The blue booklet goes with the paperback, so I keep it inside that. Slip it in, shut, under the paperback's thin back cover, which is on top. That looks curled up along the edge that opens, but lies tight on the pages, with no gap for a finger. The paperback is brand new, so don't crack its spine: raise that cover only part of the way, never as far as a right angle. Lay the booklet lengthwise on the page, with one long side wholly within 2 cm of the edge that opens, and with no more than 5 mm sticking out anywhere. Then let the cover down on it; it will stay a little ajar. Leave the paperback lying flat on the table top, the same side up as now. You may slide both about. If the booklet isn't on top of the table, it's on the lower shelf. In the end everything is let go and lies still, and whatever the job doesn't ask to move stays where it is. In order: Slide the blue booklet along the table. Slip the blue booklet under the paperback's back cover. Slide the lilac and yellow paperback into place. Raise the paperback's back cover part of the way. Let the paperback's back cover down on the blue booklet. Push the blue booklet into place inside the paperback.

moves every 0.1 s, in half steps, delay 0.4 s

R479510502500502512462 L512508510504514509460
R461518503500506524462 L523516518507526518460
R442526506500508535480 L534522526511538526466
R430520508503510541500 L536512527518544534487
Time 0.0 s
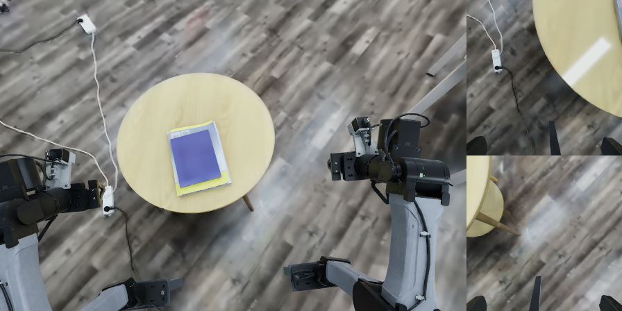C565 R574653317496588547599499511092 L398653298495588547599500510092

R426510507506512544500 L531502530524544537493
R426504507508512546500 L529500534526544537500
R425504509510512546500 L528500538524546537500
R425504511510512546500 L528502538524546537500
R423504511508512546500 L530502538524546537500
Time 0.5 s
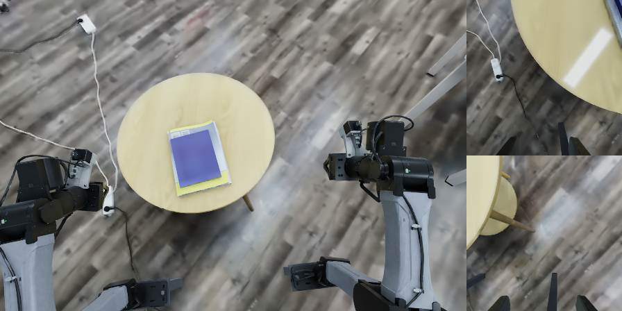C565 R566661318484589542599515506054 L405660302496587549599510490040

R425500513510512548500 L532500538526546537500
R425500513510512548500 L532498538526546537500
R425498513510512548500 L531496540528546538500
R424496515510512548500 L531496540528548538500
R424494517510512548500 L534496539528548538500
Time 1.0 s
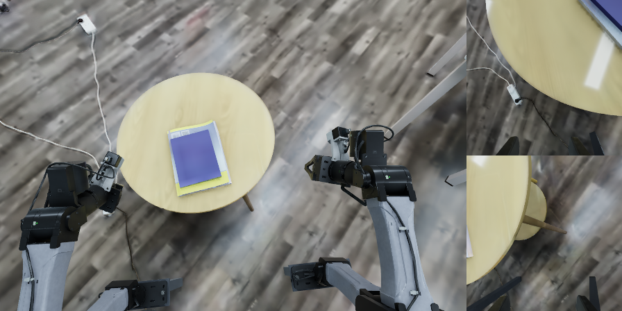C565 R553667318466583544592538498054 L412666307496582557588530464040

R426492517510512548500 L536494539528548536500
R425490519512512549500 L536492539528548536500
R425488519511512551500 L536492539528548536500
R427486519511512551500 L538492539528548536500
R427484519513512551500 L540494540526548535500
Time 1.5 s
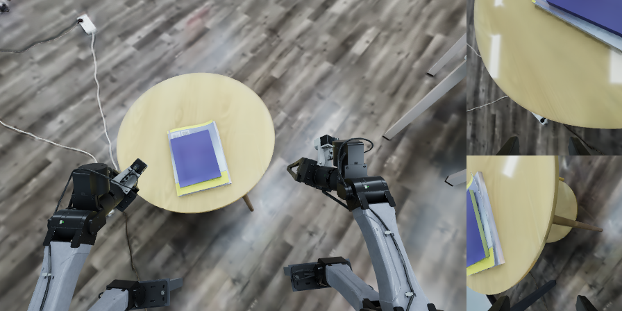C565 R541674319451574546580560490054 L419672313499576565567549444040

R427480521513512551500 L542496540526548535500
R427478521513512551500 L541500542525548533500
R429474524515512551500 L543508542522550534500
R433470522515512550500 L544510540521548532500
R441468522514512545500 L545508534519546528500
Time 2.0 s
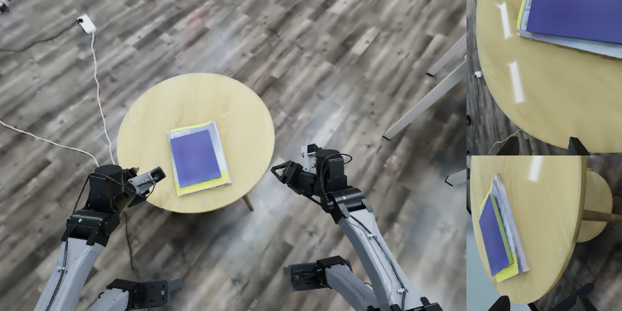C565 R528681320438561549562577482054 L426675318504569572538566435040

R453466526515512539500 L541502530518540522500
R469466527513510529500 L533496522516530515500
R477472524512510523500 L531496520512526512500
R480474521511510520500 L530498516510524510500
R479482516509508518500 L530502514508524510500
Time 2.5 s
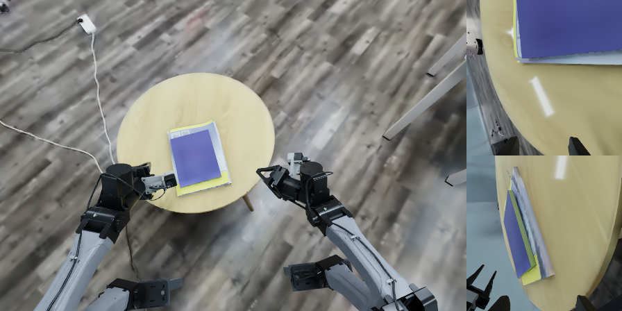C565 R516683320428544553540589480054 L431679324510565576509575435040

R481488515507508516500 L528504513509522508500
R483488515509508516500 L528504511509522508500
R481486515509508516500 L528506511507522507500
R483486513510508514500 L527504509507520507500
R489480514510508512500 L523500508505516505500
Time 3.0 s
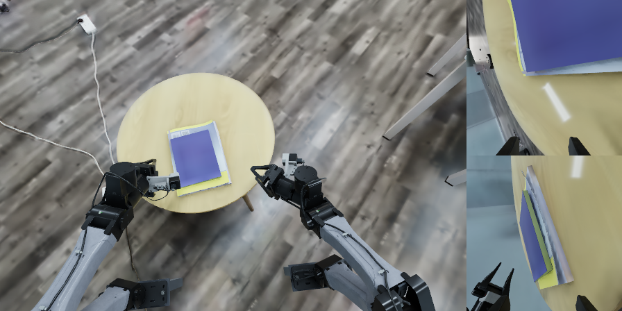C565 R512683321425536556530593479054 L433680326513562577496578438040

R496478513509508508500 L521498506506512501500
R500478512509506506500 L518498503504510501500
R500484510508504503500 L518498503504510499500
R498484510508504503500 L516500501502508498500
R499486508506504503500 L516500501502508498500
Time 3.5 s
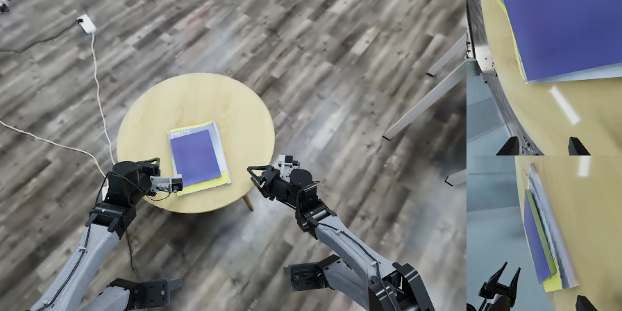C565 R510684322424532557524595479054 L435681328515561577489579440040

R499492506 L514500501502506498500
R500496502 L510500502
L504500501
hold
hold
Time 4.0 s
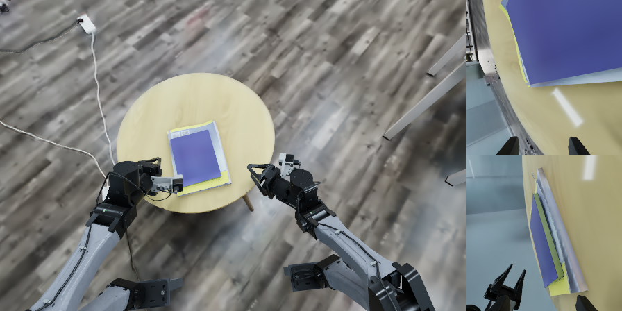C565 R510682323425529560522596482054 L436680328518560578488580441040

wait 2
L504512513
L507524528
L511534539
L513534543500502500500
L513524541
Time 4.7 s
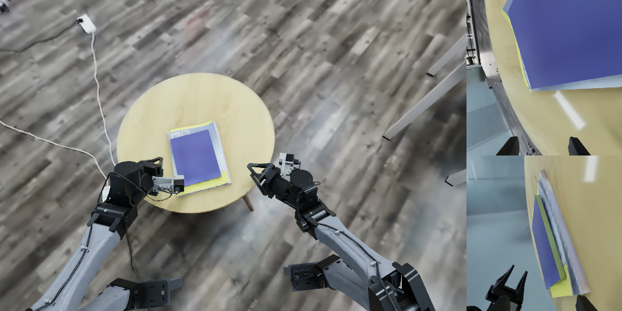C565 R510682323425528560522596482054 L437681328519560578487580442040

L515516541
L514508533508500499500
L514502525508500499500
L511498516508500499500
L508504512506498499500
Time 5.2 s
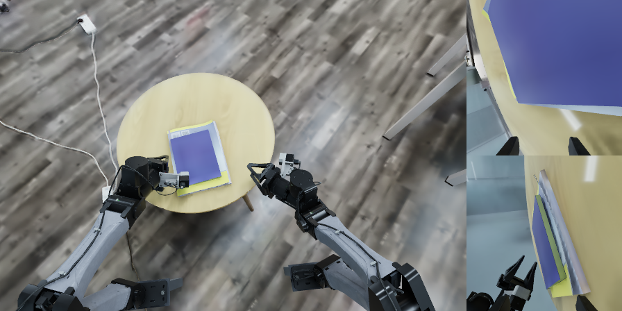C565 R510682323425528560522596482054 L439691335519563575486578439040

L510508510
L513508508
L523502510
L530496512502494500500
L544494514500494498500
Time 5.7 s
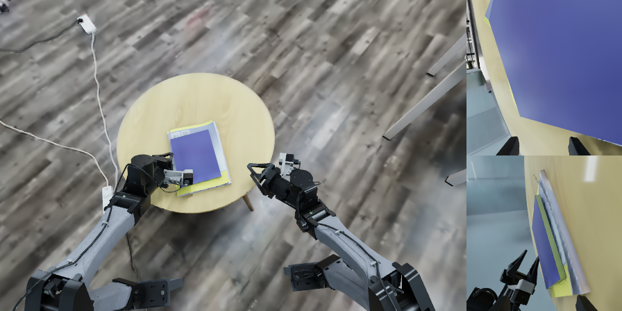C565 R510682323425528560522596482054 L442692337521560577485580442040

L552494515499496496500
L554494516499496496500
L552494513497494495500
L551494511497494495500
L551496511497494495500
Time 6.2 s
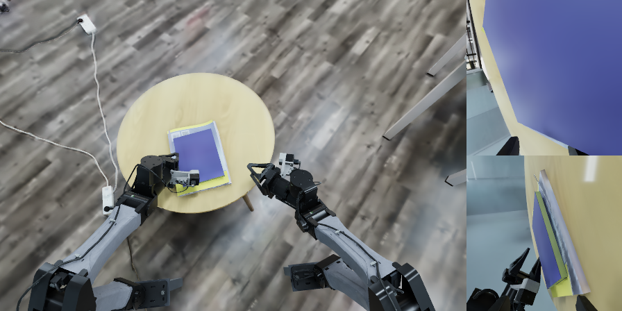C565 R510682323425528560522596482054 L448693338520560578483580443040

L549496511497494495500
L549496513497492495500
L537494511496492497500
L525494509496492497500
L496478497496492497500
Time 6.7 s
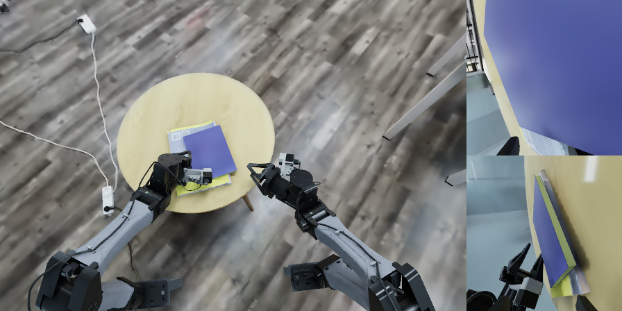C565 R510682323425528560522596482054 L458693340521559578483581443040

L477462490496494497500
L476438461494486497500
L479414435494480497500
L484412418499466496500
L490424409500456498500
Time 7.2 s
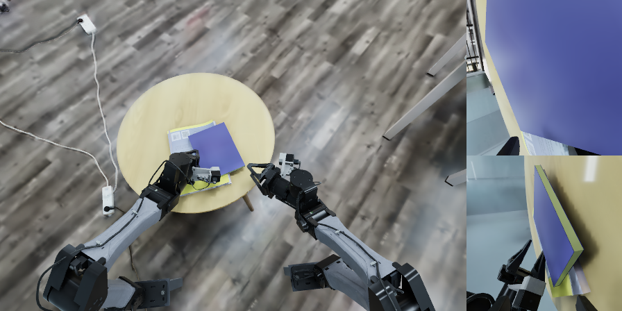C565 R510682323425528560522596482054 L463693341521559578483581443040

L483452428498454500500
L468470431496448501500
L458468438498444502500
L463456436502446498500
L465448455507456497500
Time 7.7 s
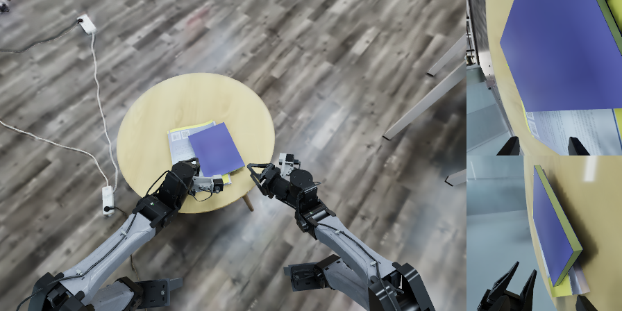C565 R510682323425529560522596482054 L466684326515561578489579440040

L462450465509458497500
L461454469508462499500
L467454468508466499500
L471456470506470499500
L468458476506472499500
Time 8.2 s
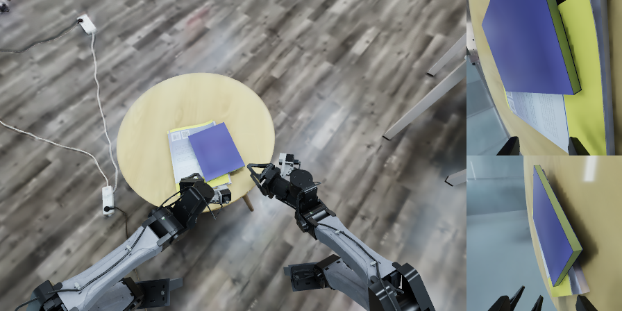C565 R510682323425529560522596482054 L466684315498565576501576435040

L469460478508474501500
L471462479508476503500
L473464479508476503500
L475464481508478503500
L474468489506480503500
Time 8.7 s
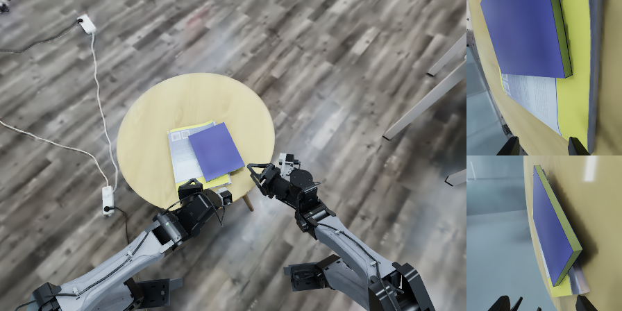C565 R510682323425529560522596482054 L465683310491565575509576435040

L474472495505484505500
L476474500505486505500
L478476500507488507500
L478476500507488507500
L479476502507490507500
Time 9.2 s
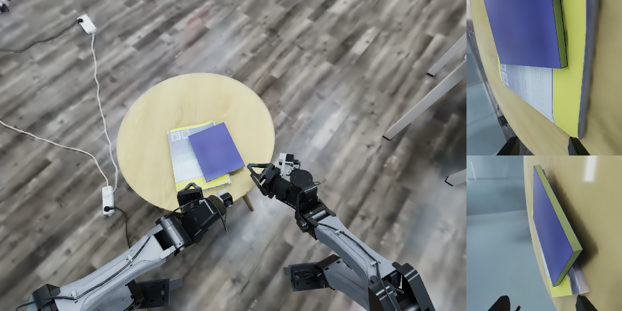C565 R510682323425529560522596482054 L465681307487565575514576436040

L482480501505492507500
L486488499503494505500
L490496498
L496500499
hold
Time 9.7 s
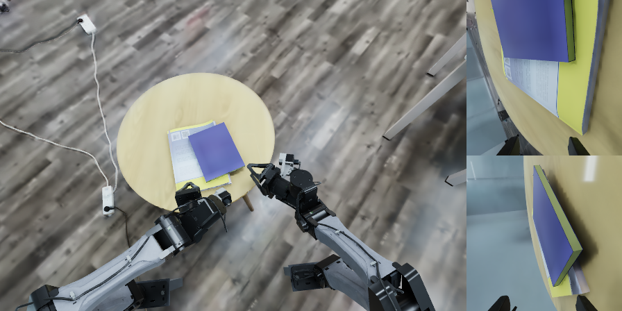C565 R510682323425529560522596482054 L463679307483563576516578439040

hold
hold
hold
R492512509
R485524518
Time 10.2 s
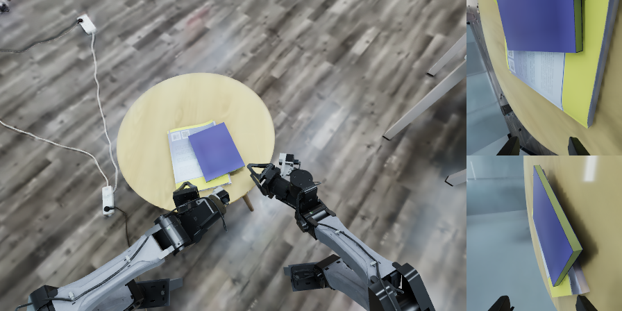C565 R510682323425529560522596482054 L462678307481562576515578440040

R479534525502502500500
R476536532
R482520531508506503500
R486508532509506506500
R489500528509506506500
R489500528509506506500
R487500528507506505500
R484498530507506505500
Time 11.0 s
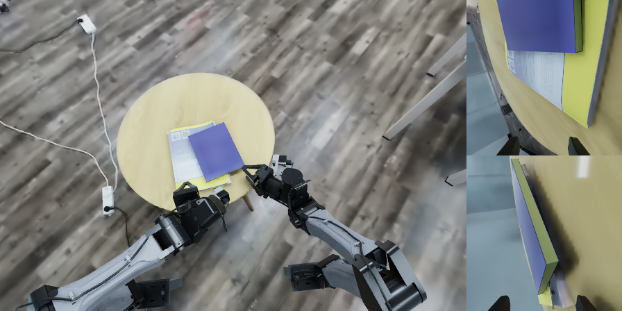C565 R506691326425532558524595479054 L462678307481562576515578440040

R480492533507506505500
R477486539508506503500
R474488542506506503500
R474488544506508503500
R474488544506508503500
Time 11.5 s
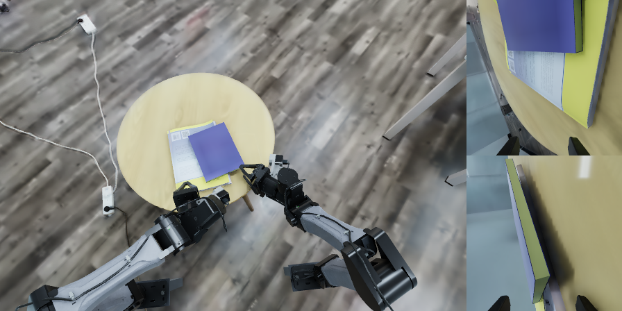C565 R503693327425531558523595480054 L462678307481562576515578440040

R476488540506508503500
R481488537504506503500
R488490532504506503500
R488488532504506503500
R486490532504506503500
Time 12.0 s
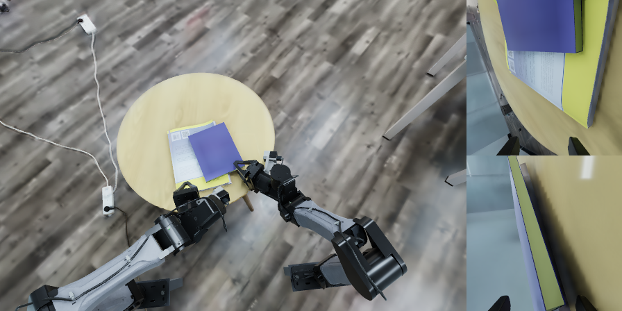C565 R498693331425530558524595481054 L462678307481562576515578440040

R482490533504506503500
R482490531504506503500
R489490528504506503500
R493490525504506503500
R496490524504506503500
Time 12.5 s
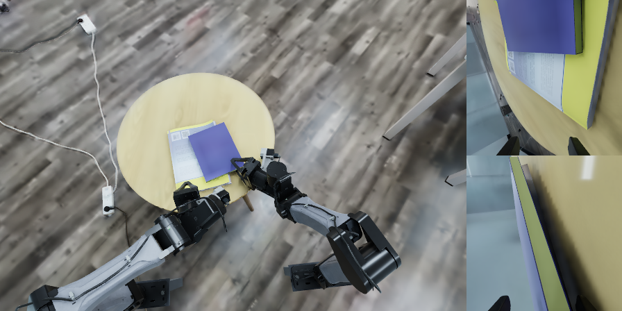C565 R496693334425530559524595481054 L462678307481562576516578440040

R496490524504506503500
R496490524504506503500
R496490520504506503500
R498490512
R499490508
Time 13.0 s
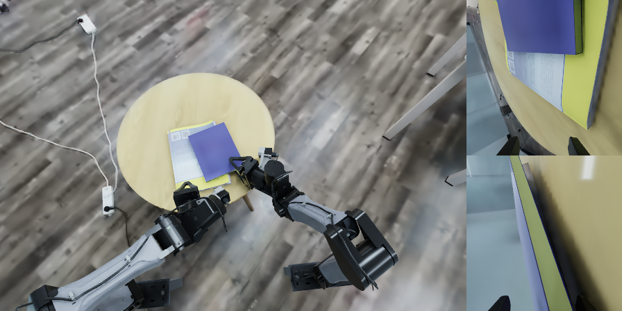C565 R495693335425530559523595481054 L462678307481562576516578440040

R499492504
R498492502
R498496502
hold
hold
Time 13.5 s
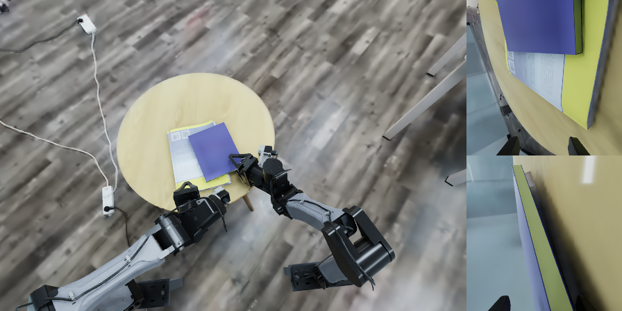C565 R495693337426529561522596481054 L462678307481562576516578440040

hold
hold
R503490496503498505460
R505482495508498510460
R508472491513498517465
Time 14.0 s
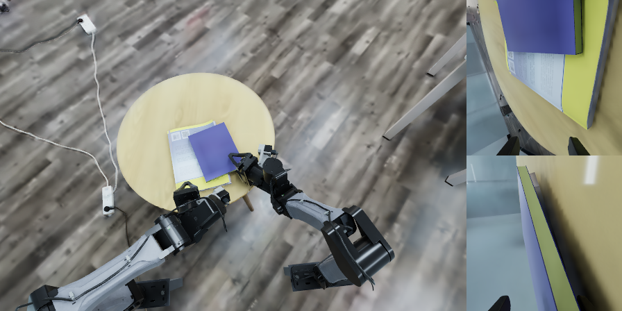C565 R494692337426528562522596482054 L462678307481562576516578440040

R513476486513498517483
R514508480501498506488
R509506483499498504488
R506504487500496502488
R508504489
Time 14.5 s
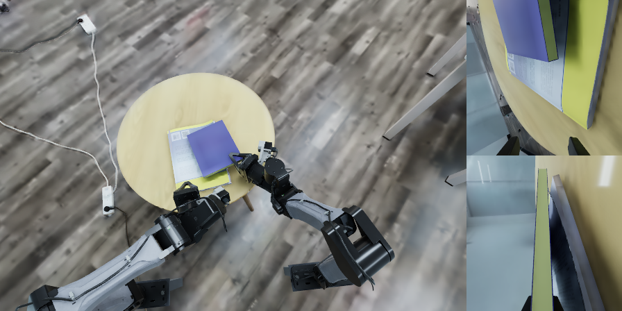C565 R494686338425518564515598489012 L462678307481562576516578440040

R508504489
R506504487
R506504489
R504502491
R501500492
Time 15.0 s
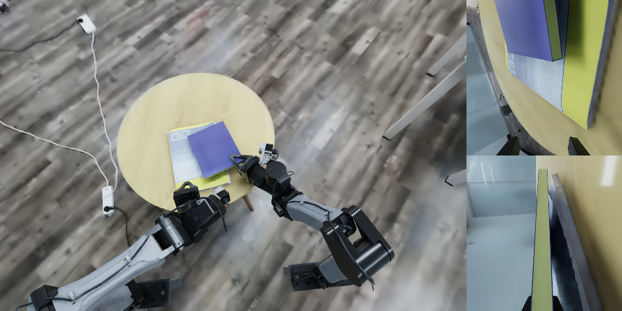C565 R495687337425517564514598489012 L462678307481562576516578440040

R499500494
R499500494
R499500494
R499500496
R499500496
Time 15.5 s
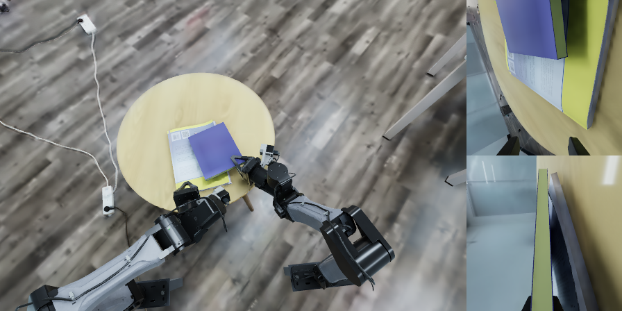C565 R495687337424516563513599490012 L462678307481562576516578440040

hold
hold
hold
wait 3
R500482500 L524504500
R500464502 L549510501
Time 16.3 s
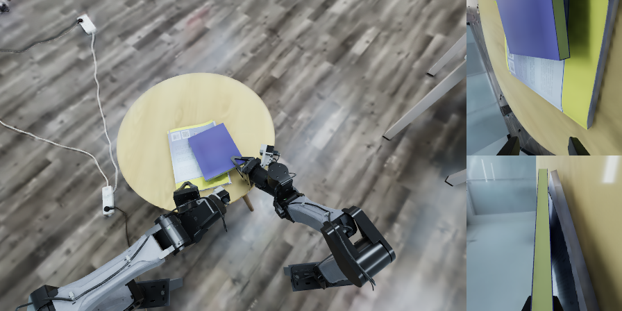C565 R495687336424517563513599489012 L462678307481562576516578440040

R513454506500504500490 L569514500
R523450516502508502490 L565518500
R548458529503512507490 L555514500502492502500
R570466541504518509490 L545512500502490502500
R566468540506518509490 L525508498501488504500
R565472534506516511490 L523508498501488504500
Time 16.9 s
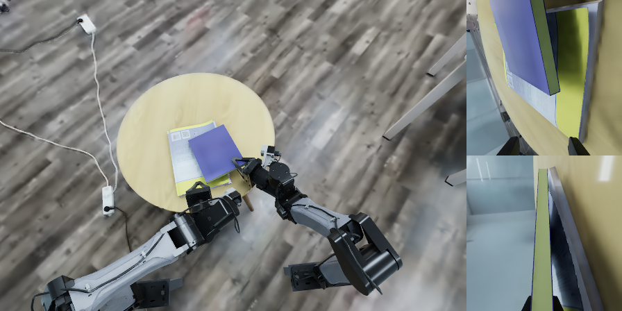C565 R497686334424521561515598486012 L474680307485563576514577438040

R558474527506514511490 L519508497503490507500
R559476525506514511490 L521510498503490507500
R545476522506514511490 L507510497503492509500
R540478524506514509490 L500508498501492508500
R537478523506514509490 L496504499501492508500
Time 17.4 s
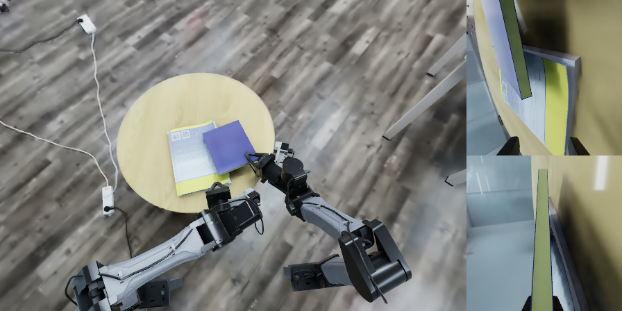C565 R509685339428521566513598483012 L486682308485564576516577438040

R540478526506514509490 L500504498503492507500
R539478523507514507490 L500506498503492507500
R535480522507514507490 L496506497503492509500
R533480522507514507490 L494504499503492509500
R531480522507514507490 L492504499503492509500
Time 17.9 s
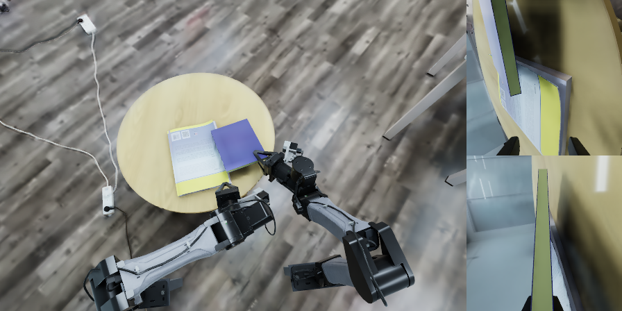C565 R516685341430520568510598481012 L492683308485564576517577438040

R533480522507514505490 L492504499503494509500
R529478521509512506490 L492506499501494508500
R521472520511510506490 L488504498501494508500
R513470517511508506490 L484504499503494509500
R507470516511508506490 L482504497503494509500
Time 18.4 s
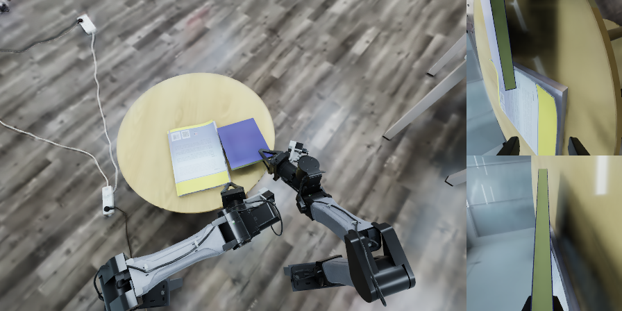C565 R520686342433521571509597479012 L495684308485564576517577439040

R505470515511508506490 L480504496503494509500
R507468516511508506490 L480504498501494508500
R507470516511508506490 L480504498501494508500
R505470515511506506490 L482504499501494508500
R506470513513506506490 L486504499501496506500
R506472513511506504490 L492504501
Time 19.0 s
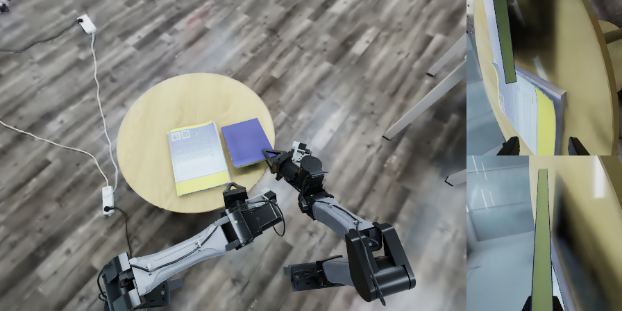C565 R522687343434522572508597478012 L496684308485564576517577439040

R504478511510504502490
R503488507506502501490
R501492504
R501496504
hold
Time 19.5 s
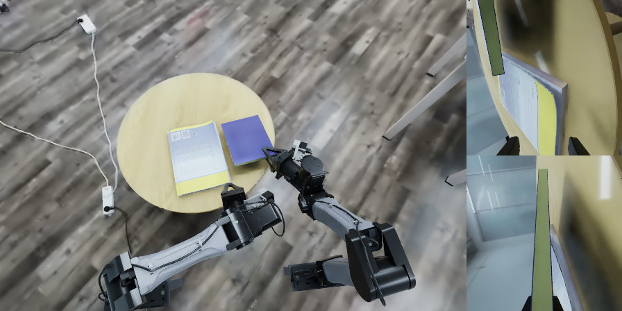C565 R522684344435517574505598482012 L494685308481563576516578440040

hold
hold
hold
hold
L498518514
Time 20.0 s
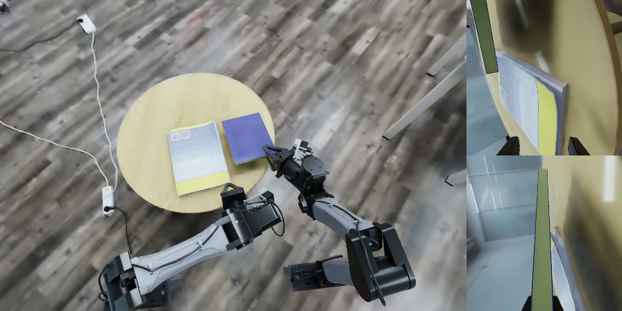C565 R523683344435516574505599484012 L494685308481562576516578440040

L495534530
L495548538
L494552544
L500538535
L505528527
L508524524501504496500
L505522517
R498504500 L500524520
R500504500 L500520522
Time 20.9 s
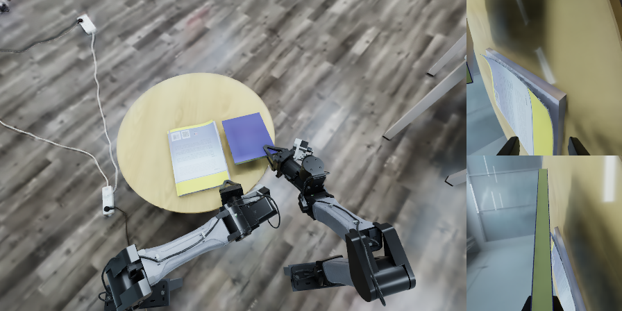C565 R523683344435515574505599484012 L492691313478562575515579440040

L500518522
L498516522
L500516522
L500514522496504497500
L501514518496504497500
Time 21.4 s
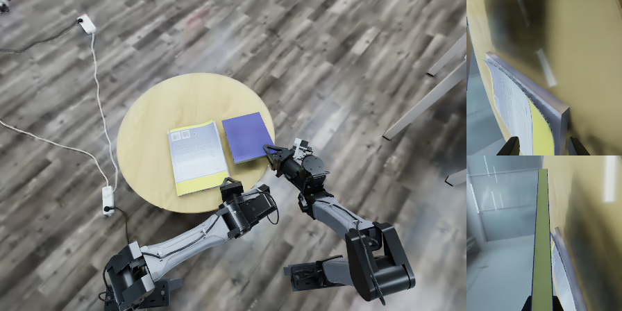C565 R523683345435515575505599484012 L492693316478561576516579441040

L504514513496504497500
L507512507497504495500
L507512505497504495500
L507512505497504495500
L505512505496504497500
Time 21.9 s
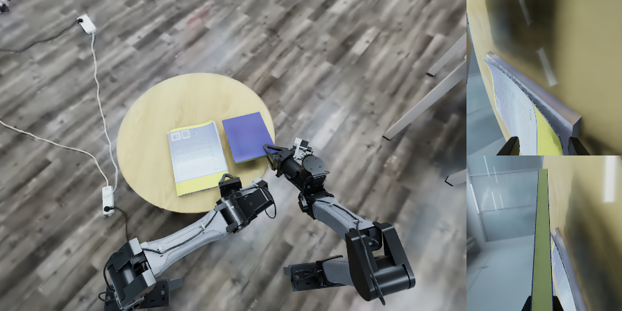C565 R523683345435515575505599484012 L490694319478561576515579441040

L503510505
L502508502
L502506500
hold
hold
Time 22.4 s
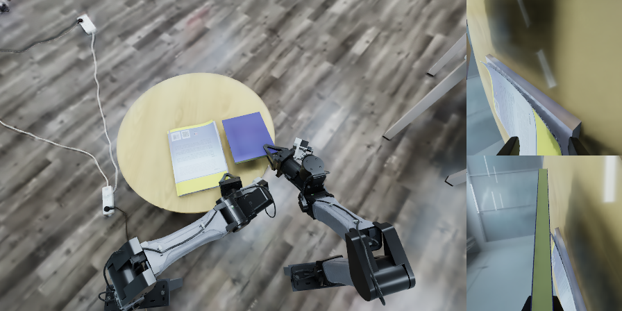C565 R523683345435515575505599484012 L491694320480562576515579440040

hold
hold
hold
L497498508
L493496515
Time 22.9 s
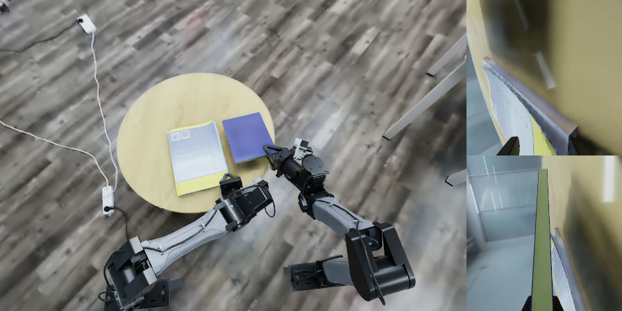C565 R523683345435516574505598483012 L491695320480562576515578439040

L494490519
L494486523
L491480529
L490474533
L490466535505496497500
L490460533507496497500
L485450526520502502500
L480438521534506504500
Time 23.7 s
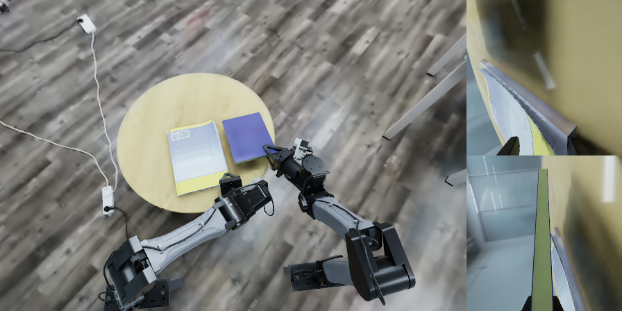C565 R523683345435516574505598483012 L491696321481564574514577437040

L473426515546508504500
L469410513556508504500
L471394513560508493500
L473386513562506483500
L475380514562506471500
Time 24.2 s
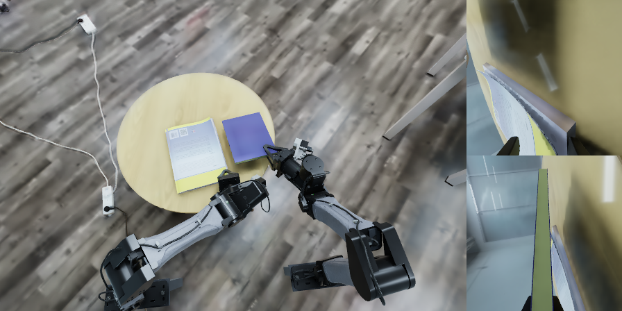C565 R523683345435516574505598483012 L488696323483560578509580440040

L475376516560504458500
L474374518558504449500
L472374517555504445500
L475374516547506439500
L480376511540510438500
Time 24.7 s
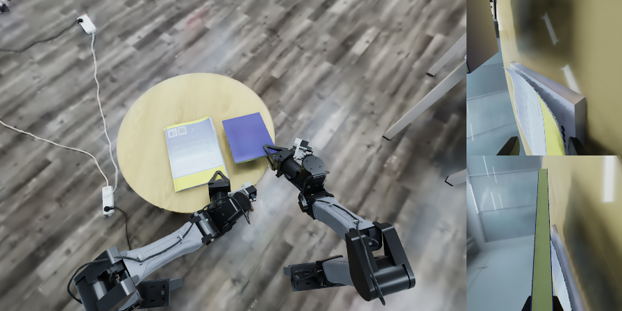C565 R523683345435516574505598483012 L483692322493541591506591460040

L476374508526510434500
L471376505516512432500
L465382500505510428500
L460400495496512430500
L461422489485512434500
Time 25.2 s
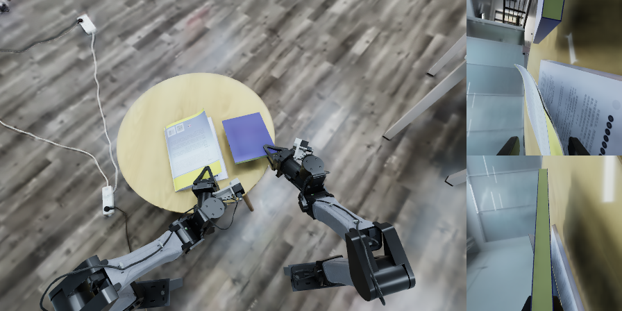C565 R523683345435516574505598483012 L475682324502524597527593476040

L462434487481514438500
L480446486486512453500
L498448487494510464500
L514452488500508476500
L516450493504508480500
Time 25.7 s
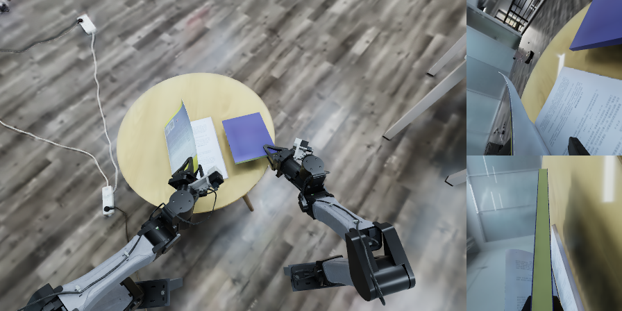C565 R523683345435516574505598483012 L464669325513525596557577472040

L511442494507506481500
L511438496509504481500
L507438497511502484500
L504452499510500488500
L502474498507500495500
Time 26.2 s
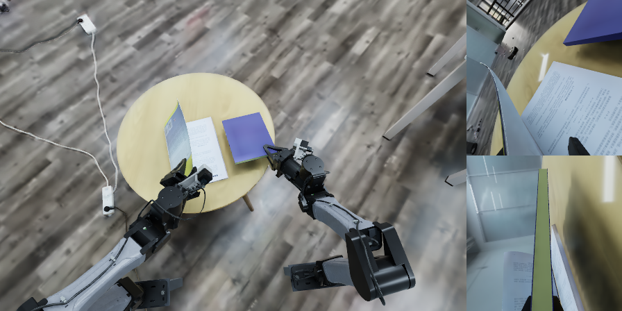C565 R523683345435516574505598483012 L463670324517532593562570465040

L502496500
hold
hold
R470502495
R441504489
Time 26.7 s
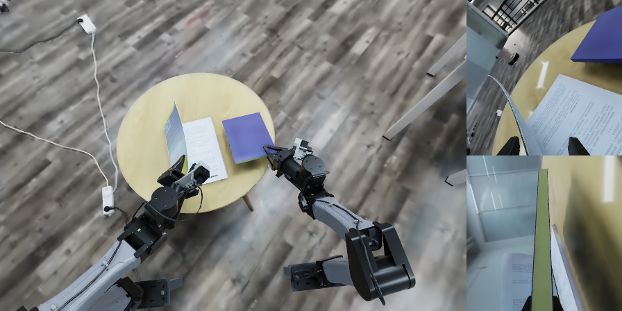C565 R523683345435516574505598483012 L464663324520526595567567468040

R427504487
R417500487
R424492494502506502490
R433486500503510505490 L500504500
R431482500503510507490 L500506500
R429488499503510507490 L500508500
R433488500503510507490 L500508500
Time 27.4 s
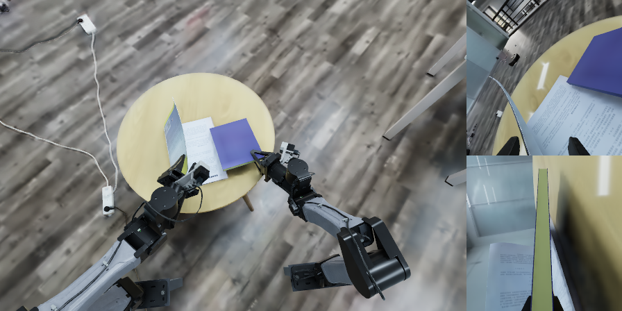C565 R509687341432520571509598481012 L464662324520525595567567468040

R433490498503510507490 L500508500
R440492497503510507490 L498508500
R443492498501510506490 L498508500
R455492500501510506490 L498508500
R465494500501510504490 L500508500
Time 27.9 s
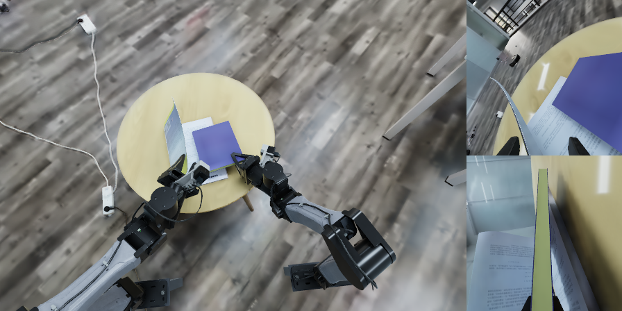C565 R493687339432520570510598482012 L464662324520524595567567469040

R473498501499510504490 L500508500
R477498502499508504490 L500508500
R479500502499506506490 L500508500
R482502501499506504490 L498508500
R482504499497506504490 L498506500
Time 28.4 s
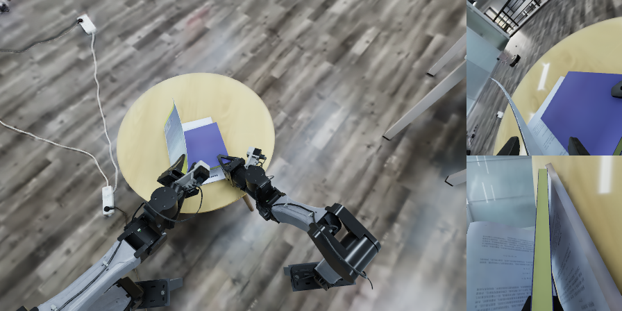C565 R483687337433519571509598482012 L464662324520524595567567469040

R482504497497506504490 L498506500
R482506497497506504490 L500504500
R486506498497504504490
R492506499
R496506497
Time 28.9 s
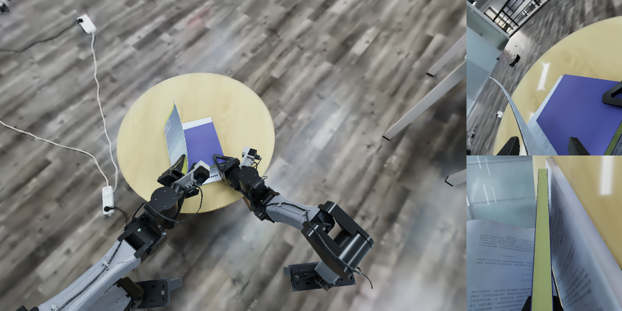C565 R479687338433519572509598482012 L464662324520525595567567468040

R496506497
R496506497
R496504497
R498504498
R500504498
hold
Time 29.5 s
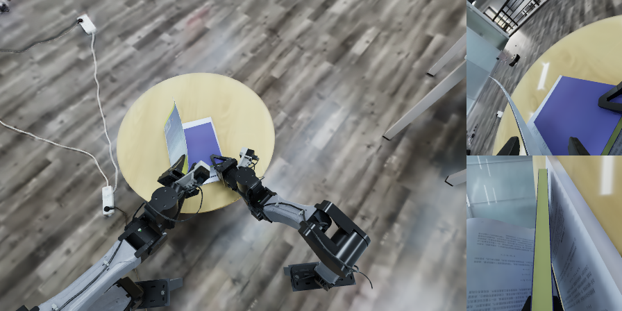C565 R478688338434519572508598482012 L464662324520525595567567468040

hold
hold
hold
hold
hold
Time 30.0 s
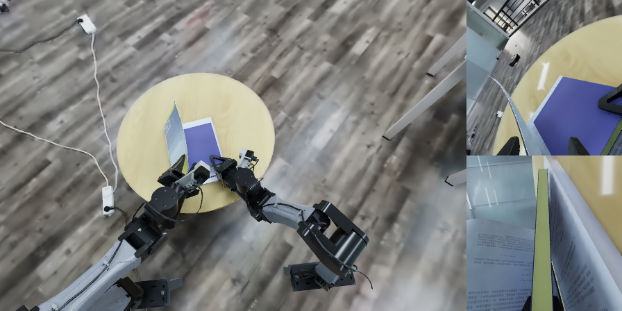C565 R477688337434518573507598481012 L464662324520525595567567468040

R502508498490500488524
R502514498482498476524
R503518496472498464520
R507518493469496458500
R513516486466496453500
R518520481464494451500
R527524472469494456500
R535528464473494461500
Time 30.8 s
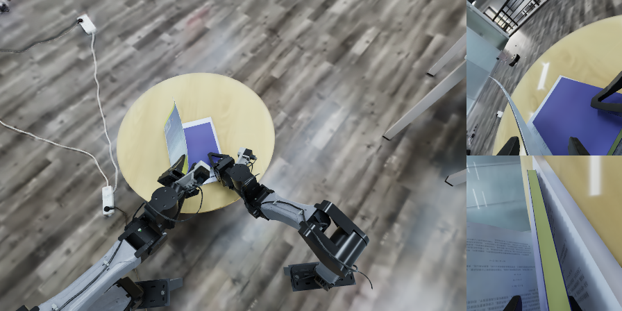C565 R476690339436531571516595473036 L464662324520525595567567468040

R545528453479496470500
R548514450486496477500
R538498458493496484500
R540504458494496487500
R540516458492498486500
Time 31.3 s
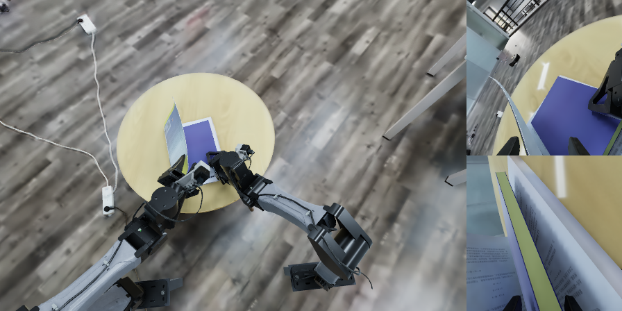C565 R476693338443552564533585460036 L464662324520525595567567468040

R544524457493498484500
R537518464492498486500
R535512466494498489500
R535510466494498489500
R537512464494498489500
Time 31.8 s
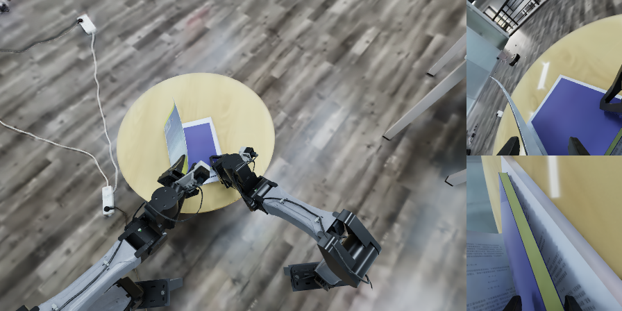C565 R479691334443553563534585459036 L464662324520525595567567468040

R537510464494498489500
R534512468494498489500
R530512471494498489500
R527514474494498489500
R525516474494498489500
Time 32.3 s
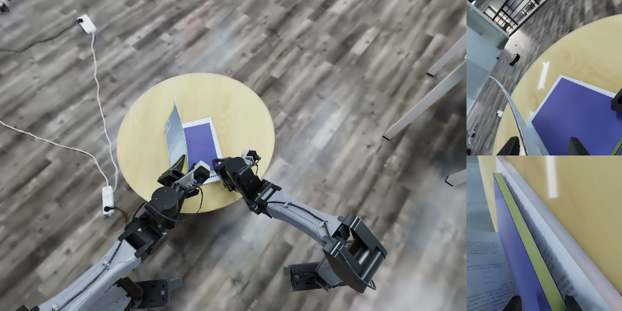C565 R482691332444554563535584459036 L464663324520525595567567468040

R525516476494498489500
R525514476494498489500
R522514480496498489500
R519522483494498489500
R514532488492498488500
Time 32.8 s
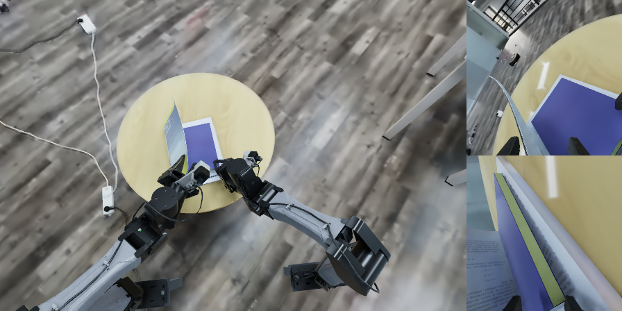C565 R483691331444554563535584459036 L464663324520525595567567468040

R508526491494500491500
R503516496
R500508500
R500506502
R500504502
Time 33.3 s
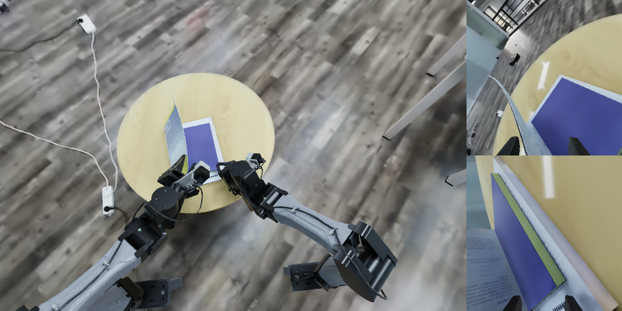C565 R485691328445557562538582458036 L464663324520525595567567468040

R500504502
R500504502
R500504502
R500504502
R498504502
R498504502
R500504502
R498504502
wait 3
R500496502
R500496502
R479494494505484507500
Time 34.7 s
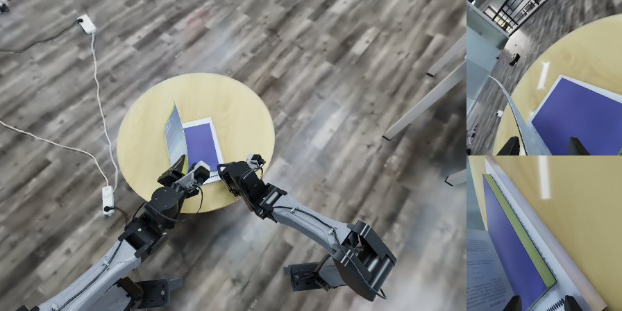C565 R485693328446558561540581458036 L464663324520525595567567468040

R460494487508470514500
R441492479511456518500
R430490473512446523500
R424486470514442523500
R423484466514440523500
R430486469513450521500
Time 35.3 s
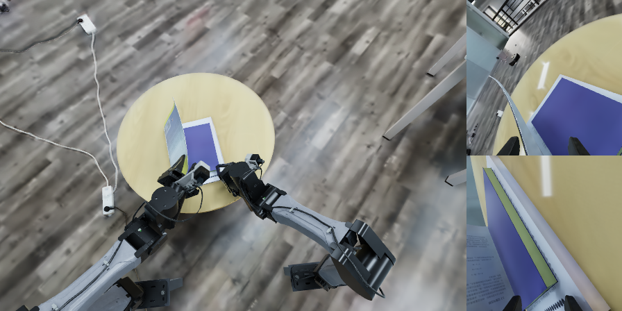C565 R482693327440555558540583463036 L464663324520525595567567468040

R434486472509460516500
R439488477504472511500
R442488483503480509500
R440490483501484506500
R440490483499486504500
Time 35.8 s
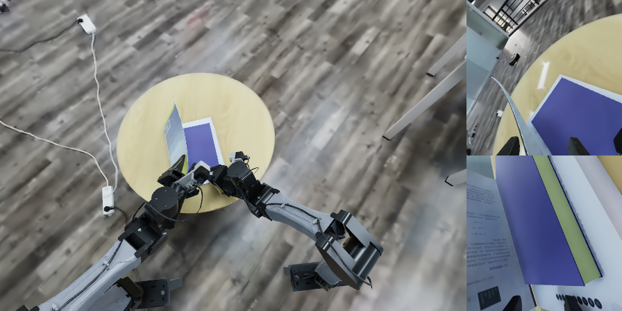C565 R471693324422544544539590480036 L464663324520525595567567468040

R454492494497490504500
R467492502498492502500
R480492511498494502500
R485492514498494502500
R491492519498494502500
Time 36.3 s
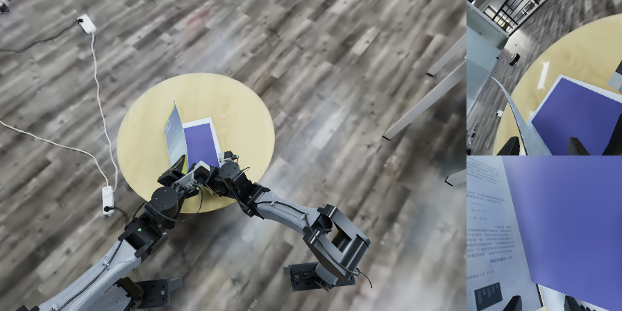C565 R462693322418541539538591484036 L464663324520525595567567468040

R493492519496494501500
R493494515498494502500
R496492520
R500494522
R500492522
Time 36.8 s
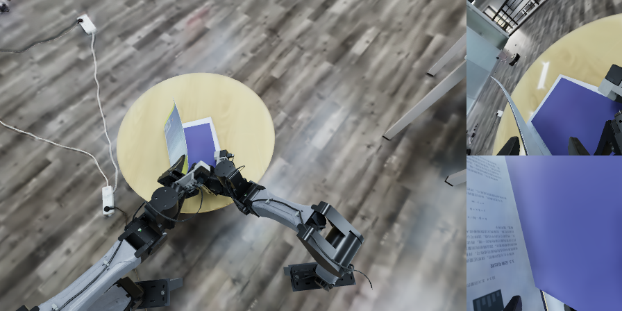C565 R460693324417541538537591484036 L464663324520525595567567468040

R501494527
R501494529
R501494529
R502494523
R501494516
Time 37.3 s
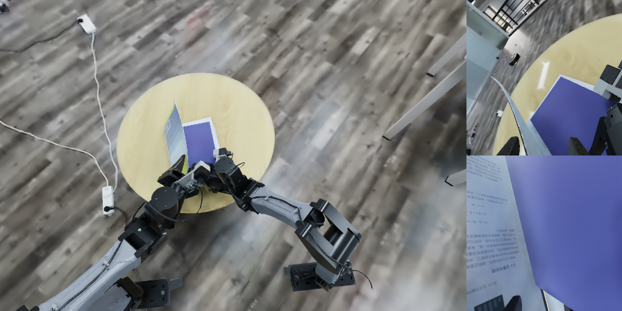C565 R460693325416540537537592484036 L464663324520525595567567468040

R501494514
R501494514
R501494514
R502494513
R501494506
R500494502
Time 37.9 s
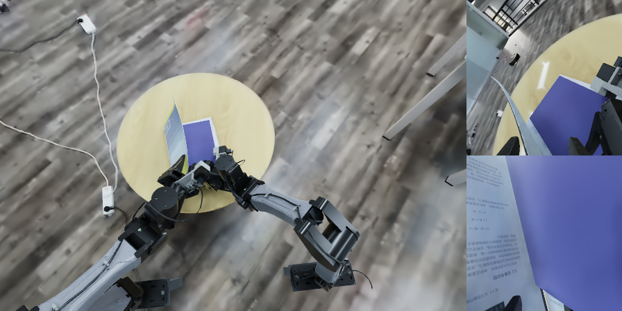C565 R460693327416540537537592484036 L464663324520525595567567468040

R498494500
R498494500
R498494500
R498494500
R498494502
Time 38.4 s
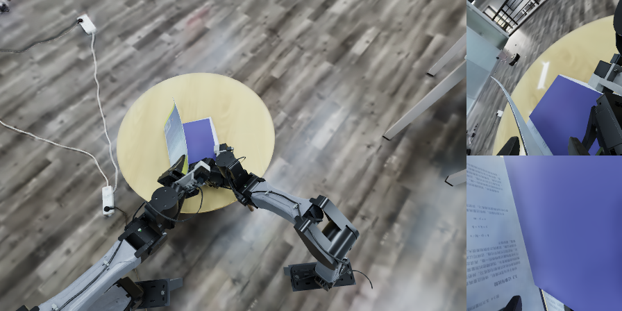C565 R460693329416541536538591484036 L464663324520525595567567468040

R498494502
R498494502
R498494502
R498496500
R498496500
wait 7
R515496495
R530496491
R546496492498508498500
R560496495497514493500
R565496498492526488500
R566498504489536484500
R555506500489532484500
R555516500487530483500
R555522502485530483500
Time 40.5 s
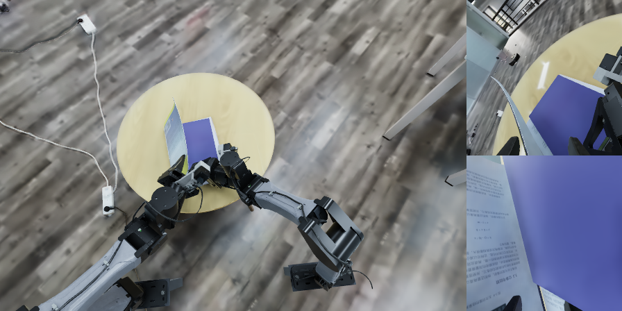C565 R465691329418541539537591483036 L464663324520525595567567468040

R549520499486524485500
R543520498488518486500
R541520499490514488500
R536520500490510490500
R540520505490510490500
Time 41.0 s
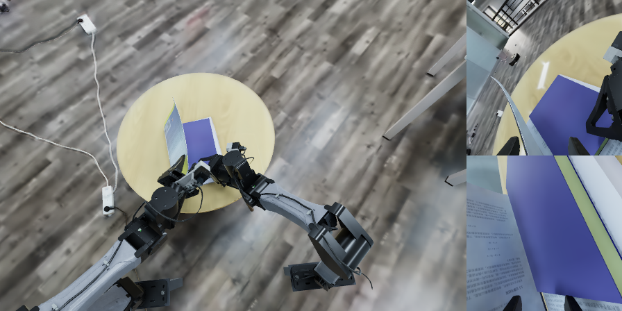C565 R470690333427546550538589475036 L464663324520525595567567468040

R541520507490510490500
R539520507490510490500
R534520504490508488500
R532520502490506488500
R529518499492506490500
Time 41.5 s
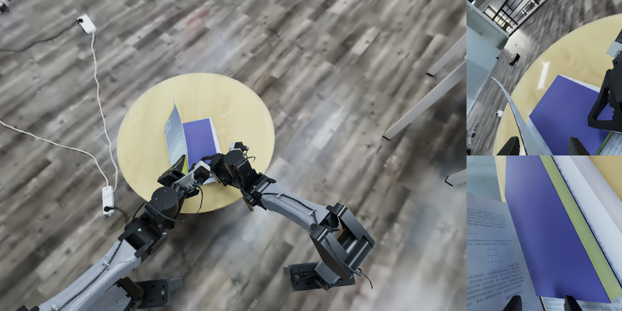C565 R472690334428546552538589474036 L464663324520525595567567468040

R527520497492504490500
R524520492492504490500
R524520492492504490500
R522520492492504490500
R522520492492504490500
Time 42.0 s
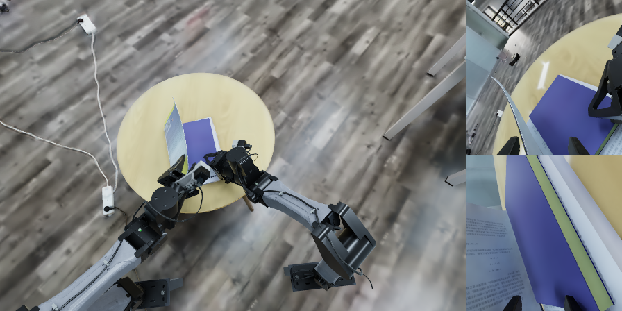C565 R474690336429547552538588473036 L464663324520525595567567468040

R522518492492504490500
R520518491492504490500
R516518493494502491500
R509518494495502493500
R507518495497502495500
R505516495
R505516495
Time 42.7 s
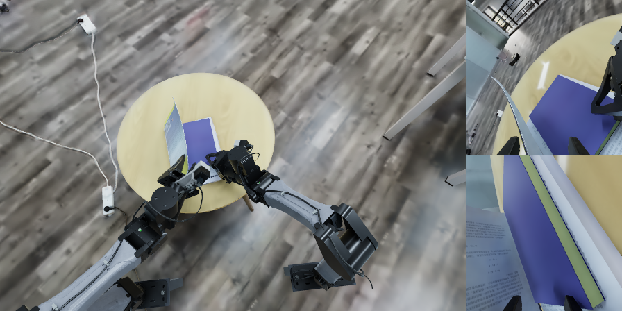C565 R476690336430549552539587471036 L464663324520525595567567468040

R505516495
R505516495
R503516494
R503516496
R501516496
R500514498
R502514498
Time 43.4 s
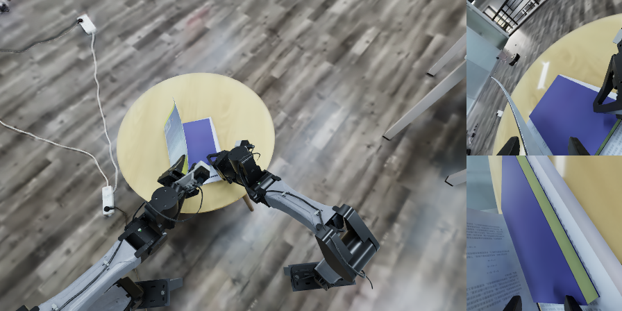C565 R477690336431550553540587470036 L464663324520525595567567468040

R506514501
R508514501
R510514502
R511514504
R515516505
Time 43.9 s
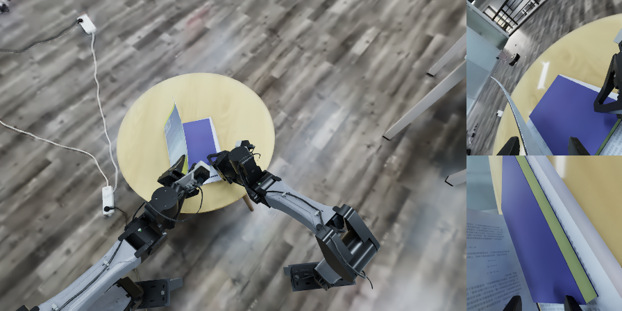C565 R477690336431549553540587470036 L464663324520525595567567468040

R517516505
R519518507
R515518507
R513516506
R513516506
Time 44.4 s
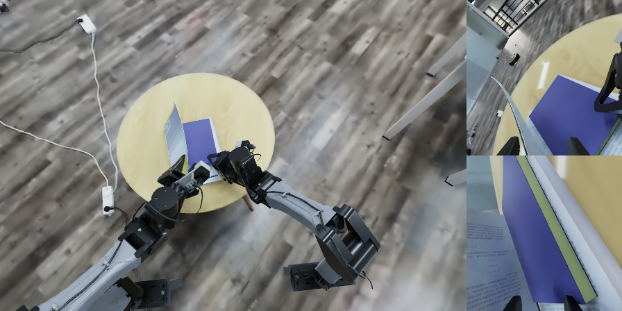C565 R477690336431549554539587471036 L464663324520525595567567468040

R513516506
R513516506
R513516506
R513518506
R513518506
R506508499
R501498494
R500500488
R497502481
R497502481
R495506481
R491510480
R489514484496496501500
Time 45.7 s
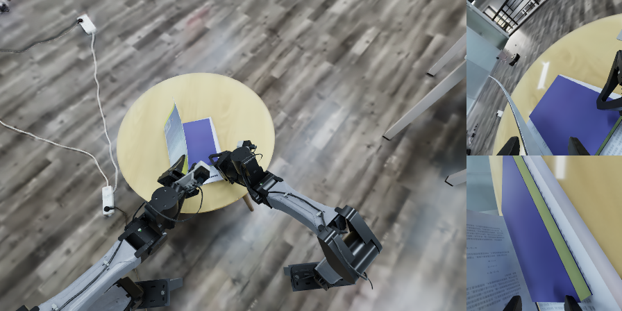C565 R478690336432550554540587470036 L464663324520525595567567468040

R488518486494494501500
R488518486494494501500
R486518485494494501500
R488518486494494501500
R488518486494494501500
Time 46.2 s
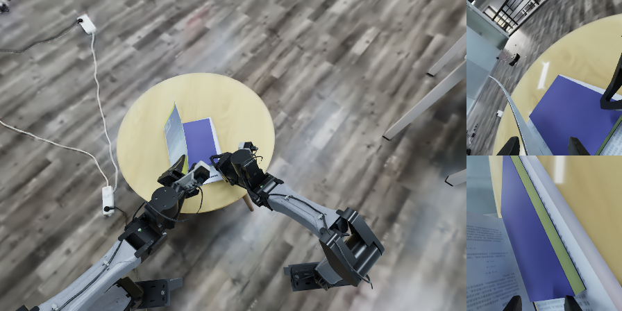C565 R479690335434550556540587471036 L464663324520525595567567468040

R489518484494494501500
R487518483494494501500
R486516485494494501500
R486518485492494501500
R490506486492494501500
R494494487492494501500
R491496480492494501500
R489498472492494501500
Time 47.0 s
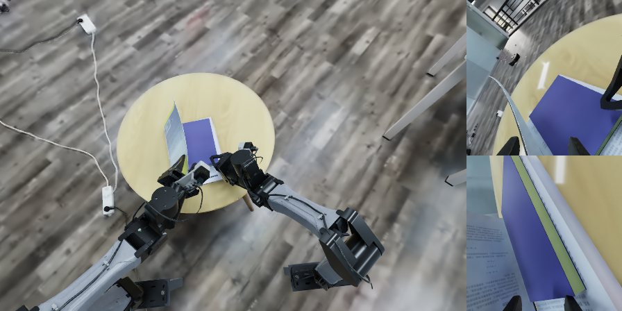C565 R479690335434549556540587471036 L464663324520525595567567468040

R486498475493494503500
R477478482502494511500
R476480477502494511500
R474480477500494510500
R473484481500492510500
R472488485500492510500
R472492485500490510500
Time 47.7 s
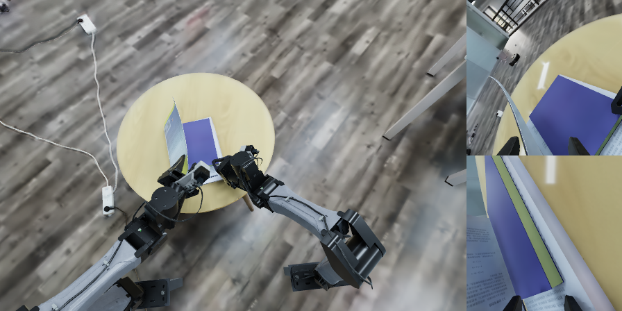C565 R481693332436555555544584467036 L464663324520525595567567468040

R470496484500490510500
R470494484500490510500
R470494484498490510500
R470494484498490510500
R470494484498490510500
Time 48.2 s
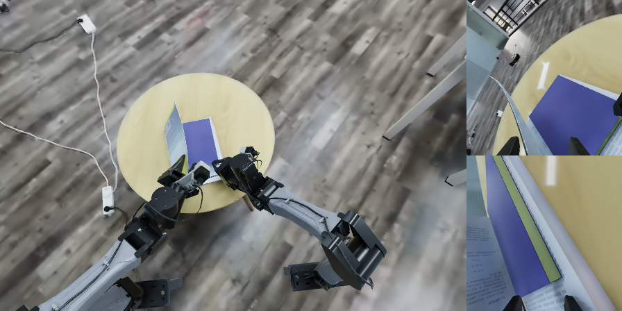C565 R481693332437554555544584468036 L464663324520525595567567468040

R470494484498490510500
R470494484498490510500
R470494484498490510500
R470494484498490510500
R470492488498490510500
R467490492498490510500
R465488494498490510500
R464486498498490510500
R464486498498490510500
R464486498498490510500
R464486498498490510500
R464486498498490510500
R468486498498492510500
R474488495500492510500
R482488497501494508500
R488488498503496507500
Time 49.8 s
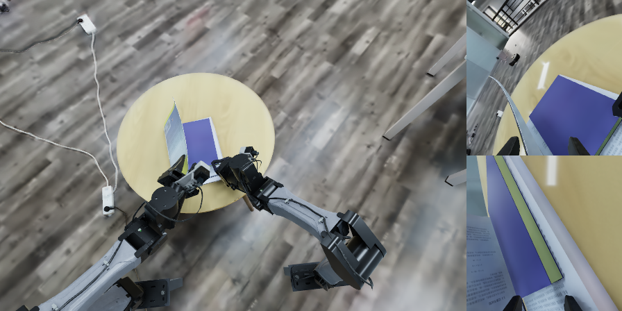C565 R479693332436554555543584468036 L464663324520525595567567468040

R490488500503498505500
R492488501
R492488501
R495488503
R497488506
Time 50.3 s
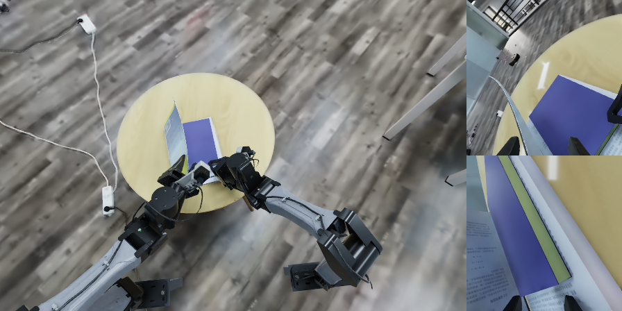C565 R477693331434554553543584467036 L464663324520525595567567468040

R499488506
R499488506
R500490510
R502490513
R501490516
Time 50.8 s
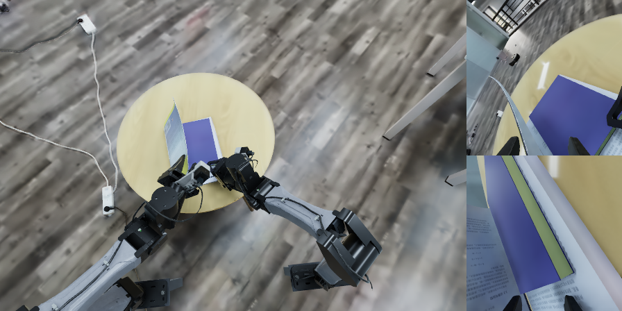C565 R476693331433553552542585468036 L464663324520525595567567468040

R503490519
R504492521
R506492521
R506492521
R510492522
R512494524
R512494524
R512494524
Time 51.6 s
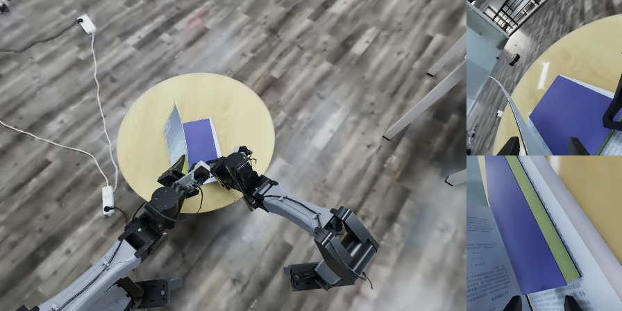C565 R475693331432553551542585468036 L464663324520525595567567468040

R513494521
R513494519
R513494517
R513494517
R512494514
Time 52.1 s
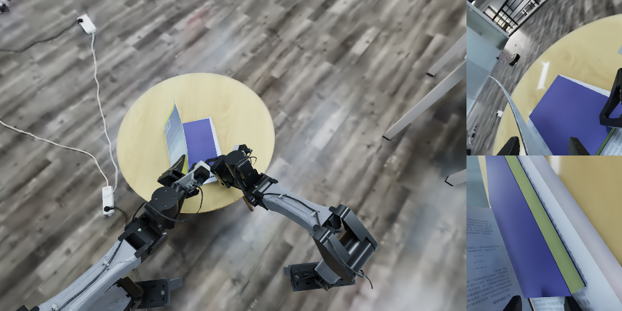C565 R475693333431552551541585468036 L464663324520525595567567468040

R506494509
R505494507
R503494507
R503494507
R501494504
R501494504
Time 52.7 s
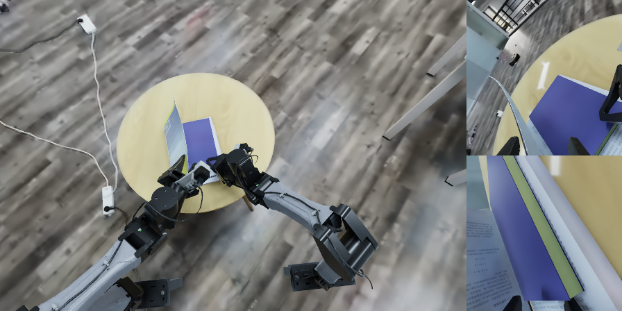C565 R476693334432552551542585468036 L464663324520525595567567468040

R500496502
R500496502
R500496502
R500496502
R500496502
R500496502
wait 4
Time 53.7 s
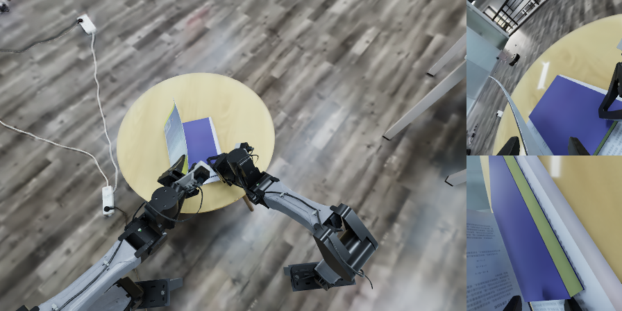C565 R476693335432552552542585469036 L464663324520525595567567468040

R516492489
R532484479
R560476480
R587468481
R579478480
R576490473492490497500 L510510502504498509500
R571504466489486496500 L520518502509496520500
R572512462485486495500 L524524502513494527500
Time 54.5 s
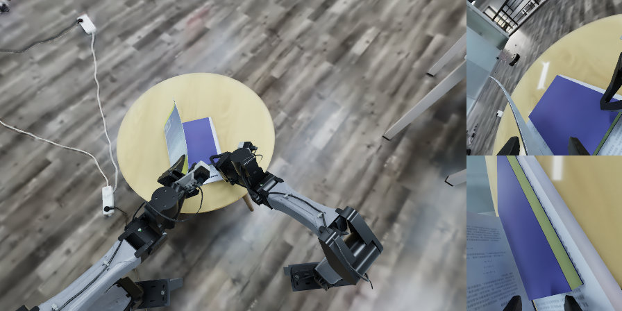C565 R483688337434549557539587470036 L464663324520525595567567468040

R580506464487486496500 L528536503514490533500
R576502461487484496500 L522542504514488535500
R570506460487484496500 L517540505514486535500
R571506458486484498500 L515542505514486537500
R569506457486482498500 L515542505516486537500
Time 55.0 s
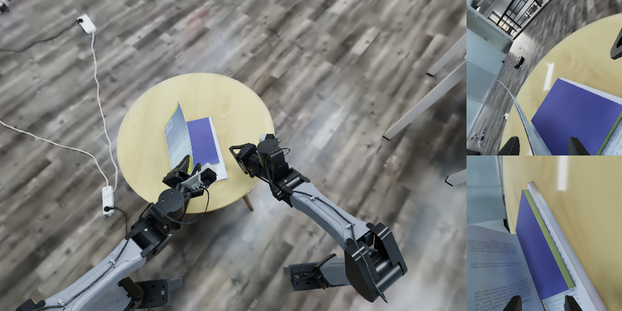C565 R499680340435547560537588471036 L468664324518522596560575472040

R565504457486482498500 L514544502514486537500
R564500459486482499500 L514546502509486538500
R562492460487482502500 L514546501507486538500
R557482464491482503500 L512544500506486536500
R529480463493482505500 L516548503501486541500
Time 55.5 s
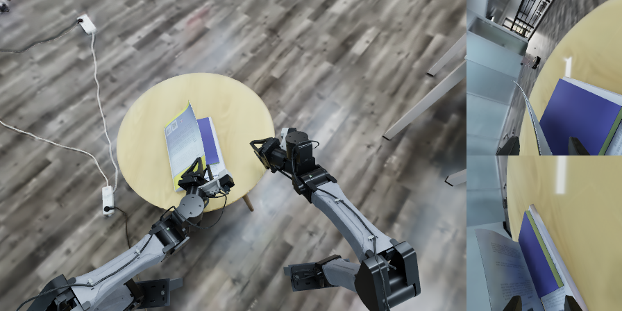C565 R516676342437549560539587470036 L475670325510516598544588481040

R500484457495480505500 L518550503496484544500
R483492456493480505500 L524542478495486540500
R481494460493484505500 L529530450496488532500
R484492465495486505500 L519522453496492524500
R484492467495488507500 L502516443493492517500
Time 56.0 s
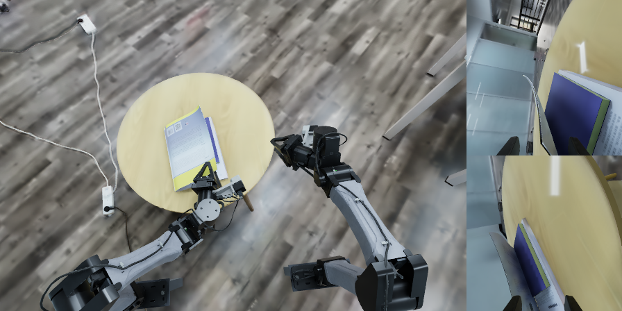C565 R530675343438551559540586468036 L479680325501516599522596484040

R487492471497490506500 L485508434492490511500
R489498480497492504500 L481502436491490506500
R492506488496494501500 L456484441488494498500
R495510493 L424478460483492495500
R498510498 L402476468479492494500
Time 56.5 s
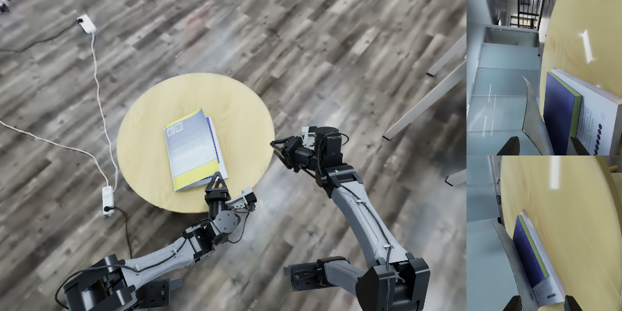C565 R528673339434551555540586469036 L484683317497518598511598483040

R500508502 L423498476480494500500
R500506502 L425514478475496504500
R500506502 L425524476471500505500
R502506502 L415512475469500501500
R501506504 L427506477476500500500
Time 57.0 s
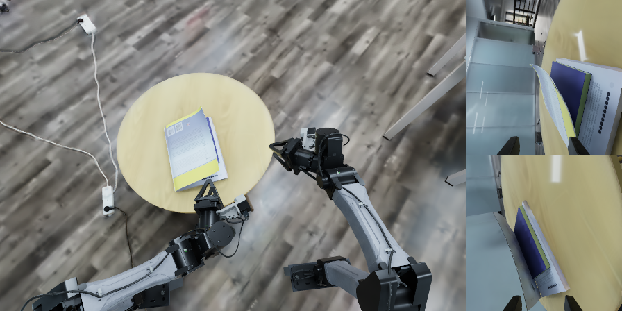C565 R527673337432551552540586469036 L476670309498521598521596480040

R501506504 L439510477476502500500
R501506504 L453518479475502502500
R501506504 L455512482477502502500
R502506502 L458502482482500499500
R502504502 L466496486486500498500
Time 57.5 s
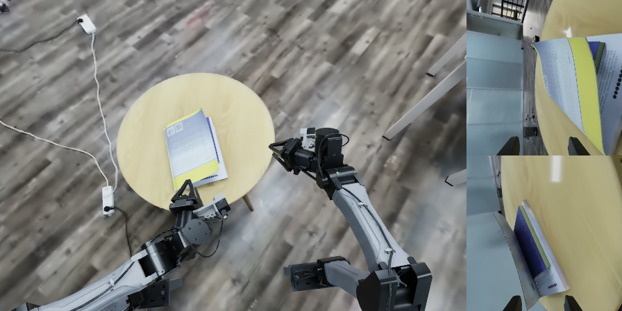C565 R527673337432551552540586469036 L465667306498530595524593471040

L472496487489500496500
L474498489489500496500
L475498489489500496500
L475494489489498496500
L477492490491498496500
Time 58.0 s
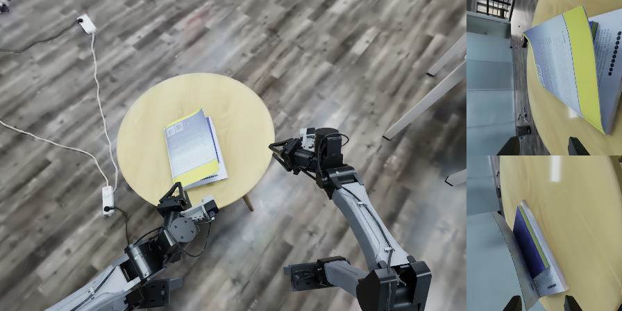C565 R527674338432551552540586468036 L458667304499538593524590463040

L481496491492498497500
L485500491492498497500
L487502492494498499500
L489502494494498499500
L489500494
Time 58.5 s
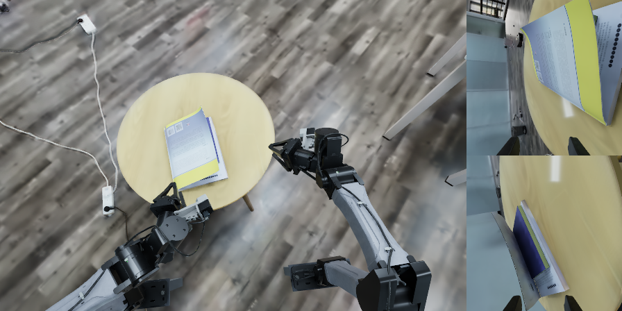C565 R527674338432551552540586468036 L455665303500541591525588460040

L491500494
L491498496
L494500497
hold
hold
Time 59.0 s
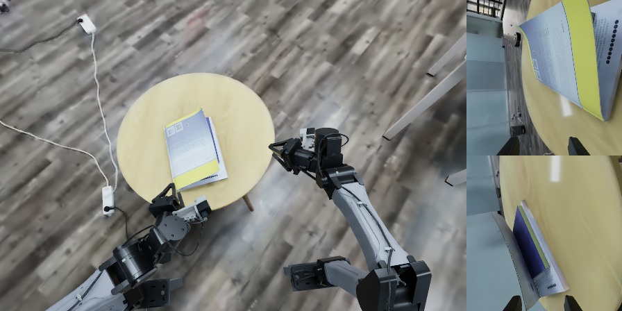C565 R527674338432551552540586468036 L454666303500543590525588459040

hold
hold
hold
hold
hold
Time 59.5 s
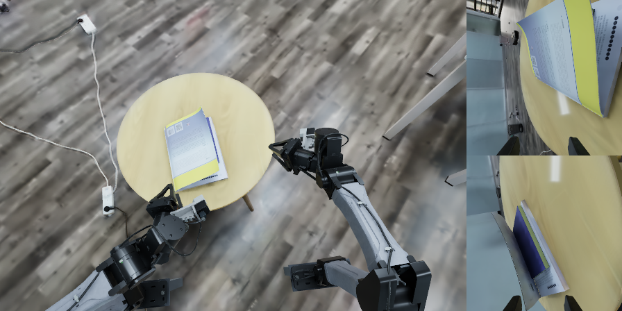C565 R527674338432551552540586468036 L454666302500544590526587458040

hold
hold
hold
hold
hold
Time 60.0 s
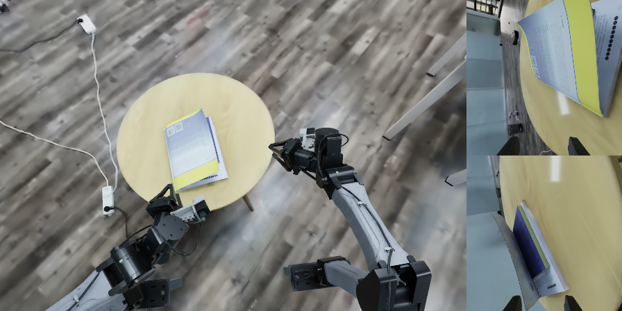C565 R527674338432551552540586468036 L454666302500544590526587458040

hold
hold
hold
hold
hold
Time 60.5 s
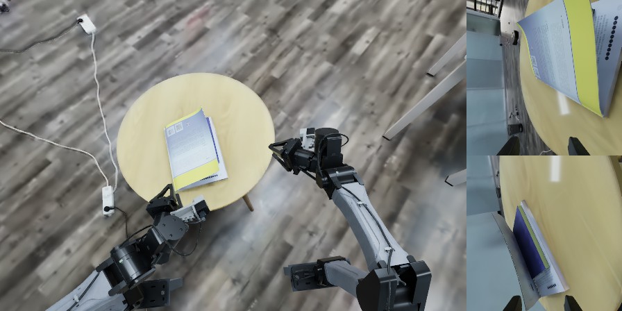C565 R527674338432551552540586468036 L454666302500544590526587458040

done
